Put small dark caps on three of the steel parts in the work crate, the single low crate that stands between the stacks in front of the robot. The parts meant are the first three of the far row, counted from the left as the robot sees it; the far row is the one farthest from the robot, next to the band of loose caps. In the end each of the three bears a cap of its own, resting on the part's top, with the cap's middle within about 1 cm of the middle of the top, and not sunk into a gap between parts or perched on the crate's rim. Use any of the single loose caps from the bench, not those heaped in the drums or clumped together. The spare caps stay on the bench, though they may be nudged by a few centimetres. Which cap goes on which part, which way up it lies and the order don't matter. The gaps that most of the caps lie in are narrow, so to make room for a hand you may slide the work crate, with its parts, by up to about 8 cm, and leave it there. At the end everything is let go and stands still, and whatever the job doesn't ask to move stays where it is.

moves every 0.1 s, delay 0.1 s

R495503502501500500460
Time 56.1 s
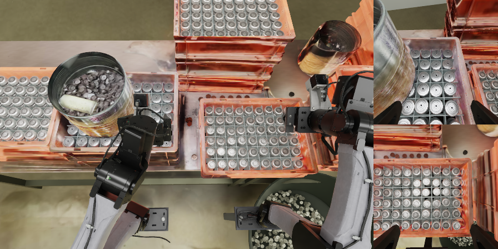C568 R583648315501588548600499499092 L472648317502555584600500497092

R490505504502500500460
R480511509504501500460
R470512514507501500480
R477506511508502500490
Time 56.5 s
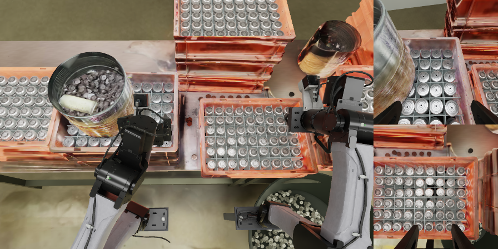C568 R578652317499589546600500501039 L472648317502555584600500497092

R478503514510504499500
R477503517511506499500
R470507518511504499500
R469508519512505500500
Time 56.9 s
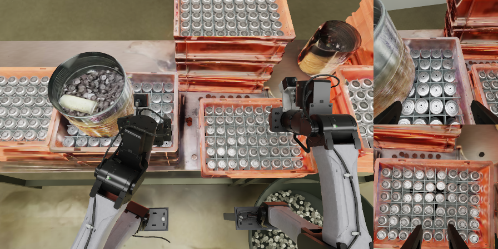C568 R568658321498587549600500503034 L472648317502555584600500497092

R471506521513506500500
R472504521514507501500
R471504523514507501500
R470506524514507501500
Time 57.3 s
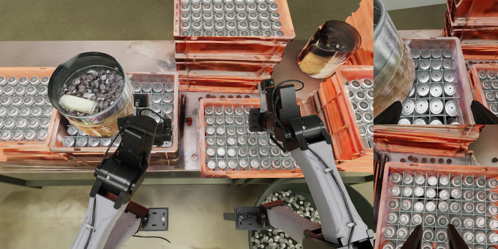C568 R556664325498584554600499504034 L472648317502555584600500497092

R470508524513506501500
R469511526512506501500
R469513526511506501500
R468512526511506501500
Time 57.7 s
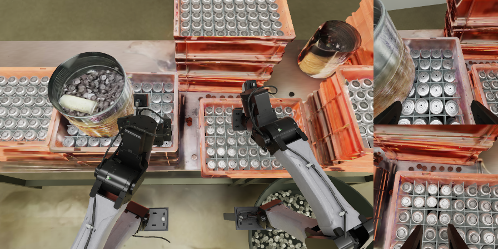C568 R545669330498580561600499504034 L472648317502555584600500497092

R468512525511505501500
R467512525512505501500
R468512524512505501500
R467512524512505501500
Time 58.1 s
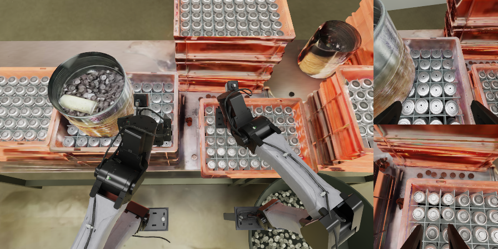C568 R533676335498576565600499504034 L472648317502555584600500497092

R466512525512505502500
R473509522510505502500
R476510521509505502500
R478510520509505501500
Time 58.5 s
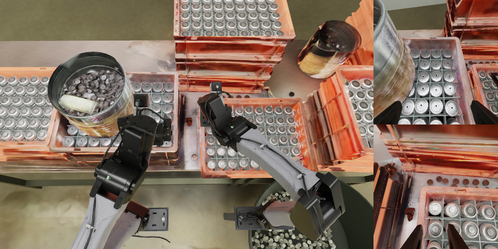C568 R523682341498572570600499503034 L472648317502555584600500497092

R484505516508504501500
R487506516507504501500
R491505517507504502500
R492507516506504501500
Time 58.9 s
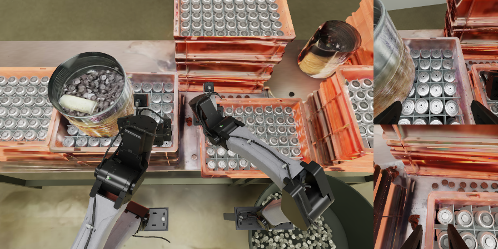C568 R518687344499569572600499502034 L472648317502555584600500497092

R493509514504503501500
R494507512504503501500
R495505511504503501500
R496505510504503501500
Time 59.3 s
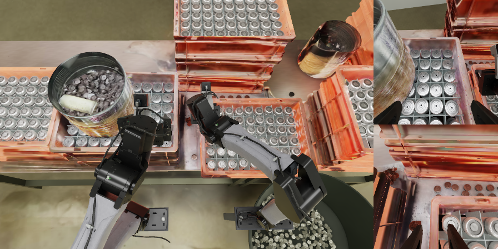C568 R516690347499568573600499502034 L472648317502555584600500497092

R497505509503503500500
R497505509503503500500
R498506509503503500500
R498504509503503500500
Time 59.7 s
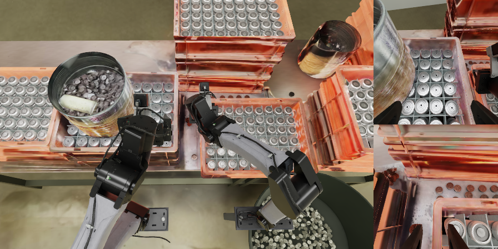C568 R515693349499568573600500501034 L472648317502555584600500497092

R499501507503503500500
R500499506503503500500
R500498506503503500500
R500498506503503500500
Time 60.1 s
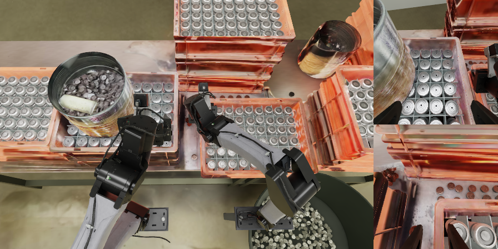C568 R514694350499568573600500501034 L472648317502555584600500497092

R500498505503503500500
R500498505503503500500
R501498505503503500500
R501498505503503500500
R501498505503503500500
R501499504503503500500
R501499504502503499500
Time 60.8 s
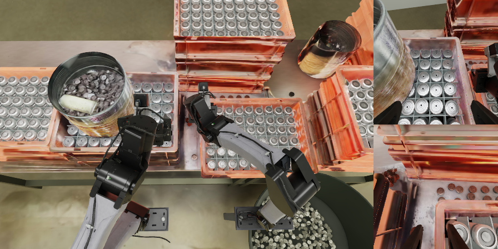C568 R514694350499567574600500501034 L472648317502555584600500497092

R501499504502503499500
R501499504502503499500
R501499504502503499500
R502499504502503499500
R501499504502503499500
R501498504
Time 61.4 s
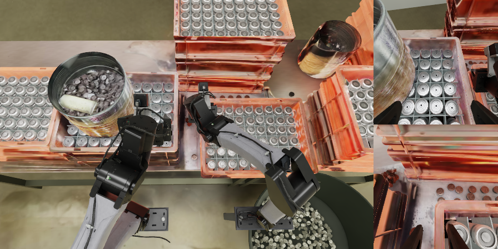C568 R514694350499567574600500501034 L472648317502555584600500497092

R500498503
R500497503
R500497503
R500497503
R500497503
R500497503
R499497503
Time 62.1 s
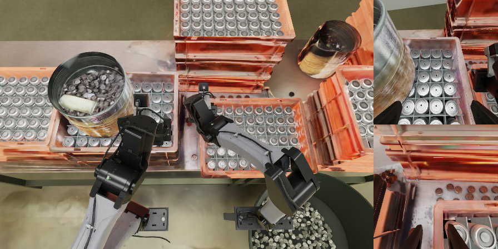C568 R515694350501567574600499500034 L472648317502555584600500497092

R498497503
R498497502
R497496502
R497496502
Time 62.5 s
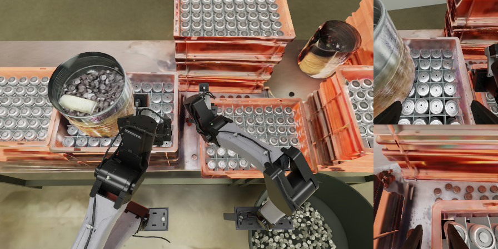C568 R515695350502567574600499499034 L472648317502555584600500497092

R497496502
R498500505
R499504507
R501508510501499501500
R503510510
R502509508
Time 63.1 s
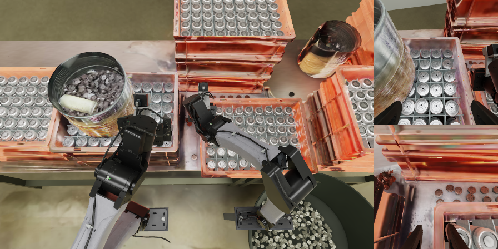C568 R514696352502566575600499498034 L472648317502555584600500497092

R503511507
R503513505
R503515504499497499500
R503514501498497499500
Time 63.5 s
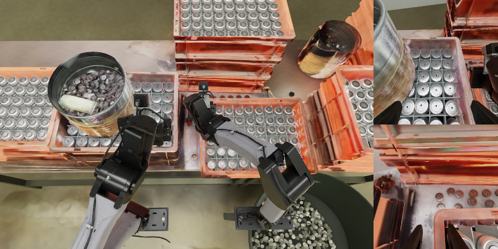C568 R514697354502564576600501497034 L472648317502555584600500497092

R503514501498497499500
R502515501498497499500
R502514501498497499500
R503513499497496499500
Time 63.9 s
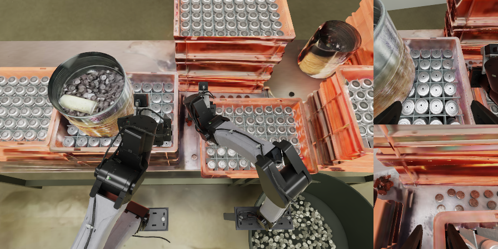C568 R514699355502564577600501497034 L472648317502555584600500497092

R503511499497496499500
R503509498497497499466
R502509498497497499466
R500509498497496500486
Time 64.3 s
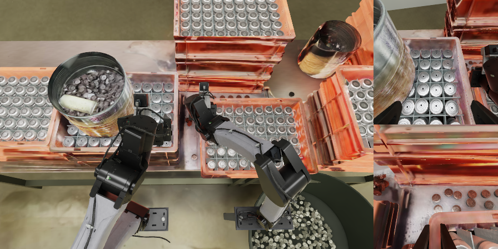C568 R516700356504564577600499496015 L472648317502555584600500497092

R498509498497495501486
R498509498497495501486
R498509498497495501490
R498509498497495501490
R498509498497496501490
R499509498497496501490
R499509498497496501490
R498509498497495501490
R498509498497495501490
R498509498497495501490
R499506495496495500490
R500503492495495499490
R500504485493494497490
R501505478491493495490
R502505473489492494490
R504505469488492493490
R504505465487492492490
R505505461486491491490
R506505458485491490490
R506506455484490489490
R507506454483490489490
R507506452483490488490
R506506450483489488490
R505506448483489489490
R504507444483488489490
R502507441483486489490
R500508437483485490490
R500500500500500500490
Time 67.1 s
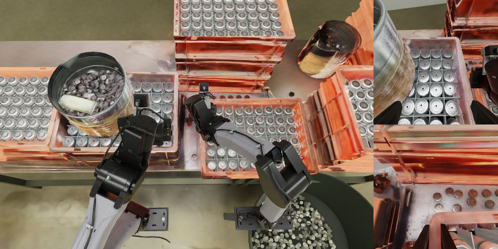C568 R515700355502564577600499497015 L472648317502555584600500497092

R500500500
R499499500
hold
R499502495497498499490
R499503491494496498490
R499504484492495496490
R500504477490494494490
R500504472489493493490
R500504467487492492490
R501505463486492491490
R502505459485491490490
R502505456484491489490
R503505453484491489490
R504505451483491488490
R504505449482490488490
R503506447482490488490
R502506445483489488490
R500507442483488488490
R499507439482487489490
R496507435482485489490
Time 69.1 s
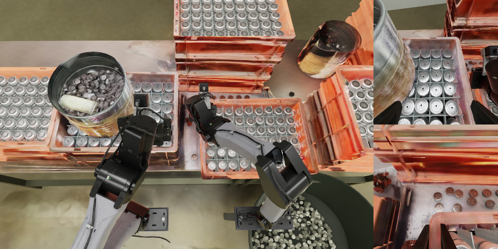C568 R515700354502564577600499498015 L472648317502555584600500497092

R495508432483484489490
R493508431483484490490
R493509432484484491490
R492508435484484491490
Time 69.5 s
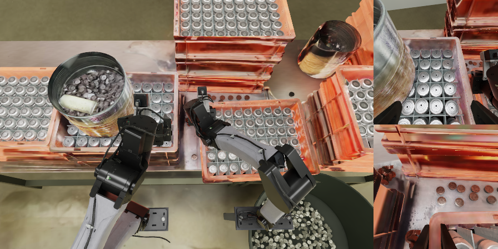C568 R514700350499565576600498503015 L472648317502555584600500497092

R492508436485484492490
R500500500500500500490
R500500500500500500490
R498500499
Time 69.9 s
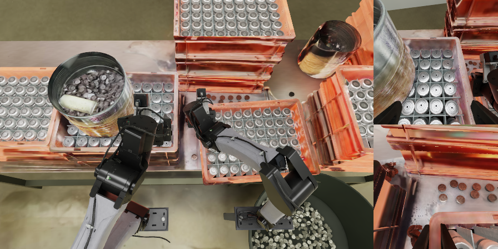C568 R513700348498565576600498504015 L472648317502555584600500497092

R499500499
R498502495498497500490
R497503491496495500490
R497504484494494499490
R496505477492493497490
R497506471491492496490
R497507466489491495490
R497506463488490494490
R497507459487490493490
R497507456486489493490
R498507453485489492490
R498508451485488492490
R498508449484488491490
R497508447484487491490
R497508445485487492490
R495508442485486492490
R493509439484485492490
R491509437485484492490
R500500500500500500490
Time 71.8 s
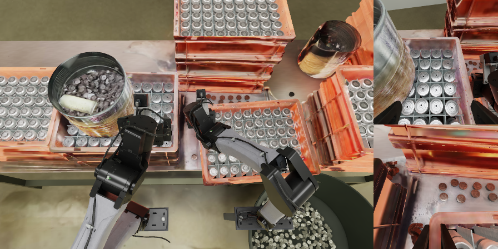C568 R513700348498566575600498505015 L472648317502555584600500497092

R500500500500500500490
R498500499
R498500498
R498502494498497500490
R497503490496495500490
R496505483494494499490
R496506476492492497490
R496506471491491496490
R496507465489490495490
R496507462488490495490
R496507458487489494490
R496507455486489493490
R497508452486488492490
R497508451485488492490
R498508448485487491490
R497508446485487492490
R495509445485486492490
R494509441484485492490
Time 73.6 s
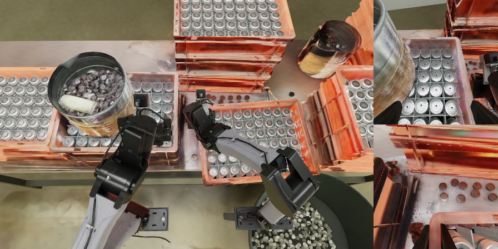C568 R513700347497566575600498505015 L472648317502555584600500497092

R492509439485484493490
R491509438485484493490
R500500500500500500490
R500500500
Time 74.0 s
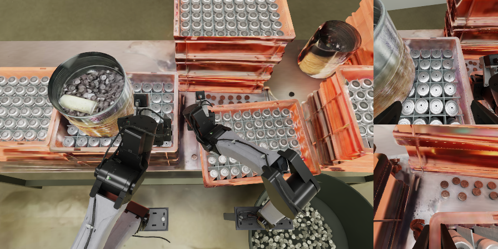C568 R512700346496566575600498507015 L472648317502555584600500497092

R501499503
R501500502
R501500501499499500519
R499500500499499500519
R499500500499499500516
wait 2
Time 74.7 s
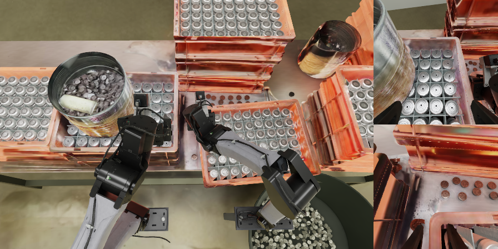C568 R512700346496566575600498507033 L472648317502555584600500497092

hold
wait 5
R500501500500500500500
hold
hold
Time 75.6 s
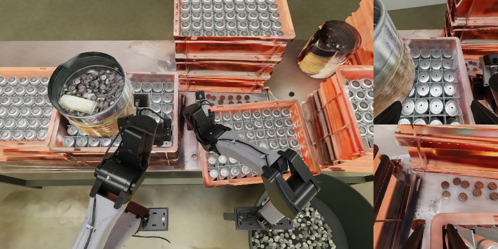C568 R512699346496566575600498507033 L472648317502555584600500497092

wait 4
R501494498
R501488496
R501475493
R502461490
R516455490501502500500
R528453490502503500500
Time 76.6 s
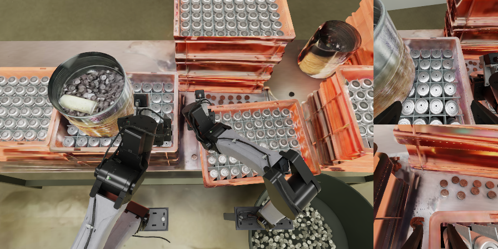C568 R512697345497568574600496507033 L472648317502555584600500497092

R541465492502504499500
R549479495501504498500
R553491495500503496500
R552500492498501495500
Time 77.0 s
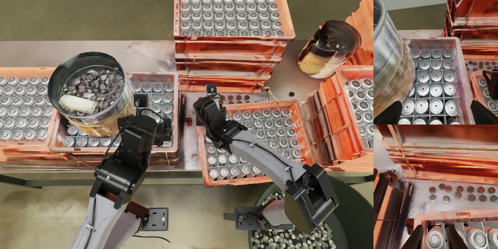C568 R523686345500565576600498502033 L472648317502555584600500497092

R548500492498500495500
R546497493499499496500
R545496493499499497500
R545496492499499497500
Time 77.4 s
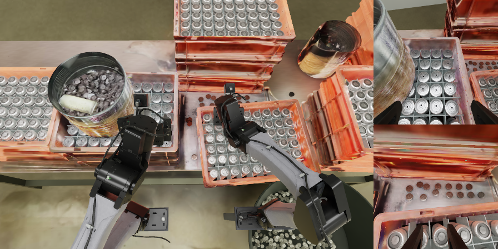C568 R539687345506567574600493497033 L472648317502555584600500497092

R543496493500499497500
R543497493500498497500
R542497493500498497500
R541496494500498497500
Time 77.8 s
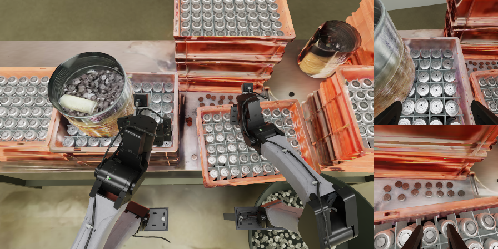C568 R555687345511568573599491493033 L472648317502555584600500497092

R539494495501498497500
R539495495501497497500
R539496495501497497500
R539495496502497497500
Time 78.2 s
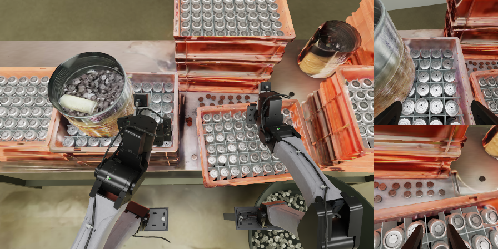C568 R570687344516569571599487490033 L472648317502555584600500497092

R537494497502497497500
R536493497503497497500
R537491499504497497500
R537491500504497497500
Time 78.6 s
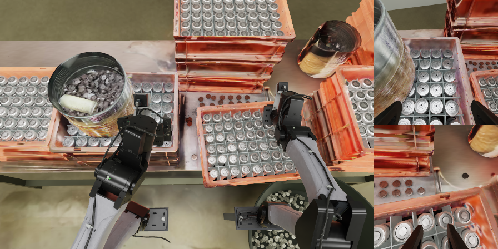C568 R586688343521570568598484487033 L472648317502555584600500497092

R534490502504496497500
R532491505504496497500
R531492508505496497500
R522490511505496497500
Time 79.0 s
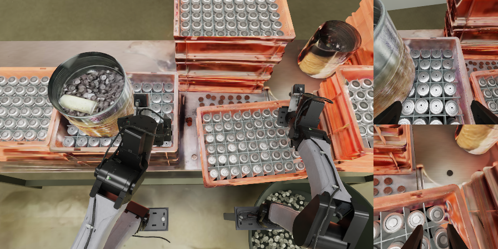C568 R599689341524571567597482484033 L472648317502555584600500497092

R518491514506495498500
R515491517507495498500
R515491516507496498500
R514492515507496498500
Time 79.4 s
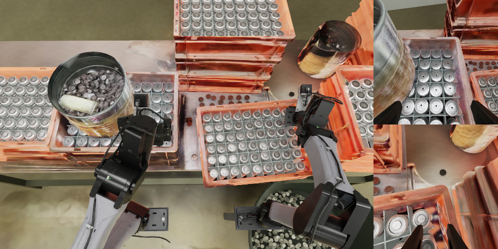C568 R606691343524571566597482485033 L472648317502555584600500497092

R511490516507496498500
R510490516507496498500
R509490515507497498500
R508489513507497498500
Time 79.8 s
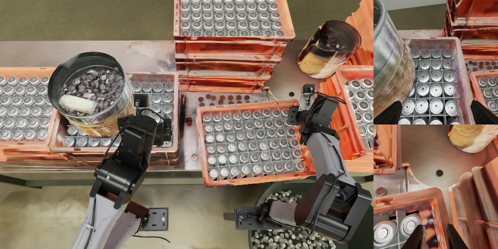C568 R609693344523571566597482485033 L472648317502555584600500497092

R508489513507497498500
R508489513506497498500
R508490513506497498500
R505488512506497498500
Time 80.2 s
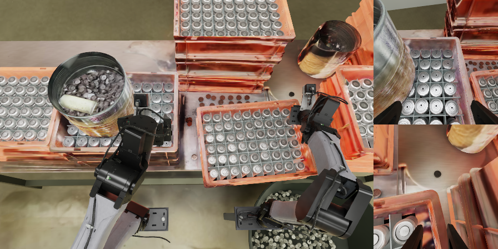C568 R612694346523571567597481486033 L472648317502555584600500497092

R503488510506497498500
R502486509506497499500
R502486509506498499500
R502486509506498499500
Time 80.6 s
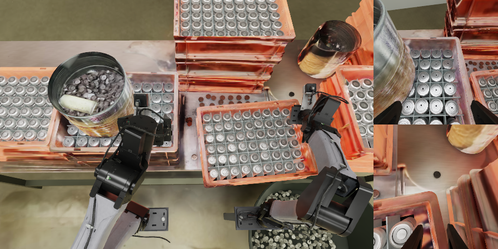C568 R612694346523571567597481486033 L472648317502555584600500497092

R502488508506498499500
R502488508506498499500
R501488508506498499500
R501489507505498499500
R501489507505498499500
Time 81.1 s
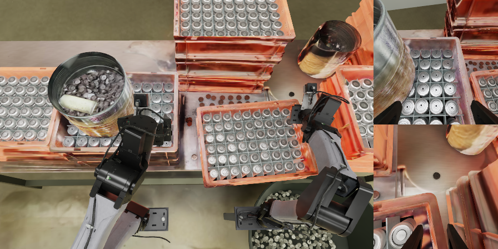C568 R612694346523570567597481486033 L472648317502555584600500497092

R501489507505498499500
R501489507505498499500
R501489507505498499500
R501490506505498499500
R502491505504499499500
R501493504503499499500
R500495502
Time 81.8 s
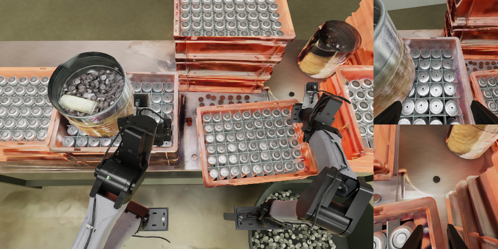C568 R613693348522568570597482487033 L472648317502555584600500497092

R500495502
R500496501
R501496501
R500496501
R501496501
R500496501
R500496501
R500496501
R501500503
R502504505
R503510507
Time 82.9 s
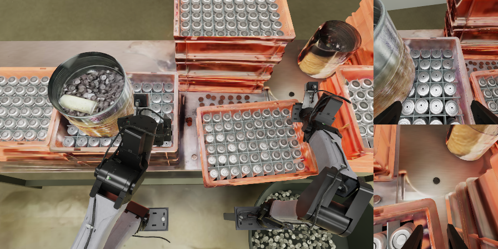C568 R613692348523567571597481487033 L472648317502555584600500497092

R503515508
R502517507
R502515506
R501512504
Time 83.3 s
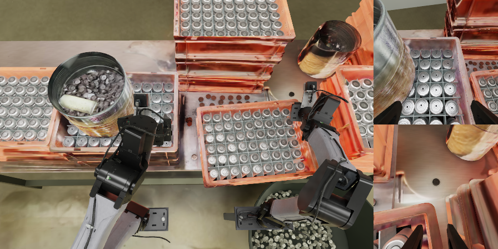C568 R614696351523567571597481487033 L472648317502555584600500497092

R500512503
R500513501
R499515500
R499516500
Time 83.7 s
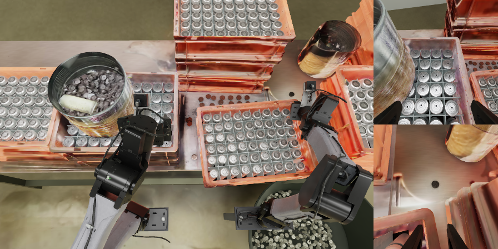C568 R615697353523566572597481486033 L472648317502555584600500497092

R499517499
R498516498
R497514496
R497513495
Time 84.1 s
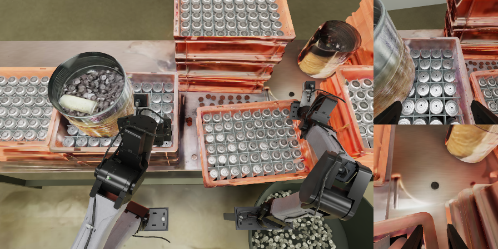C568 R615699354523565572597481486033 L472648317502555584600500497092

R497513495498499501467
R497513495498499501467
R501511494497502499484
R502512494497502499483
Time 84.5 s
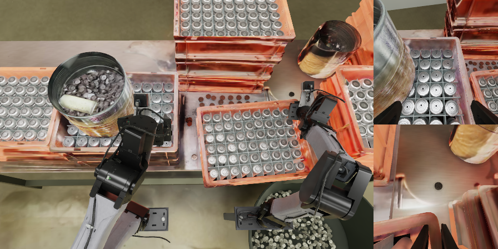C568 R614699354520565573598482489018 L472648317502555584600500497092

R502512494497502499483
R502512494497502499490
R502512494497502499490
R502512494497502499490
R502512494497502499490
R502512494497502499490
R502512494497502499490
R502511494498502499490
R502512494497502499490
R502508491498504498514
R503504487498505496510
R502507487498506495508
R500510487498507495500
R500510489498506496500
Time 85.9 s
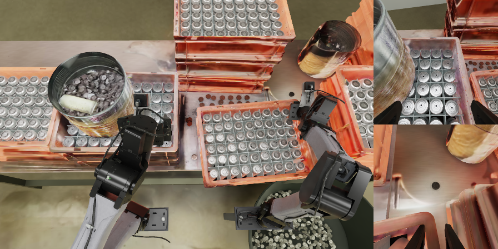C568 R615699354523565573597480487027 L472648317502555584600500497092

R501509491498506497500
R501506493498505498500
R500506493498505498500
R500506493498504498473
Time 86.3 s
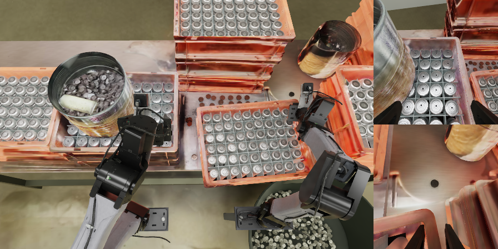C568 R615700353525565572597478485027 L472648317502555584600500497092

R501506493498504498473
R502505492499505498478
R502505492499505498478
R502505492499505498478
R503506492499505498490
R503506492499505498490
R502506492499505498490
R502505492499505498490
R503505492499505498490
R503506492499505498490
R502506492499505498490
R502506492499505499490
R502505492497506499490
R503505492496507499490
R504507485493508498490
R506510478491510499490
R507512473488511499490
R508514467486512499490
R508515463485513499490
R509515460484513498490
R508517458483514498490
R508518455482514498490
R508518453481514498490
R508519451480515498490
R509519449480515498490
R509519448480516498490
R510519445480516498490
R511520443480517498490
R512520440480518498490
R513520437479519497490
R514521434479520497490
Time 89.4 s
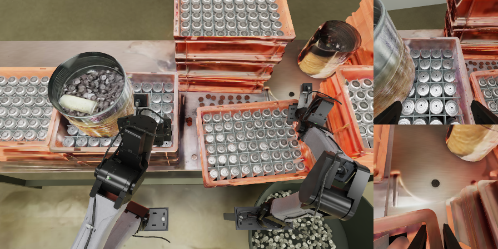C568 R615700353525565572596478486023 L472648317502555584600500497092

R514521433480520498490
R500500500500500500490
R500500500500500500490
R501501500
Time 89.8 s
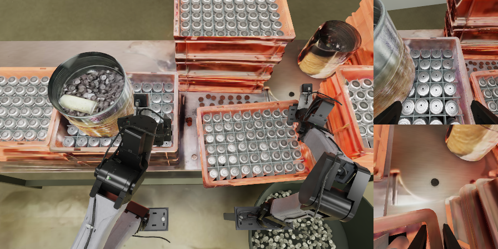C568 R615700352525565572596477487022 L472648317502555584600500497092

R502501499
R502501499
R502501499
R503501495497507500490
R504503490496511500490
R505502485494512500490
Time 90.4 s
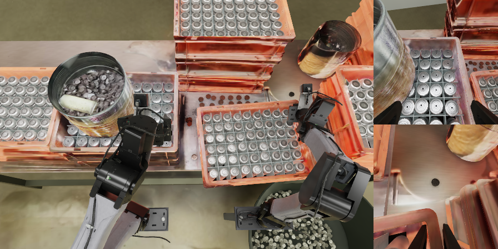C568 R615700352525565572597477488022 L472648317502555584600500497092

R507503479493513500490
R507503475491514500490
R508503471490515500490
R508503469489515500490
R508502467489515499490
R508502466489515499490
R508502464489515499490
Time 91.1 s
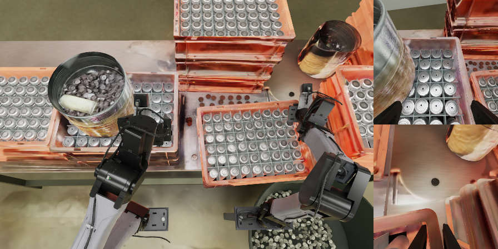C568 R615700352525565571596477487022 L472648317502555584600500497092

R509503462489516499490
R510503461489516499490
R510503458488517499490
R510504456488518499490
R511504452488519499490
R513504448488520498490
R514505445488521498490
R515506444488521498490
R515506444489521498490
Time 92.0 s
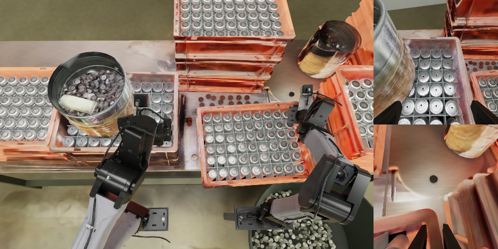C568 R615700350527566570596476485022 L472648317502555584600500497092

R516506444489521498490
R500500500500500500490
R500500500500500500490
R502499500
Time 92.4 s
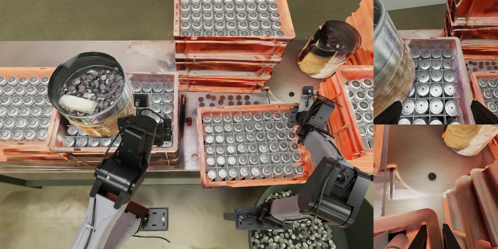C568 R615700349528566569596476484022 L472648317502555584600500497092

R502500499
R506499494499507499490
R509498489499512498490
R512497484498514498490
R516495478497516497490
R518494475496517496490
R518494472495518496490
R519493470495519496490
R520492469495519495490
R521492467494520495490
R521492466494520495490
R521492465494520495490
R522492464494520495490
R522492463494521495490
R523493461494521495490
R524493459494522495490
R524493457494523494490
R525493455493523494490
R526494453493524494490
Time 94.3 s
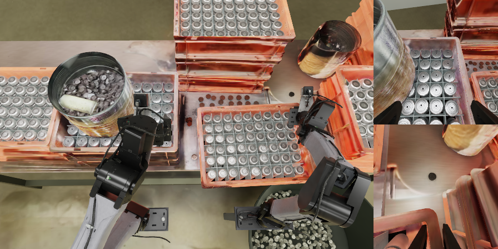C568 R615700348528566569596476484022 L472648317502555584600500497092

R526494452494524494490
R527494451494524494490
R527494451494524494490
R527494452494524494490
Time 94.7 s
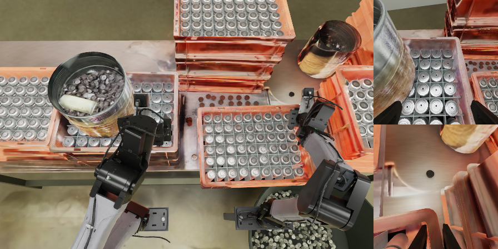C568 R616700346530566568595475482022 L472648317502555584600500497092

R527494453494524495490
R527495452494524495490
R527494452494524494490
R528495451494524494490
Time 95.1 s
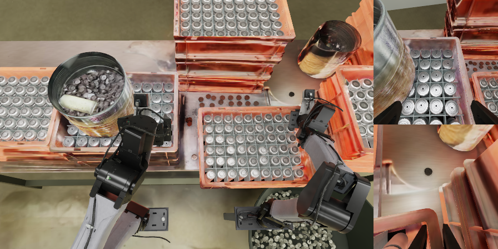C568 R616700345532567568595475481022 L472648317502555584600500497092

R528495451494524494490
R528495451494524494490
R528495451494524494490
R528495450494525494490
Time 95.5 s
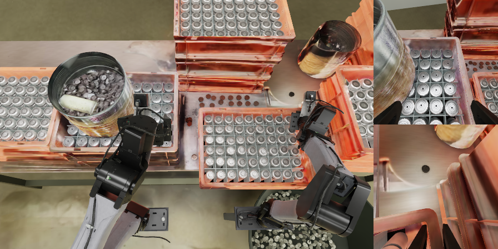C568 R617700342534567567594474479021 L472648317502555584600500497092

R528495450494525494490
R528495450494525494490
R528496450494525494490
R528496451494525494490
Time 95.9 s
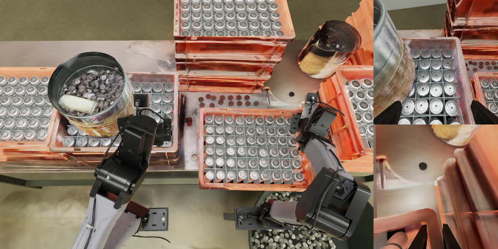C568 R618700340535567566594474476021 L472648317502555584600500497092

R528496450494525494490
R528496450494525494490
R528496449494525494490
R528496449494525494490
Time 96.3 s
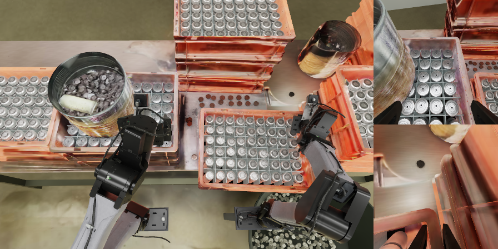C568 R618700338537567565593474475021 L472648317502555584600500497092

R527496452494524494490
R527496454494523494490
R522497462495520495490
R519498468497518496490
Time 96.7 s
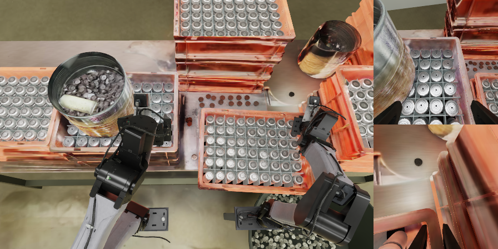C568 R619700337538567564593474473021 L472648317502555584600500497092

R517498472498516497490
R516499473498516497490
R514499476498515498490
R513499478499514498490
R511500481500513499490
R509500483500512499490
R508500486501511500490
R507501487501510500490
R507500487501510500490
R507501487501510500490
R507501487501510500490
R507500487501510500490
R507500487501510500490
R507501487501510500490
R507501487501510500490
R507500487501510500490
R513499482500514499490
R519498477498517497490
R522497472497519496490
R525496466496521495490
R526495464495522494490
R528495461495523494490
R528494460494524494490
R529494458494524493490
R529494457494525493490
R530494456494525493490
R530495455494525493490
R531495453494526493490
R531495451494526493490
R531495450494527493490
R532495449494527493490
R532495448494527493490
R531495450494527493490
R531495451494526493490
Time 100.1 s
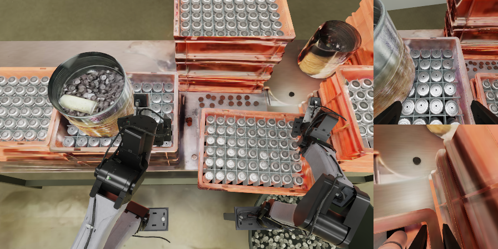C568 R619700336539567564592473472021 L472648317502555584600500497092

R526496460495523494490
R523497466497520495490
R521498470497519496490
R520498471498518497490
R518498474499517497490
R516499477499516498490
R515499479500515498490
R513499482500514499490
R511500484501513499490
R510500486501512500490
R510500486501512500490
R510500486501512500490
R510500486501512500490
R510500486501512500490
R510500486501512500490
R510500486501512500490
R510500486501512500490
R510500486501512500490
R509500488501512500514
R507500491501512500513
R506500494501512499511
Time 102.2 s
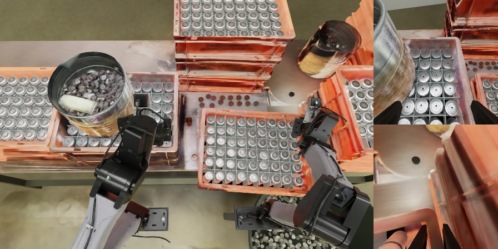C568 R620700335540567563592474470027 L472648317502555584600500497092

R501500498501508499500
R501499500500507499500
R501500501500505499500
R501500501500504499500
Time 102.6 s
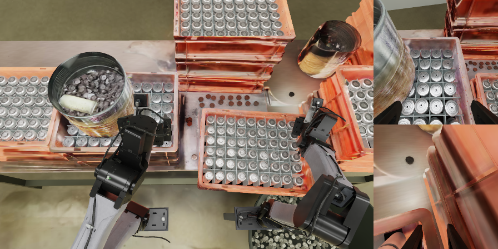C568 R621700335543567561590474464033 L472648317502555584600500497092

R501500500500504499500
R501500499500504499500
R501500499500503499500
R501500499500503499500
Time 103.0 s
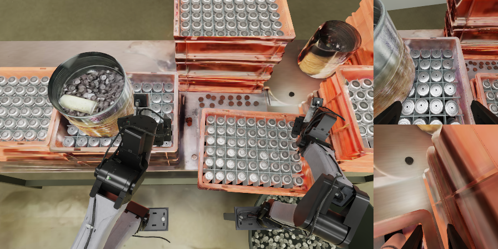C568 R621700335544567560590474464033 L472648317502555584600500497092

R501500499500503499500
R500500500
R500500500500501500500
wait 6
R498494499
R495488497
R490478495
R485470492
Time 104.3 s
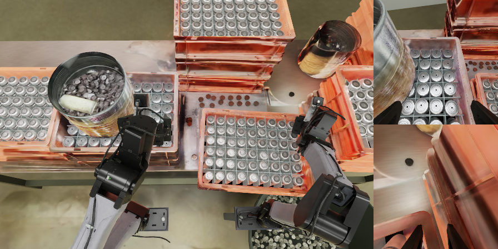C568 R620699335544567560589475463033 L472648317502555584600500497092

R474465493
R466469493
R461482496496496501508
R463492496494492502508
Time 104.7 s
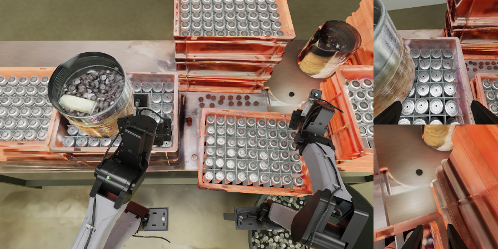C568 R612688338543564564590475465034 L472648317502555584600500497092

R474498498492487501505
R481500499492482501500
R482500503492477501500
R480504505492473502500
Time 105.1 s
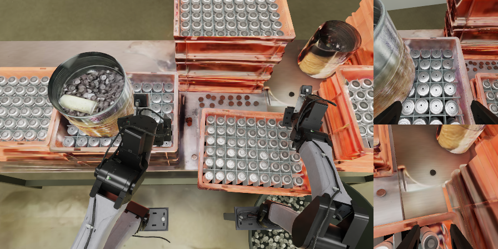C568 R605686340535567566594474476040 L472648317502555584600500497092

R480508506491472502500
R480512505490471503500
R478512505489470503500
R478511505490469503500
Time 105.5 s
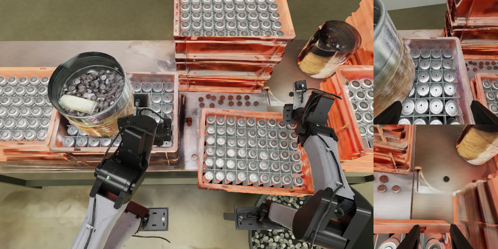C568 R601685344519570569597474500040 L472648317502555584600500497092

R477510504490469503500
R476511502490469503500
R476511501490469504500
R476511499490469504500
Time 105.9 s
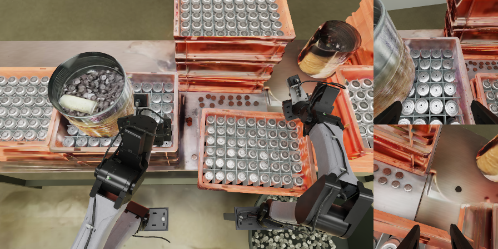C568 R597686350501575567593475526040 L472648317502555584600500497092

R476512498490469505500
R475512497490469505500
R475511496490469506500
R475511495489469506500
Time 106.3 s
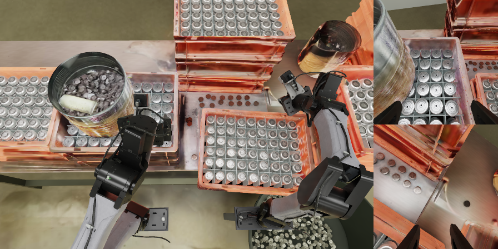C568 R593686355485578560583477550040 L472648317502555584600500497092

R474511493489469506500
R473511491488469507500
R472511489488469507500
R471511489487469508500
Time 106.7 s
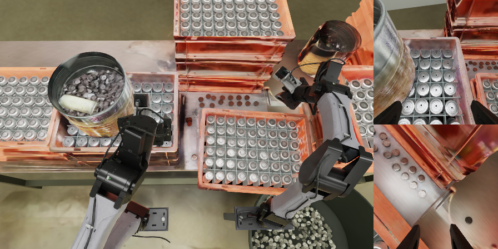C568 R591687360471581551568480571040 L472648317502555584600500497092

R470510487487469508500
R467510486486469509500
R467514484486471509500
R468518483486474510500
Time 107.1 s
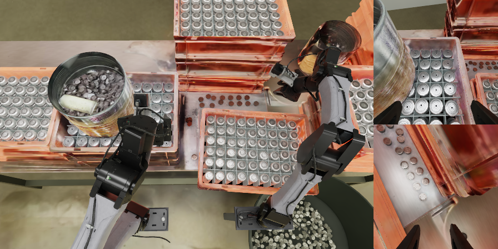C568 R588688365461584538547483586040 L472648317502555584600500497092

R472529482487481510500
R476537484488487509500
R479540485490492509500
R481541489491494509500
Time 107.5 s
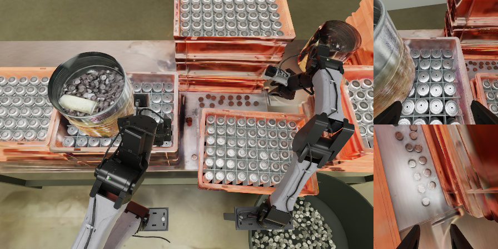C568 R585695367456585527534488593040 L472648317502555584600500497092

R482541491492496508500
R483541494494496508500
R483531491494496508500
R484528490494497508500
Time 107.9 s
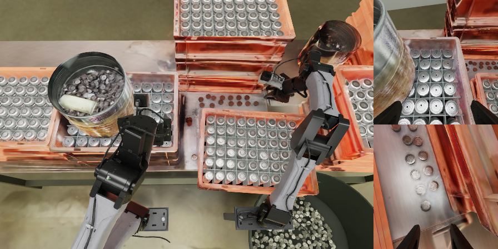C568 R584704368455586525532490594040 L472648317502555584600500497092

R484526488494497508500
R483526486494497508500
R483527485493497508500
R483525485493497508500
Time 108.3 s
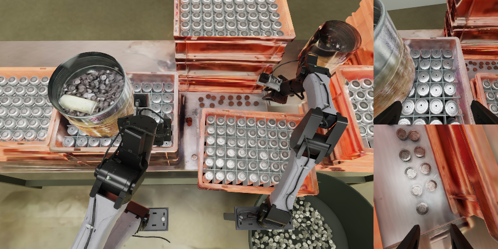C568 R584709369455585526532489594040 L472648317502555584600500497092

R483523485493497508500
R483522484493497508500
R483522483492497508500
R482522483492497508500
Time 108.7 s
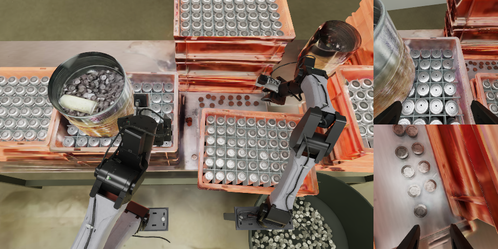C568 R584712370455585526532488594040 L472648317502555584600500497092

R482523482492497508500
R483520482492497508500
R483518482492497508500
R484515482492498508500
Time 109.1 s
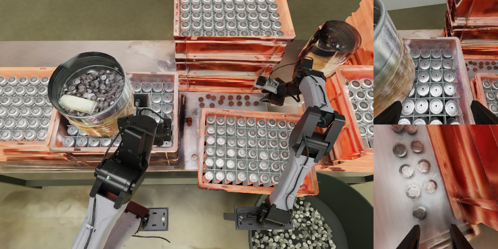C568 R584714370455585526532488594040 L472648317502555584600500497092

R484514481492498508500
R484514481492497508500
R484513481492497508500
R484513481492497508500
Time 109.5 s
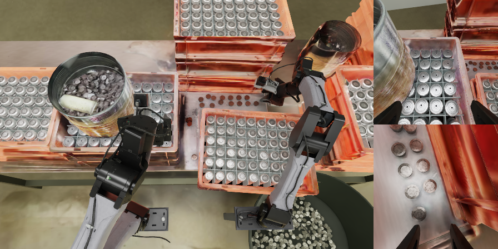C568 R584715370455585527532487594040 L472648317502555584600500497092

R484513481492498508500
R484513481491498508500
R484513481491497508500
R484512481491497508500
R484512481492497508500
R484511481492498508500
R484510481492498508500
R484510481492497508500
R483510481492497508500
R484510481492497508500
R484510481492498508500
R484510481492498508500
R484510481492497508500
R484510481492497508500
R484510481492497508500
R484510481492498508500
R484510481492498508500
R484510481492497508500
R484510481492497508500
R484510481492497508500
R484510481492498508500
R484510481492498508500
R484510481492497508500
R484510481492497508500
R484510481492497508500
R484510481492498508500
R484510481492498508500
R484510481492497508500
R484510481492497508500
R484510481492497508500
R484510481492498508500
R484510481492498508500
R484510481492497508500
R484510481492497508500
R484510481492497508500
R484510481492498508500
R484510481492498508500
R484510481492497508500
R484510481492497508500
R484510481492497508500
R484510481492498508500
R484510481492498508500
R484510481492497508500
R483514481492497508500
R481517481492497508500
R481520481492498508500
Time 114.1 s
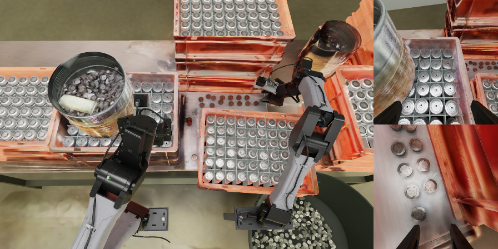C568 R584715370455585526532488594041 L472648317502555584600500497092

R480522480492498508500
R481521481492498508500
R482520482492498508500
R482519482492498508500
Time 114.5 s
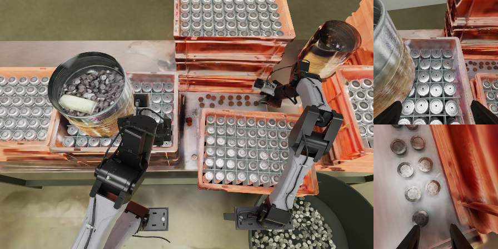C568 R583718370455585526531488594041 L472648317502555584600500497092

R482520481491498508500
R482519480491498509500
R483517480491498508500
R483515479491499508500
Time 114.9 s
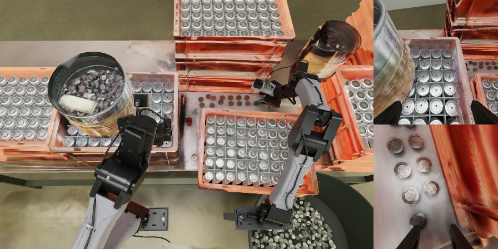C568 R582719370455585526531487594041 L472648317502555584600500497092

R483514479491499508500
R483514479491499509500
R484512480491498508500
R484511480491498508500
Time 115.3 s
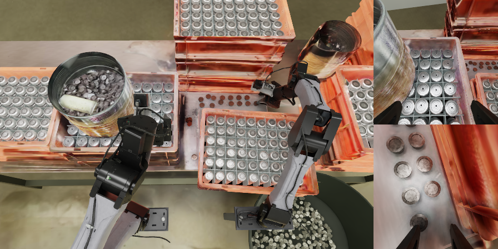C568 R582720370455585526531487594041 L472648317502555584600500497092

R484511480491498508500
R484511480491498508500
R484511480491498508500
R484511480491498508500
R485511480491499508500
R488510482492499506500
R491508485493499504500
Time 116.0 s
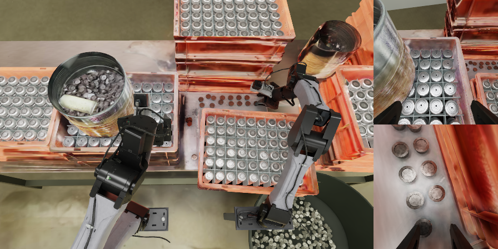C568 R580721369451584525531490595041 L472648317502555584600500497092

R494508486493499503500
R494508486493499502500
R495508487494499502500
R496508488494500501500
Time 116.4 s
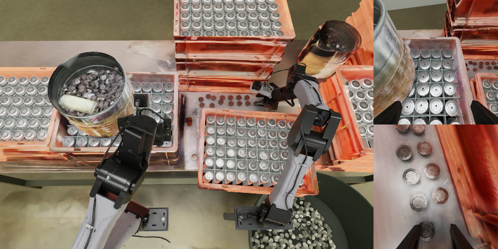C568 R579721368450583524530491595041 L472648317502555584600500497092

R496508488494500501500
R496508489494500501500
R496508489494500501500
R496508489495500501500
R496507489495500501500
R496508489494500501500
R497508489495500501500
R497508489495500501500
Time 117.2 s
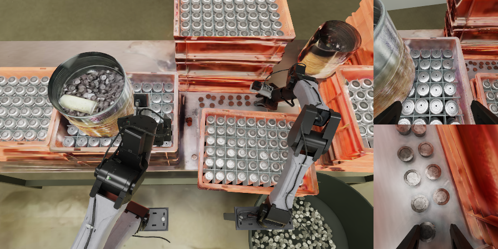C568 R579721368449583524530492595041 L472648317502555584600500497092

R497508489495500500500
R498509489495500500500
R498510490495500500500
R498511490495500500500
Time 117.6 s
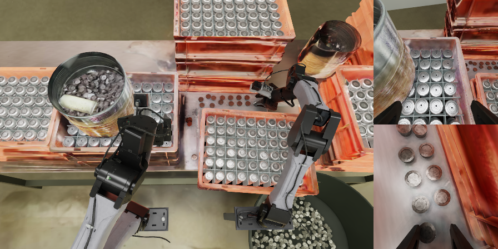C568 R578721368448582523530492595041 L472648317502555584600500497092

R498510490495500500500
R499510490495500499500
R499510490495500499500
R499510490495500499500
R499510490495500499500
R499510490495500499500
R499510491495500499500
R499510491495500499500
R499509491495500499500
R499505495495500499495
R500500499495500499495
R500500500495500499494
R501500501497500499494
R501500500498500498494
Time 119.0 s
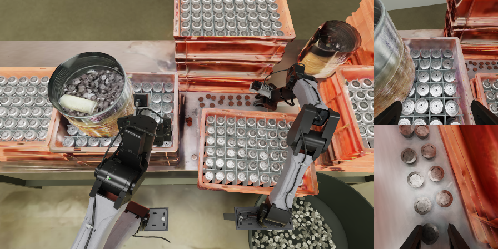C568 R578721367447582521530496595034 L472648317502555584600500497092

R502500501499500498494
R502500502499500498494
R502500502499500498494
R503500503500500498494
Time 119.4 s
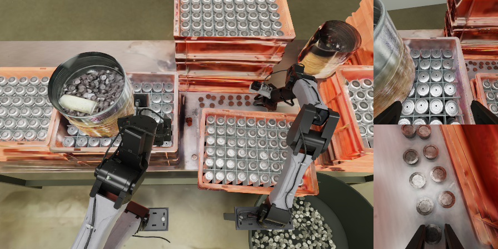C568 R577721367447582519530497595025 L472648317502555584600500497092

R503499504500500498494
R503499504501500498494
R503500504501500498494
R503500504500500498494
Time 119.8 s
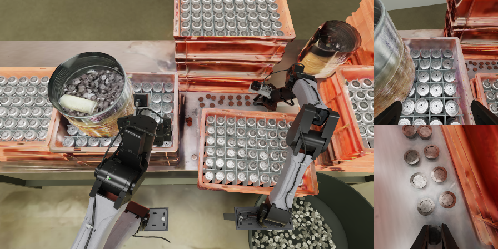C568 R577721367447582519530497595017 L472648317502555584600500497092

R503500503500500498494
R503500503
R503501502
R503500502
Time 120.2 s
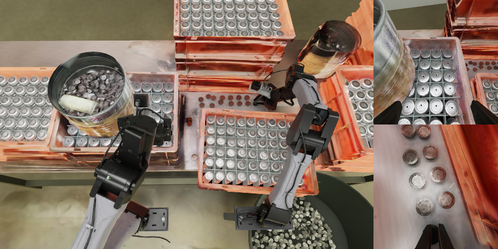C568 R577721367447582519530497595011 L472648317502555584600500497092

R503500502
R503500502
R503500502
R503499502
R503499502
R503500502
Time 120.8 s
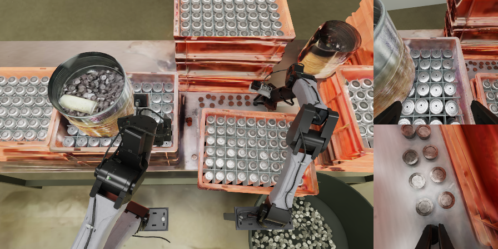C568 R577721367447582519530497595011 L472648317502555584600500497092

R503500502
R503499502
R503500502
R503499502
R503499502
R503499502
R502500501501500498529
R500500500501500498529
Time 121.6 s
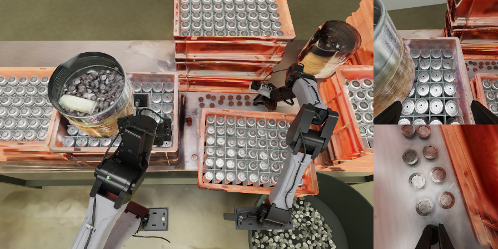C568 R577721367447582519530497595017 L472648317502555584600500497092

R499501499500500498516
hold
hold
hold
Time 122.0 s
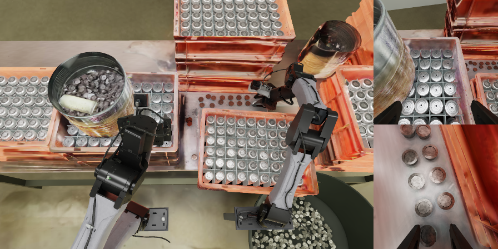C568 R577721367447583519529497596039 L472648317502555584600500497092

hold
hold
R501496498
R501492497
R502493494
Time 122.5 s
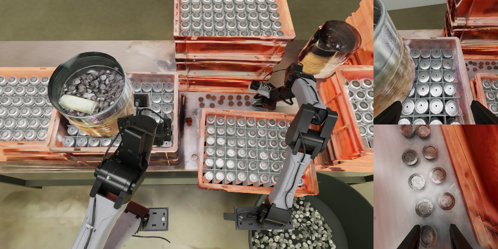C568 R577722367447583518530498595040 L472648317502555584600500497092

R504492492
R505491494
R505485500504500499500
R505485501504500499500
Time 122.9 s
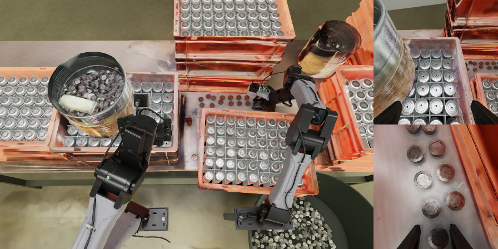C568 R576723365448584516530500595040 L472648317502555584600500497092

R505485501504501499500
R505485501504501499500
R505486501504500499500
R505486501504500500500
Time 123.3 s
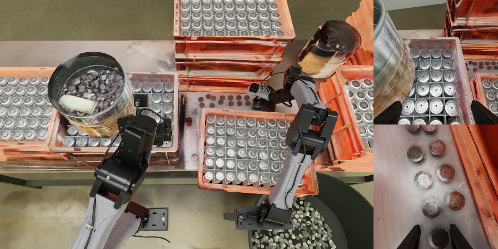C568 R576723365448584516530500595040 L472648317502555584600500497092

R505486501503500500500
R505486501503500500500
R505485501503501500500
R505486501503501500500
R505485501503500500500
R505486501503500500500
R505485501503500500500
R505485501503500500500
R505486501503501500500
R505485501503501500500
R505485501503500500500
R505486501503500500500
R505486501503500500500
R505486501503500500500
R505485501503501500500
R505485501503501500500
R504486501503500500500
R503486501503500500500
R503486501503500500500
R502489501503500500495
R502492501503500500495
R501494501503500500494
R502497501504500500494
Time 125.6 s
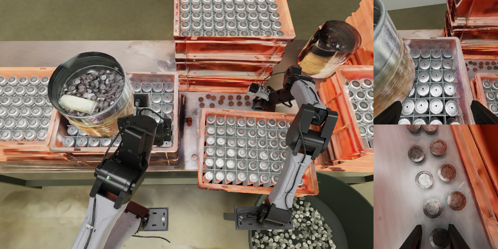C568 R576723364448584516530500595035 L472648317502555584600500497092

R501500502504500500494
R502499503504501499494
R503499504503501500494
R503499504503500500494
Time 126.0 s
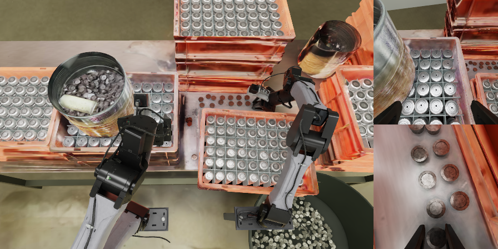C568 R576723363448584516530500595026 L472648317502555584600500497092

R503499505503500500494
R503499505503500499494
R503499505503500500494
R503499505503500500495
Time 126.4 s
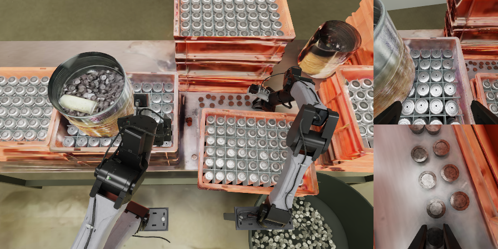C568 R576723363448584517530500595022 L472648317502555584600500497092

R503499505503500499507
R503499505503500499500
R503499505503500500500
R503499505503500500500
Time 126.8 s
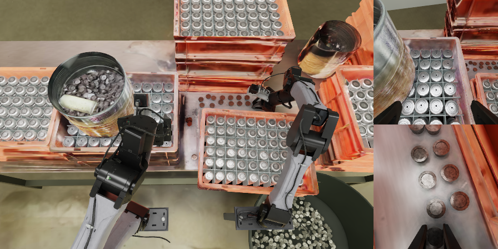C568 R576723363448584517530499595022 L472648317502555584600500497092

R503499505503500500500
R503499505503500500500
R503499505503500500500
R503499505503500499500
R502499504
R501499504
R502499504
R502499504
R502499504
R502499504
R503499503
R502499503
R502499504
R502499504
R503499504
R502499503
R503494503501500498500
R504488502500499497500
R506480501498499495500
R508472500497498493500
R505466497495498494500
R502465491494497496500
R499465487494497498500
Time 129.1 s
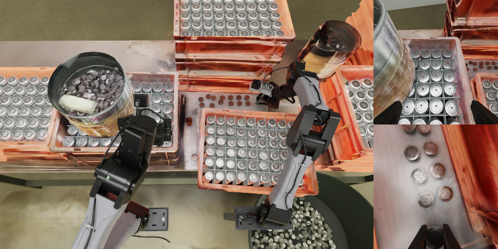C568 R579717366454587518530496595022 L472648317502555584600500497092

R496464486494497500500
R496459485495498500500
R496454486496498501500
R496449481497498501500
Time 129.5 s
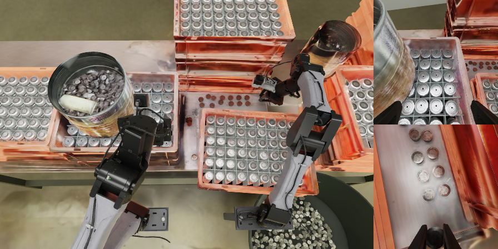C568 R580709365455588515529499596022 L472648317502555584600500497092

R496442478498498501500
R497433475
R498421475
R485425472
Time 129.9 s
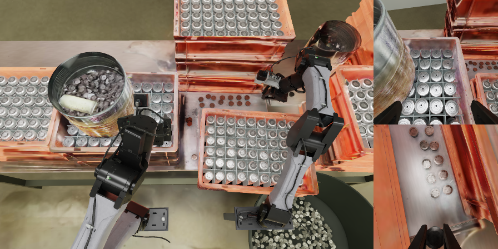C568 R580698363455588513528501596022 L472648317502555584600500497092

R469437465
R459459462496499502500
R450476466495499502500
R452487473496501501500
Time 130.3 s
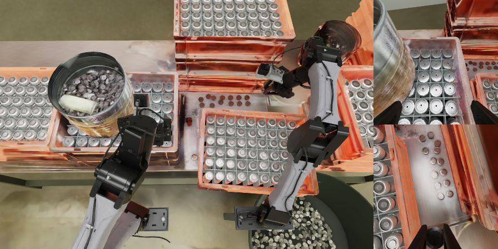C568 R573683357455588513526499597022 L472648317502555584600500497092

R456490481
R459489486502503500500
R461486489504503500500
R459485490505503500500
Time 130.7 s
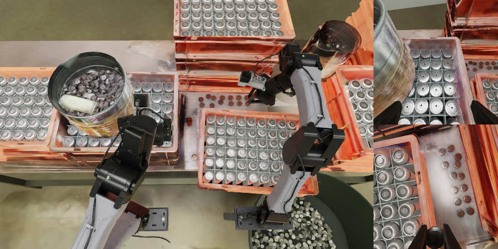C568 R557684349454589507524505597022 L472648317502555584600500497092

R459486490505504500500
R460486490504504501500
R459486490504504501500
R459486490504504501500
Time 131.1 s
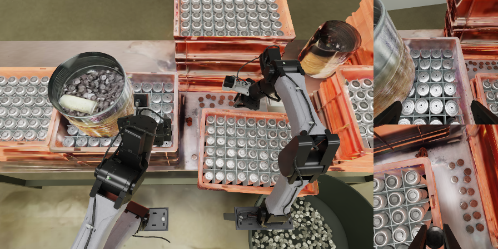C568 R544684345455589507524504597022 L472648317502555584600500497092

R460487489504504501500
R460487489504504501500
R460487489505504501500
R468487492504504501500
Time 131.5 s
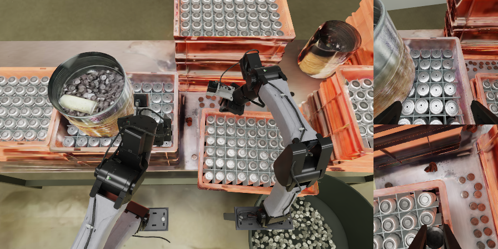C568 R530685340455589507524505597022 L472648317502555584600500497092

R477496495504504501500
R485506497505504502500
R493514498504504501500
R495512500505503502500
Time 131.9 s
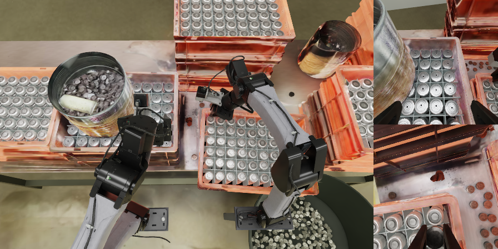C568 R523690337456590506525506597022 L472648317502555584600500497092

R495503505507502502500
R495499506508502503500
R495495506507501503500
R496492504507501503500
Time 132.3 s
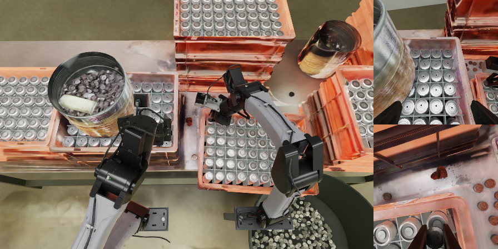C568 R523697336456590506527506596022 L472648317502555584600500497092

R496491504506501502500
R496492503505500502500
R496492503505500502500
R496494502505500502500
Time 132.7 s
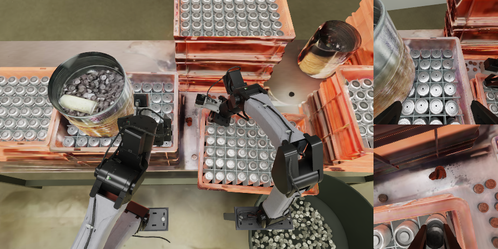C568 R523699337456589508527505596022 L472648317502555584600500497092

R497497500504500502500
R497497500504500502500
R497497500503500501500
R497496500
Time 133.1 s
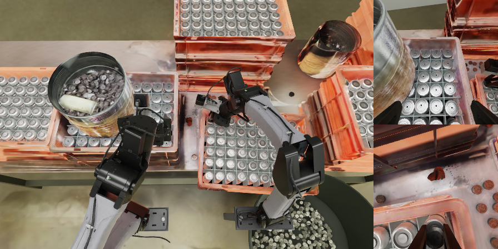C568 R523700337455589510527503596022 L472648317502555584600500497092

R497496500
R497496500
R497496500
R497496500
R497497500
R497497500
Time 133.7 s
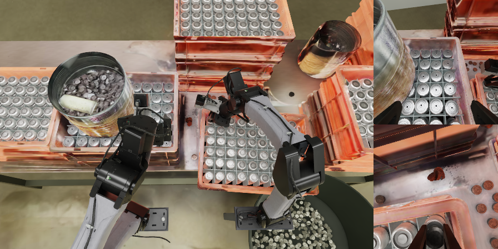C568 R522700337455589511527502596022 L472648317502555584600500497092

R498497500
R499497500
R499497499
R499497499
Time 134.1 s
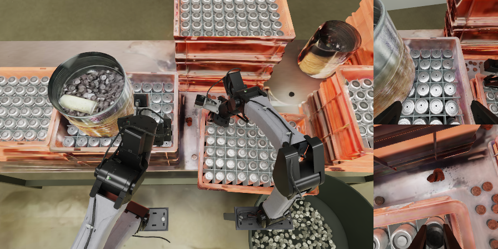C568 R522700337455589511527501596022 L472648317502555584600500497092

R499497499
R499497499
R500497499
R500497499
R500497499
R500497499
R500497499
R500497499
R500497499
R501497500
R501497500
R501498500
R501498500
R501498500
R500499500
R499501500
R499502500
R500503500
R500503501
R500503501
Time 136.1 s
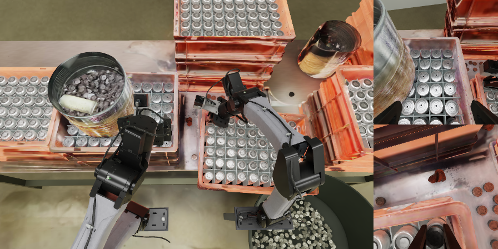C568 R521700337455588512527501596022 L472648317502555584600500497092

R500502501
R500501501
R500501501500500500519
R500501501500500500519
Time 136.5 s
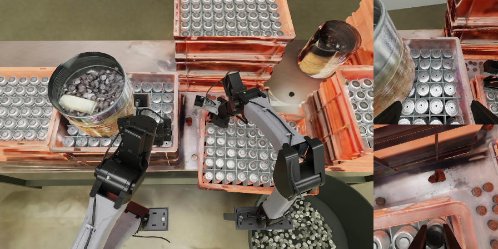C568 R521700337455588512527501596025 L472648317502555584600500497092

R500501501500500500512
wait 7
R500494501
R500487500
R501474499
R502460499
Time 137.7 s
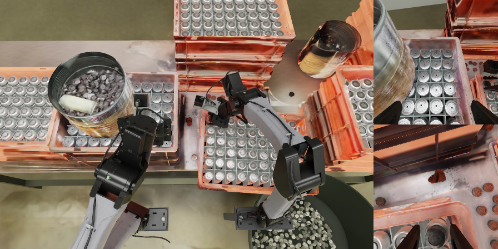C568 R521699337455588512527501596041 L472648317502555584600500497092

R516461505501503501500
R530470509501505500500
R533482507500505500500
R539489512500506500505
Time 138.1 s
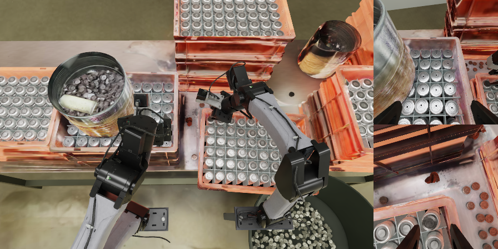C568 R525691339455588515530499595041 L472648317502555584600500497092

R539490514501505500505
R538490515502504501500
R540490518503504501500
R539493518502503501500
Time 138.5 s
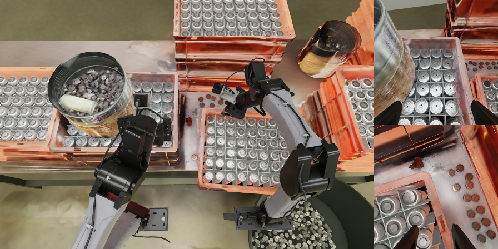C568 R538691344457588520539498592045 L472648317502555584600500497092

R537495517502503502500
R537498518501503502500
R537503517499503502500
R535505518499503503500
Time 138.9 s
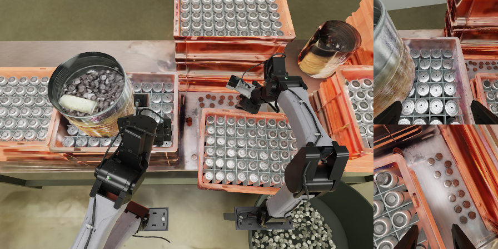C568 R551688350460587528546493588045 L472648317502555584600500497092

R536505518499503503500
R536505517499503503500
R533504516499502503500
R528511516499501503500
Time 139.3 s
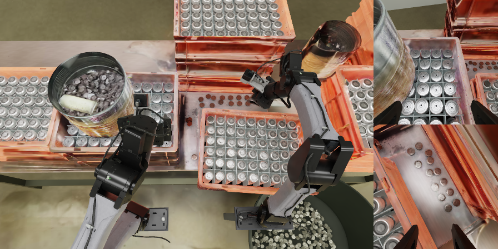C568 R564688356463587533553491584045 L472648317502555584600500497092

R523519517498501504500
R513530517498499504500
R506537518498498504500
R501537518500498503500
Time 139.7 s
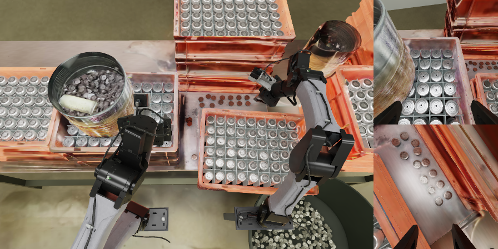C568 R571694360464588532556493582045 L472648317502555584600500497092

R499536519502498503500
R498535515502498503500
R498537512500498503500
R498530508499498503500
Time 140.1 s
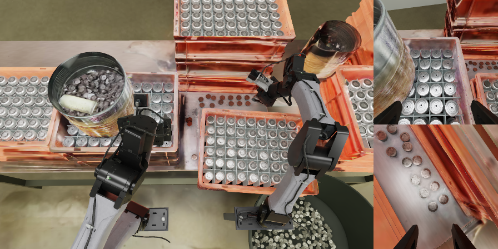C568 R572702365464587533556492582045 L472648317502555584600500497092

R498529507499498503500
R497527505499498503500
R497527503499498504500
R496528502498498504500
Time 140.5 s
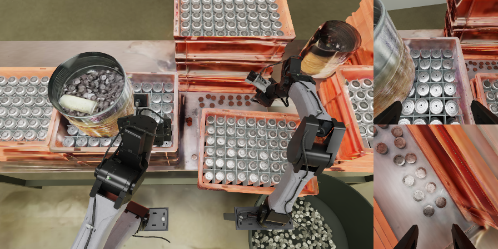C568 R572707367464587534556491582045 L472648317502555584600500497092

R496526501498498504500
R496524501498498504500
R495522500498498504500
R495523500498498504500
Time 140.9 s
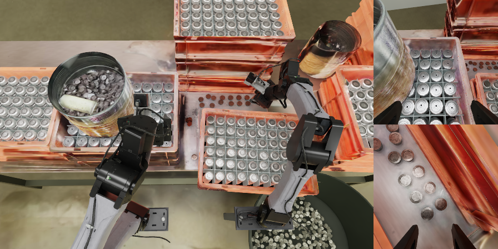C568 R572711367464587535556490582045 L472648317502555584600500497092

R495524500497498504500
R494524499497498504500
R494521498497498504500
R494518498497498504500
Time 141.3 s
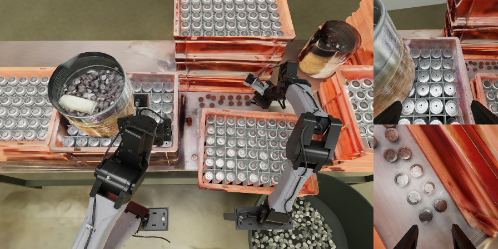C568 R572713368464587535556490582045 L472648317502555584600500497092

R495516498497498503500
R494515498497498504500
R495515498497498504500
R495515498497498504500
R494515498497498504500
R494515498497498504500
R494515498497498504500
R494515498497498504500
R495515498497498504500
R495513498498498503500
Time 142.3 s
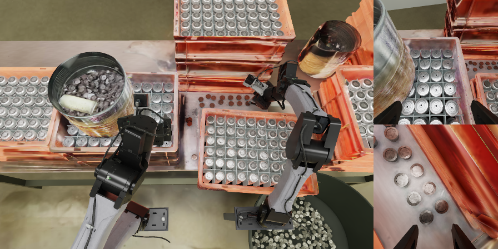C568 R572715368463587534556492582045 L472648317502555584600500497092

R497507499
R498502500
R498502500
R498502499
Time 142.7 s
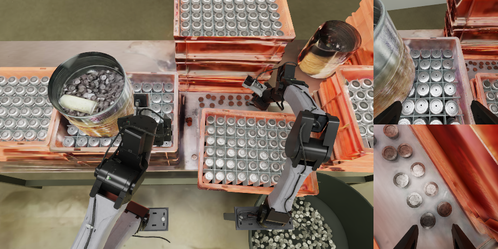C568 R572717368462586533556493583045 L472648317502555584600500497092

R498502499
R498502499
R498502499
R498502499
R499502499
R499502499
R499503499
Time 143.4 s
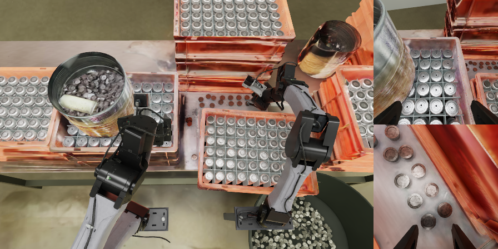C568 R571716368461586533556493583045 L472648317502555584600500497092

R500503499
R500503499
R499507499
R498510500
R497513500
R496513500
R496512500
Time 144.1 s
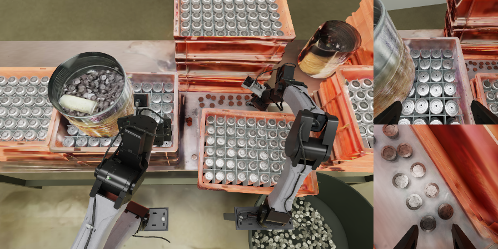C568 R571719368461586533556494583045 L472648317502555584600500497092

R496511501
R497511501
R497509501
R498507500
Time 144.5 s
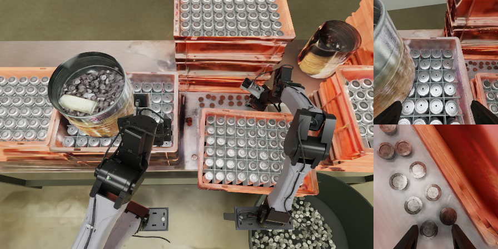C568 R570721368461586533555494583045 L472648317502555584600500497092

R498505500
R499504500
R499504499
R498504499
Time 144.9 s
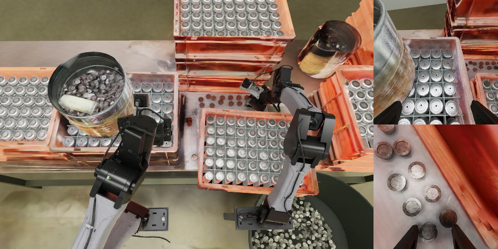C568 R570722368461586533555493583045 L472648317502555584600500497092

R499504499
R499504499
R499504498
R499503499
R499503499
R499503499
R499503499
R499503499
R499503499
R499502499
R499502499
R499502499
hold
R500502499
R500502499
R500502499
R500502499
R500502499
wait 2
R501502498
R502503497
R502503497
R502503497
R502503497
R502503497
R502503497
R502503497
R502503497
R502503497
R501502499499500500495
R499500500499500500495
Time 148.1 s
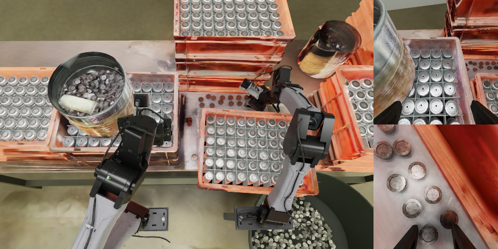C568 R570722368460586533555493583044 L472648317502555584600500497092

R499500499499501500494
R499501499498501500494
R499501498498500500494
R500501498498500500494
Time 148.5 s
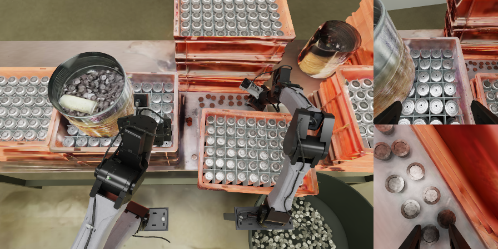C568 R570722369461585534555492583036 L472648317502555584600500497092

R500501498498500500494
R499501498498500500494
R500500498498500500494
R500500498498500500494
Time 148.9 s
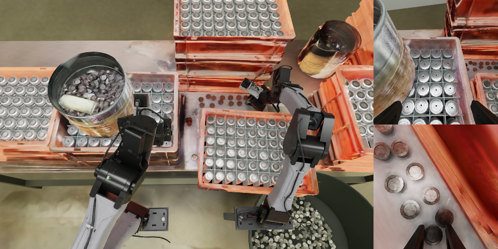C568 R570722369461585534555492583028 L472648317502555584600500497092

R499500498498500500494
R500500498498500500494
R500500498498500500494
R500500498498500500495
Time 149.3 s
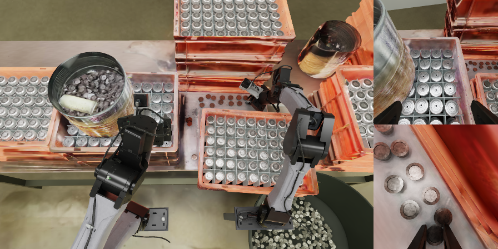C568 R570722369461585534555492583023 L472648317502555584600500497092

R500500498498500500495
R499500498498500500507
hold
hold
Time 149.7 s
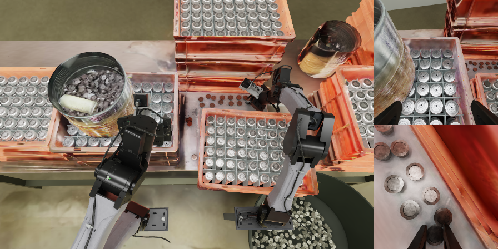C568 R570722369461585534555492583023 L472648317502555584600500497092

hold
hold
hold
hold
hold
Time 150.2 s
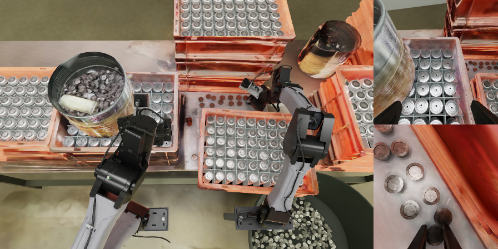C568 R570722369461586534555493583023 L472648317502555584600500497092

hold
hold
hold
hold
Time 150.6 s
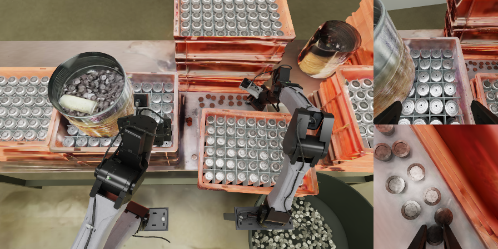C568 R569722369460586533555493583023 L472648317502555584600500497092

hold
R502495497498500499500
R503490495496499498500
R505483492494498498500
R508476494495497497500
R509470495497497497500
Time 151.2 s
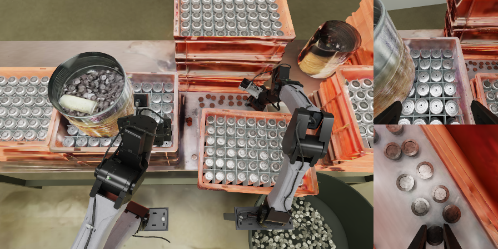C568 R569721366460588526554500584023 L472648317502555584600500497092

R510468495498496497500
R510467495500497497500
R511463498503497497500
R511459499505498497500
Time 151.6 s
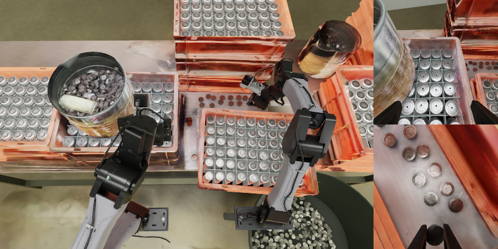C568 R569714363459589518553507585023 L472648317502555584600500497092

R511452498506499497500
R511444496508499497500
R511435494509499497500
R511423492510499497500
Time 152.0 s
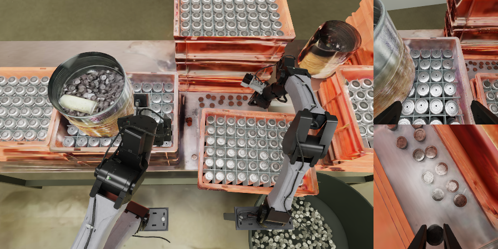C568 R568709361459590514552511585023 L472648317502555584600500497092

R512417492511499497500
R506418487510499497500
R500423481508499497500
R487443476507499497500
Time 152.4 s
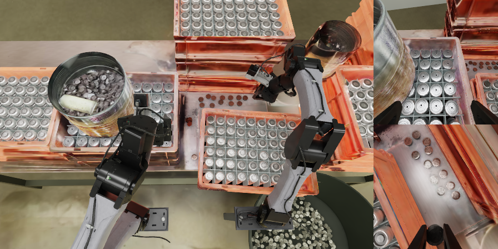C568 R568691359459590517551507585023 L472648317502555584600500497092

R476460475507500497500
R468474477506500498500
R465482481507501498500
R468484488509502498500
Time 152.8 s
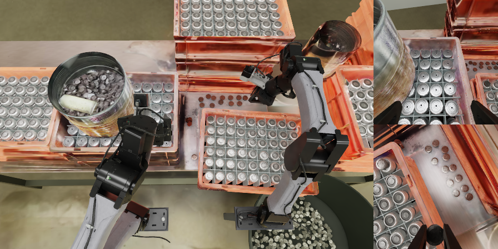C568 R559684349459590513549510587023 L472648317502555584600500497092

R472484492511503498500
R471481495513504499500
R469480496513504499500
R471481497513504499500
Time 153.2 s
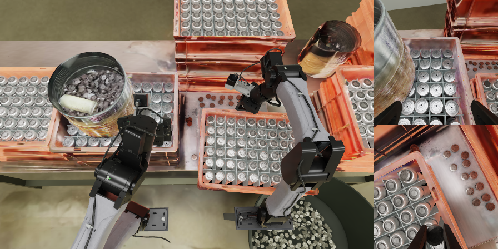C568 R546685342460591510548512587023 L472648317502555584600500497092

R469482497513504500500
R469483496513504500500
R478482501513505501500
R487491505514505501500
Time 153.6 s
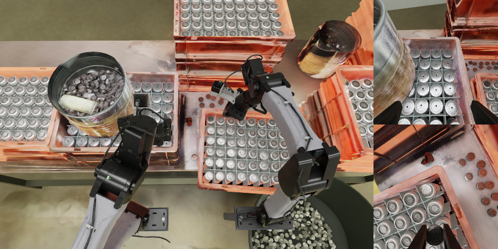C568 R534686336462592509548511587023 L472648317502555584600500497092

R495502509514505501500
R500500511514504501500
R500499514514503502500
R500496517516502503500
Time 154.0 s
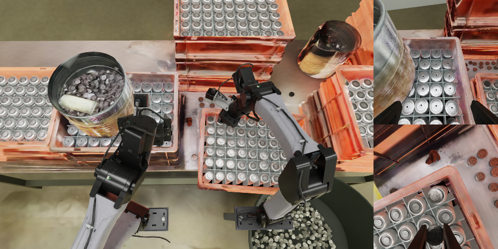C568 R531692333463593509550512586023 L472648317502555584600500497092

R501496516515502503500
R501495515515501502500
R501491517515501502500
R501488517515501502500
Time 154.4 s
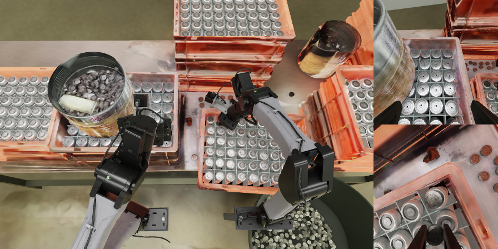C568 R531697332463593509551511586023 L472648317502555584600500497092

R501487516515501502500
R501488515514501502500
R501491515514501502500
R501493515513501502500
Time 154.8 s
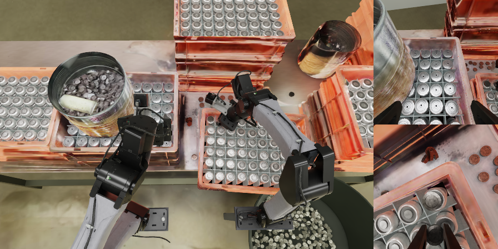C568 R531698333463592511551510586023 L472648317502555584600500497092

R501496515512501502500
R501497515511501502500
R501497515511501501500
R501497515511501501500
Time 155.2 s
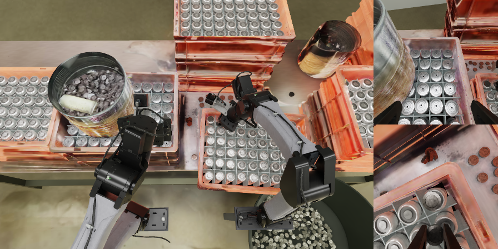C568 R531698333463592513551508586023 L472648317502555584600500497092

R501496515511501501500
R501497515510501501500
R501496515510501501500
R501497515510501501500
R501497515510501501500
R501497515510501501500
R502490513510501501500
R503483511510501501500
R502483513510501501500
R502484515510501501500
R502487516510501501500
R502490516510501501500
R502492516510501501500
R502493516510501501500
R502493516510501501500
R502493516510501501500
R502493516510501501500
R502493516510501501500
R502493516510501501500
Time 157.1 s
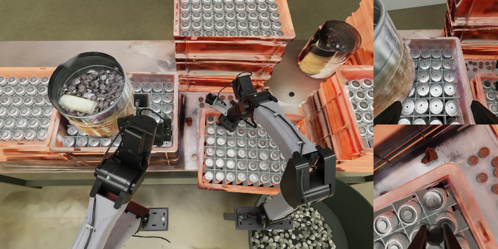C568 R531698333462592513551508586023 L472648317502555584600500497092

R502494515510501501500
R502494513509501501500
R501494511508500501500
R501494510507500501500
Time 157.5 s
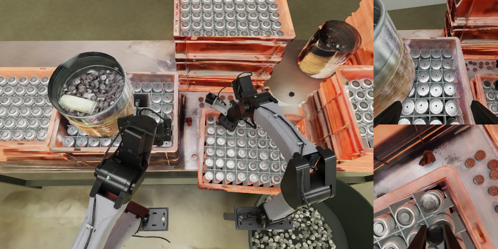C568 R531698334462591516551506586023 L472648317502555584600500497092

R501494509506500500500
R501494508505500500500
R501494508505500500500
R501494506504500501500
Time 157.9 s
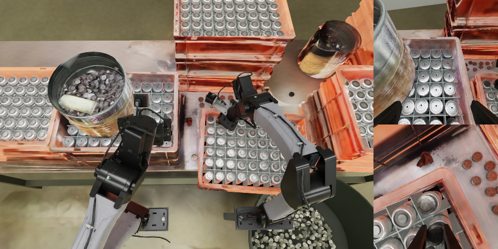C568 R531698335462591518551504586023 L472648317502555584600500497092

R501494506504500501500
R501494506504500501500
R501494505504500501500
R501494505504500501500
R501494505504500501500
R501494505504500501500
R501494505504500501500
R502486505504500501500
R503478505504500501500
R503479505504500501500
R503479506504500501500
R503480506504500501500
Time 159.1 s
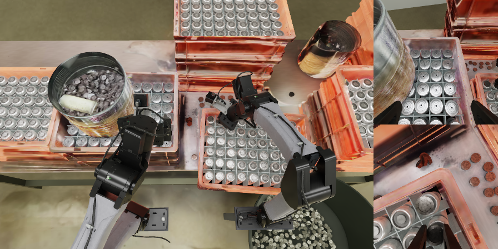C568 R531698335462591519551503586023 L472648317502555584600500497092

R503481505504500501500
R503482505504500501500
R503482505504500501500
R503482506504500501500
R503482506504500501500
R503482506504500501500
R503482506504500501500
R503482506504500501500
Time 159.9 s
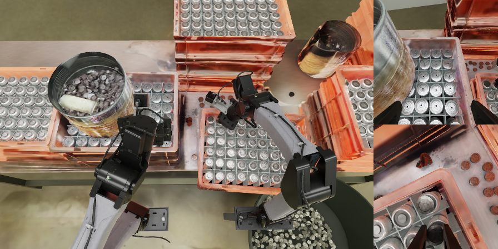C568 R531697335462591519551504586023 L472648317502555584600500497092

R502484505504500501500
R502487503503499501500
R502488502503499501500
R501487503504499501500
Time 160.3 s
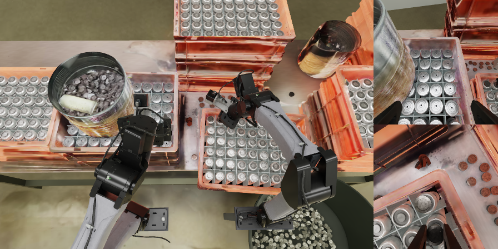C568 R532696336462591519551503586023 L472648317502555584600500497092

R501487503504499501500
R501487503504499501500
R501488503504499501500
R501488503503499501500
R501488502503499501500
R501488502503499501500
R501487503504499501500
R501487503504499501500
R501487503504499501500
R501488503504499501500
R501488503503499501500
R501488502503499501500
R500491503504499501500
R500494504504499501500
R501495504503500501500
R501498503503500501500
R501500504504500501500
R501501504504499501500
R501501504503499501500
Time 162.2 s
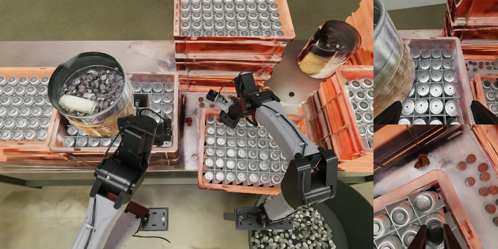C568 R532696336462590520551503586023 L472648317502555584600500497092

R501500503503500501500
R500499503503500501500
R500499503503499501500
R500499502
R500500502
R500500502
R500500502
R500500502
R500500502
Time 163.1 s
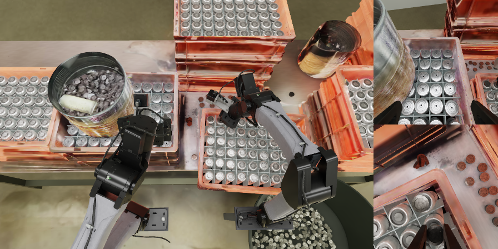C568 R532696337462590520551502586023 L472648317502555584600500497092

R500499502
R499497502
R499496501
R499496501
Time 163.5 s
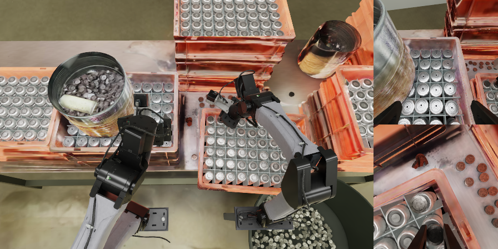C568 R532697337462590521551501586023 L472648317502555584600500497092

R499497500
R499497500
R499497500
R499497500
R500497500
R500497500
R499498500
R499498499
R499498499
R499498499
R499498499
R499501499
R499504499
R499506499
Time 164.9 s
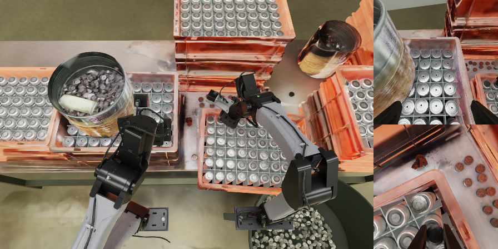C568 R532697337462590522551500586023 L472648317502555584600500497092

R499506499
R498505499
R498503500
R498502500
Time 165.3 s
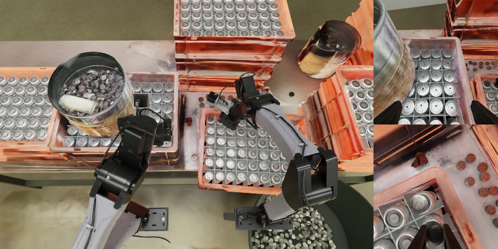C568 R533698337462590522551500586023 L472648317502555584600500497092

R498502500
R498502500
R498502500
R499502500
R499502499
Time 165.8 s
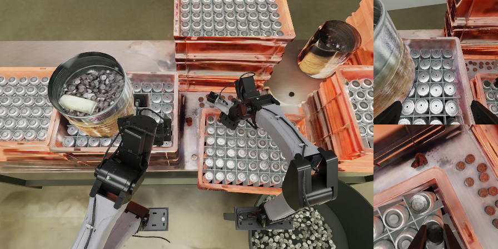C568 R532698337462590523551500586023 L472648317502555584600500497092

R499501499
R499502499
R499501499
R499501499
R499502499
R499502499
R499501499
R499501500
R499501499
R499501499
R499501499
R499502499
R499502499
R499501499
R499501500
R499501499
R499501499
R499501499
R499501500
hold
R499500500499500500519
R499500500499500500519
R499500500499500500511
hold
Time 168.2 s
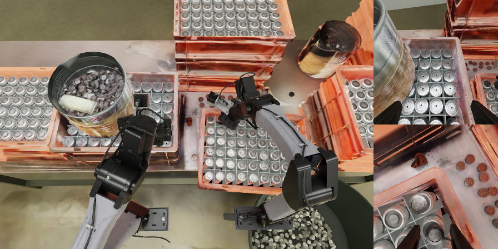C568 R532698337462590523551500586040 L472648317502555584600500497092

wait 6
R500494500
R500487499
R503475499500500501500
R506467499
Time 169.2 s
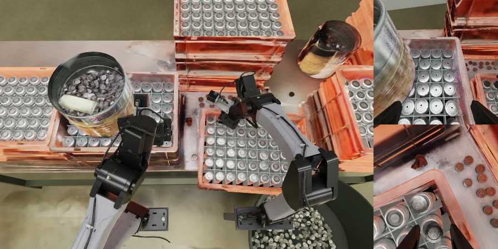C568 R532696338462589523551499586041 L472648317502555584600500497092

R517474506502497504500
R529483514504495505500
R533493516504493506500
R531498519505491506495
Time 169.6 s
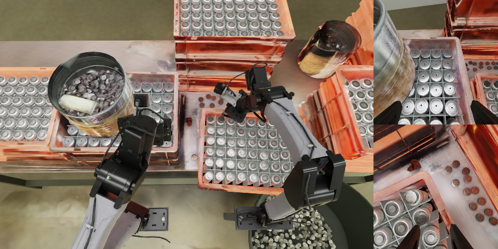C568 R539689342459587526551498586041 L472648317502555584600500497092

R527503521505488507495
R526506521504488507494
R528506522505488507494
R527504522505488508495
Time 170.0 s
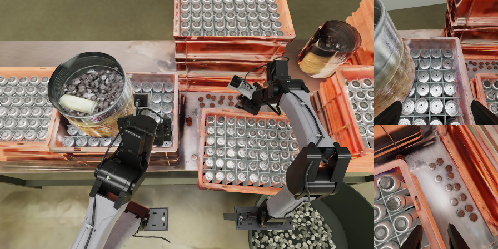C568 R550688350453583529547496588034 L472648317502555584600500497092

R524503519505488508500
R520511518504489508500
R515519517503490507500
R506530514500492506500
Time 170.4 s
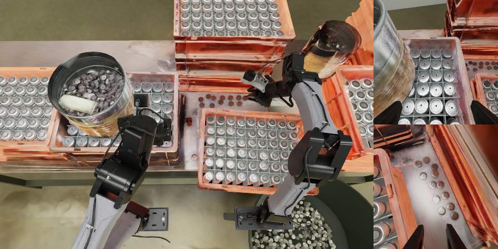C568 R560689359446578531540492591031 L472648317502555584600500497092

R500536513499494504500
R496536511500496503500
R496534513501497502500
R496532513502498502500
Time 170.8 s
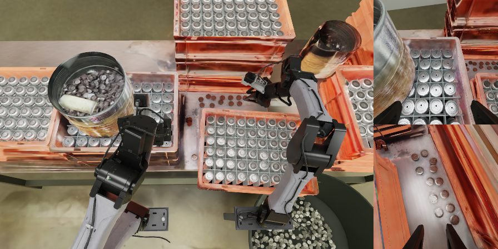C568 R562699362443577527537495593031 L472648317502555584600500497092

R496535510501498502500
R497528506
R496527502
R495528499
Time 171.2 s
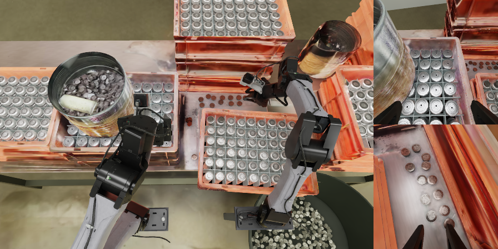C568 R562705366443577529537492593031 L472648317502555584600500497092

R495528498499498502500
R494529497498498502500
R494527496498498502500
R494525496498498502500
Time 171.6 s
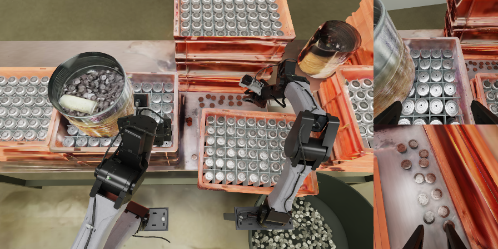C568 R562709367443577530537492593031 L472648317502555584600500497092

R494524495498498502500
R493524495498498502500
R493525495498498502500
R493524495497498502500
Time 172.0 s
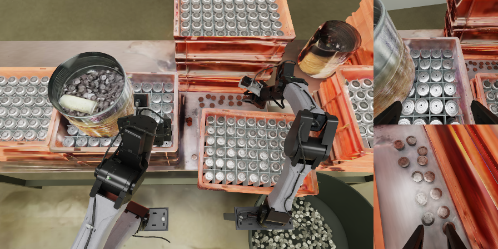C568 R562711367443577530537491592031 L472648317502555584600500497092

R493522494497498502500
R493519493497498502500
R493517493497498502500
R493516493497498502500
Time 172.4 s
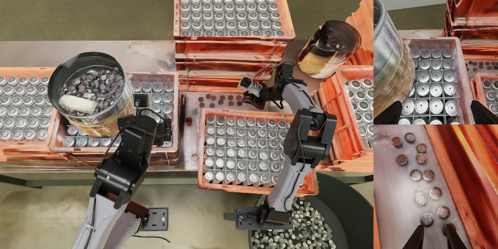C568 R562713368443577530537491592031 L472648317502555584600500497092

R493516493497498502500
R493516493497498502500
R492516493497498502500
R493516493497498502500
R493516493497498502500
R493516493497498502500
R493516493497498502500
R492516493497498502500
R493514493497498502500
R494509495
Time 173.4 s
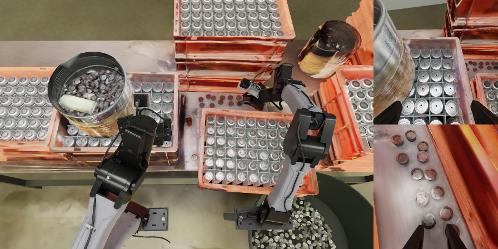C568 R562716367443577529537493593031 L472648317502555584600500497092

R496504498
R497503498
R497503498
R497503498
R497503498
R497503498
R497504498
R497504498
R498503498
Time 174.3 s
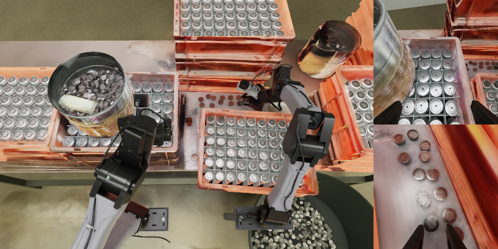C568 R561716366442576528536493593031 L472648317502555584600500497092

R498503498
R499502498
R499503498
R498506498
R497509498
R497512498
R496513498
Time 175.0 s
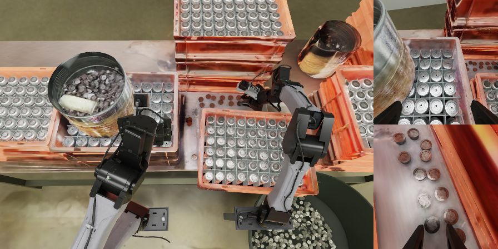C568 R561718366441576528536493593031 L472648317502555584600500497092

R497511499
R497510500
R497510500
R498508500
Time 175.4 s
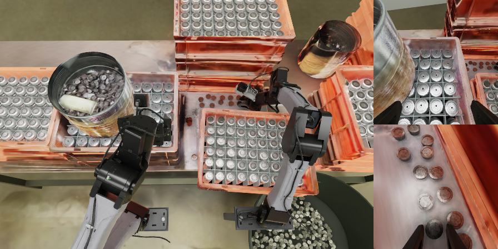C568 R560721366441576527535493593031 L472648317502555584600500497092

R498506499
R499503500
R499502500
R499502499
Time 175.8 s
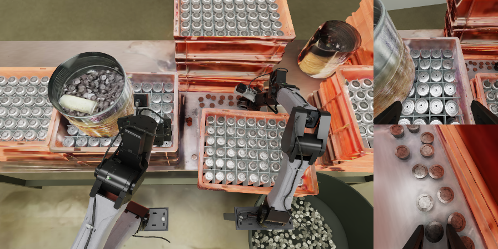C568 R560722366441576528535493593031 L472648317502555584600500497092

R499502499
R499502499
R499502499
R499502499
R499502499
R499502499
R499502499
R500502499
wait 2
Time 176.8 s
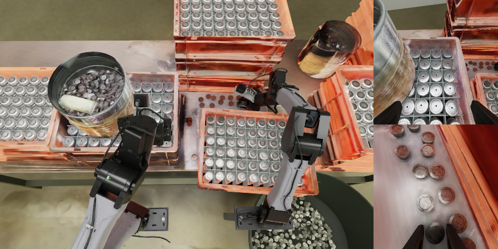C568 R559722366441576527535493594031 L472648317502555584600500497092

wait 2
R500500500500501500495
R500500500500501500495
R500499500500501500494
R501498501500500500494
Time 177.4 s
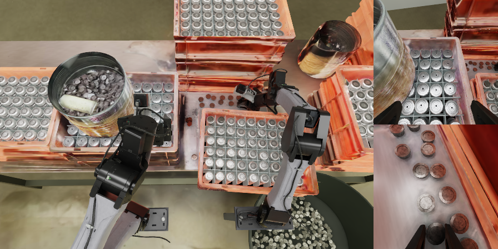C568 R559723366441576527535494593025 L472648317502555584600500497092

R501498501500500500494
R500498501500500500494
R500498501500500500495
R500498501500500500495
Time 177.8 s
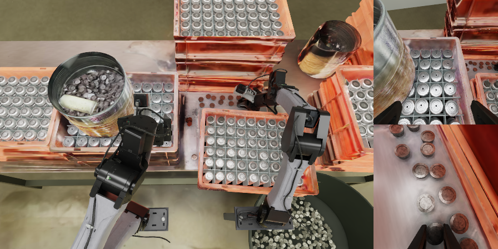C568 R559723366441576527535494593023 L472648317502555584600500497092

R500498501500500500507
R500498500
R500498501
R500498501
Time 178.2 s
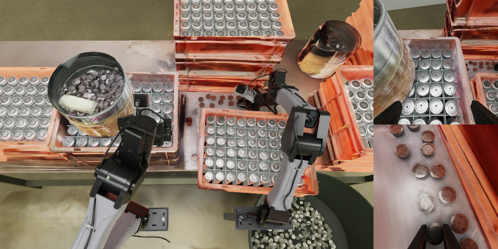C568 R559723366441576527535494593023 L472648317502555584600500497092

R501498501
R501498501
R500498501
R501498501
R501498501
R500498501
R500498501
R501498501
R501498501
R500498501
R500498501
R501498501
R501498501
R500498501
R501498501
R501498501
R500498501
R501498501
R501498501
R500498501
R500498501
R502493499499499499500
R502488497497498499500
R504481494495496498500
R505474492494494497500
R506471490494494496500
R506472487493494496500
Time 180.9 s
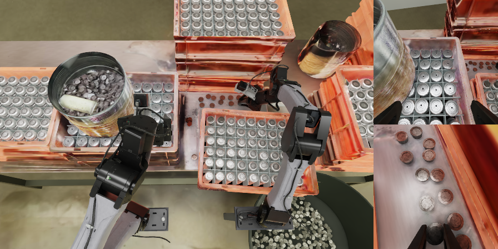C568 R559718365440577523533497594023 L472648317502555584600500497092

R508468491496496496500
R509465495499497496500
R509460497501498496500
R510454497503498496500
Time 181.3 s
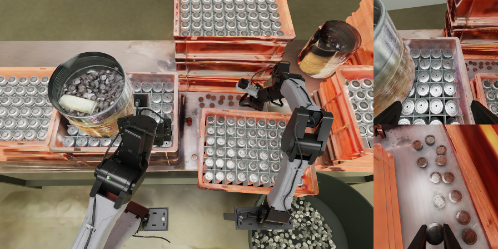C568 R559713362439578515530505595023 L472648317502555584600500497092

R511442494503499496500
R500500500500500500500
R500500500
R500505502
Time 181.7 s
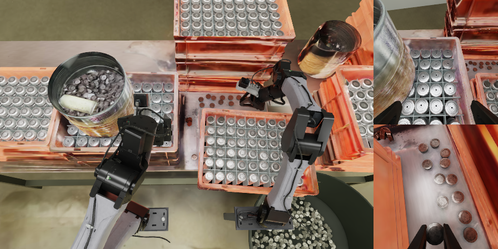C568 R559711361439578513528506596023 L472648317502555584600500497092

R501501502
hold
hold
R501498502503501499500
R501496504504501499500
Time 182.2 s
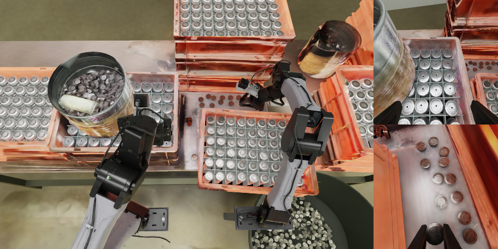C568 R559712361439578514528505596023 L472648317502555584600500497092

R501493505505502498500
R501492504505502498500
R501488506507503497500
R501483506507503497500
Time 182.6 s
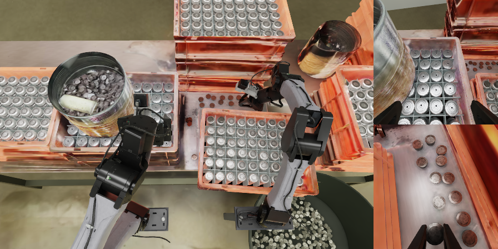C568 R558714362439578516530504595023 L472648317502555584600500497092

R502479507508503496500
R503474507509503496500
R504469508510503495500
R504467508511504495500
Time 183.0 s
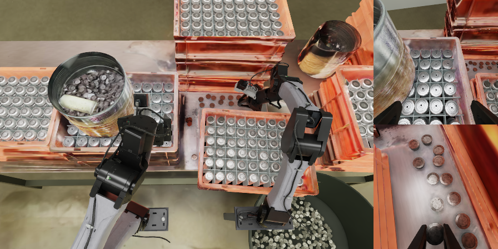C568 R558715363439577519532502595023 L472648317502555584600500497092

R504461506509503495500
R504456504508502495500
R505451501507502495500
R505447499506502495500
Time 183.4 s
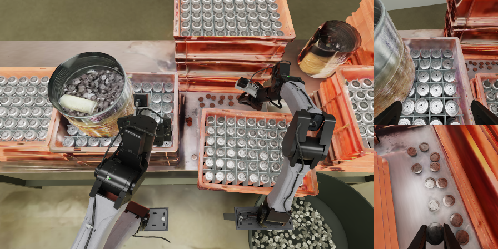C568 R558710364440577524534498594023 L472648317502555584600500497092

R505439494505501495500
R504434490505501496500
R501432481502499496500
R499432472499498496500
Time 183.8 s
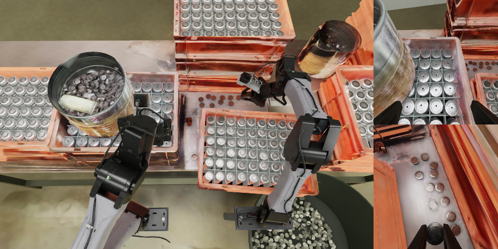C568 R558699363441576526535495594023 L472648317502555584600500497092

R494439465497496496500
R489447457495495496500
R489458458495494496500
R485467457498495495500
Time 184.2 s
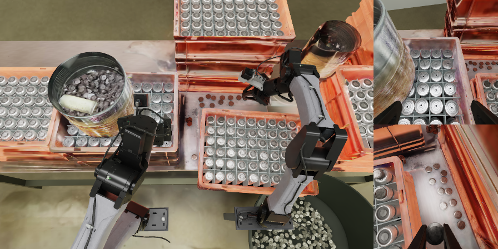C568 R554687356440577520532500595023 L472648317502555584600500497092

R482474457501497495500
R482480458502498495500
R483487463503500496500
R486495471504502496500
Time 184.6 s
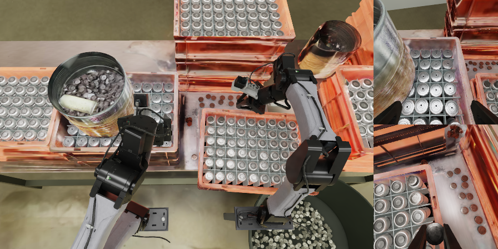C568 R546683343439578513527505596023 L472648317502555584600500497092

R494507481505502496500
R500511492506502496500
R505508501508502496500
R506506504508502496500
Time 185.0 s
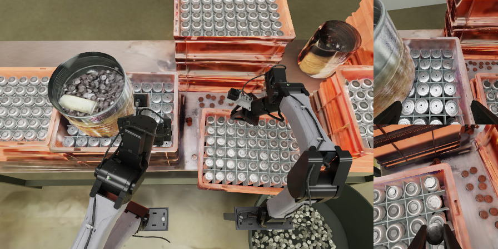C568 R542689335439579511527508596023 L472648317502555584600500497092

R506502504508502496500
R506498504508502496500
R506497503508501496500
R506496503507501496500
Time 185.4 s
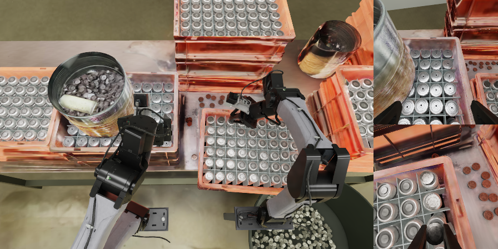C568 R542694335440579512528507596023 L472648317502555584600500497092

R506496502507501496500
R506493502507501496500
R506494501506501496500
R506494501506501496500
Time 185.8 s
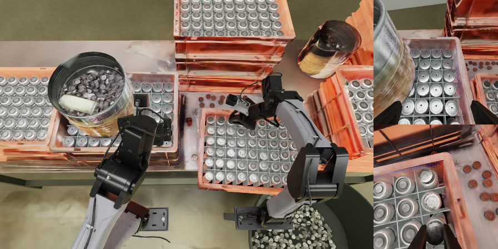C568 R542696335440579513528506596023 L472648317502555584600500497092

R506495501506501496500
R506493501506501496500
R506490502506501496500
R506489502506501496500
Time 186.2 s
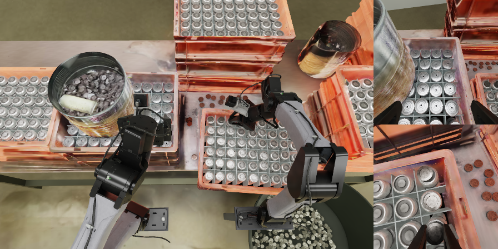C568 R542698334440579513528506596023 L472648317502555584600500497092

R506488502506501497500
R506488501506501497500
R505488501505501496500
R505488501505501496500
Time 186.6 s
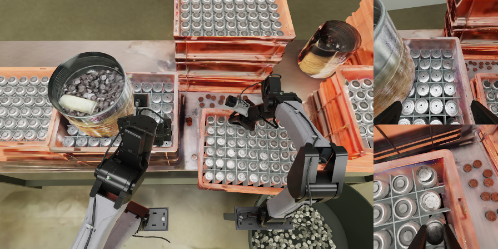C568 R542698335440579513528505596023 L472648317502555584600500497092

R506488501505501497500
R506488501505501497500
R505487501505501497500
R505487501505501497500
R505487501505501497500
R505488501505501497500
R505487501505501497500
R505489501505501497500
R505491501504501497500
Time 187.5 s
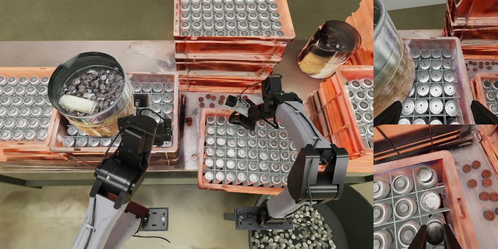C568 R542697335440579514528504596023 L472648317502555584600500497092

R505492501504501497500
R505492501504500497500
R505492501504500497500
R505492501504500497500
R505492501504501497500
R505492501504501497500
R504492501503500498500
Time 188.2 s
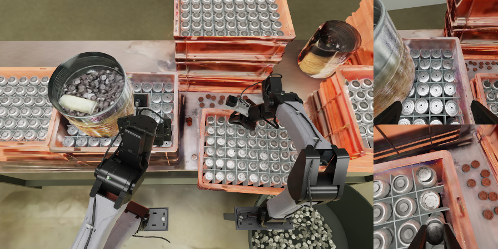C568 R543697335441579515529503596023 L472648317502555584600500497092

R503495500502500498500
R503495500
R503495501503500498500
R503498501503500498500
R502501501503500498500
R502504500
R502505500
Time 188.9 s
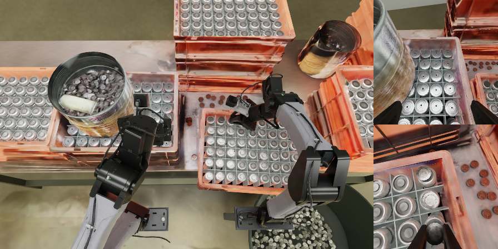C568 R543697335441579516529502596023 L472648317502555584600500497092

R502505501
R502505502
R502503502
R502501502
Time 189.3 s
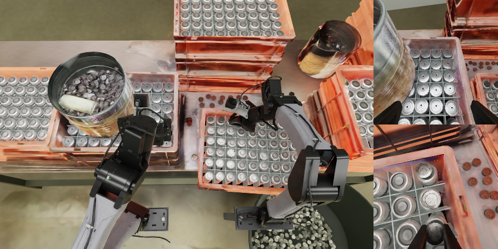C568 R543699334441579516529502596023 L472648317502555584600500497092

R502500502
R502500502
R502500502
R502501502
R501500502
R502500502
R502500501
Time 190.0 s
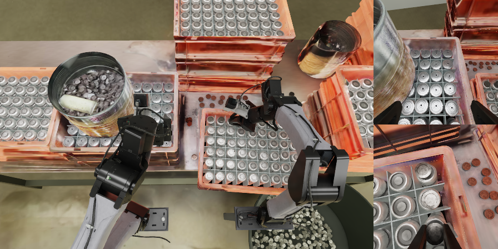C568 R543699334441579516529501596023 L472648317502555584600500497092

R501500501
hold
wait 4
R501500501
R501500501500500499519
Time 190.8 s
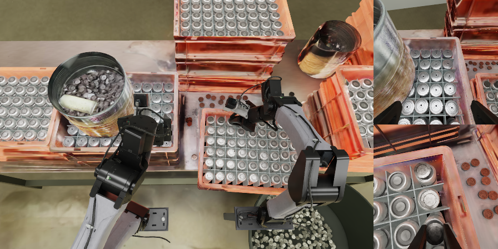C568 R543699335442580517529500596023 L472648317502555584600500497092

R501500501500500499519
R501499500500500500512
hold
hold
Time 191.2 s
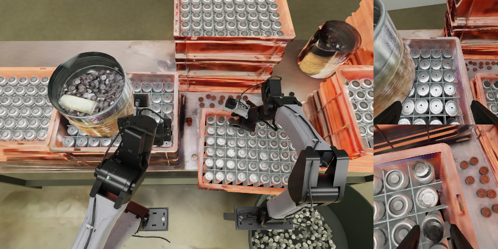C568 R544699335443580518529499596041 L472648317502555584600500497092

R499498499
hold
hold
hold
hold
hold
hold
hold
R499498501
R499498501
R499498501
R499498501
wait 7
R500493500
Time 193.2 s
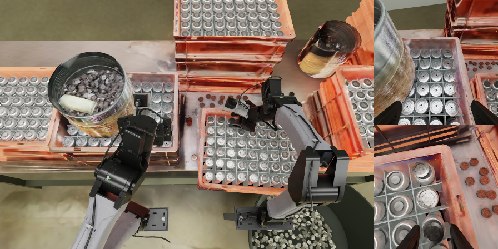C568 R543699335443580518529499596041 L472648317502555584600500497092

R500488499
R500476497
R501466494
R503458489
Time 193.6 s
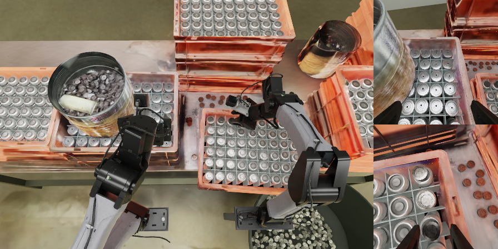C568 R543695336443580518529499596041 L472648317502555584600500497092

R505456483
R506462478497500500500
R506469476496500500500
R507479479496500500500
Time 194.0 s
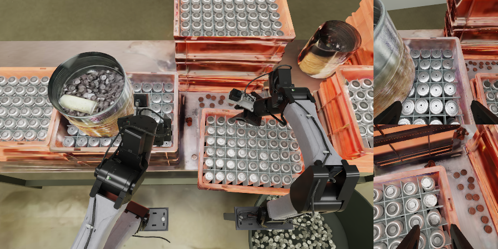C568 R544681334442579520529497596041 L472648317502555584600500497092

R507486483496500499500
R505493488
R504496492
R504498494
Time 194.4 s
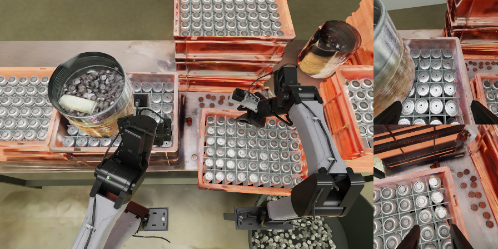C568 R544677330442580518529500596041 L472648317502555584600500497092

R504498496
R504498497
R504498498
R503497498
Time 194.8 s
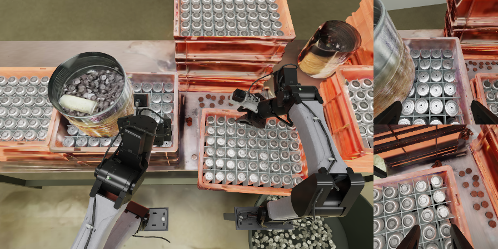C568 R545677329442580517529501596041 L472648317502555584600500497092

R503497498
R503497499
R503498499
R502498499
R502498499
R503499499
R503498499
R502499498
R502499499
R502499499
R502499499
R503499499
R502499499
R502499499
R502499499
R502499499
R502499499
R502499499
R502500499
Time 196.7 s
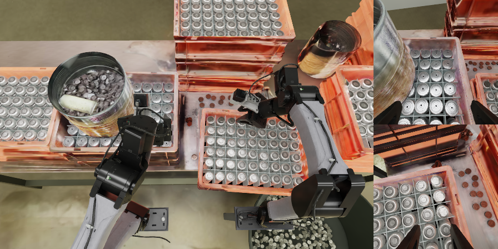C568 R545676329442580517529500596041 L472648317502555584600500497092

R502501499
hold
hold
hold
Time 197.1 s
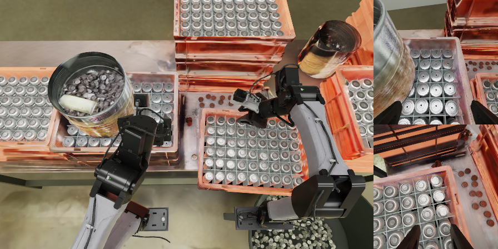C568 R545676329442580517529500596041 L472648317502555584600500497092

hold
hold
hold
hold
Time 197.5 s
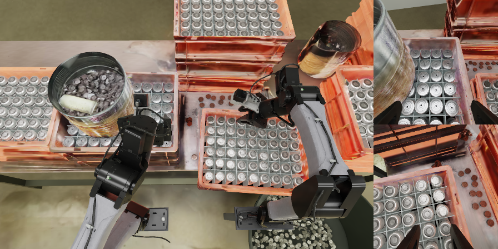C568 R545676329442580517529500596041 L472648317502555584600500497092

hold
hold
hold
hold
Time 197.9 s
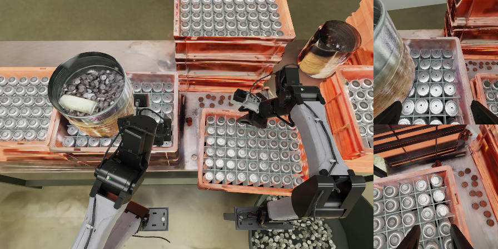C568 R545676329442580517529500596041 L472648317502555584600500497092

done
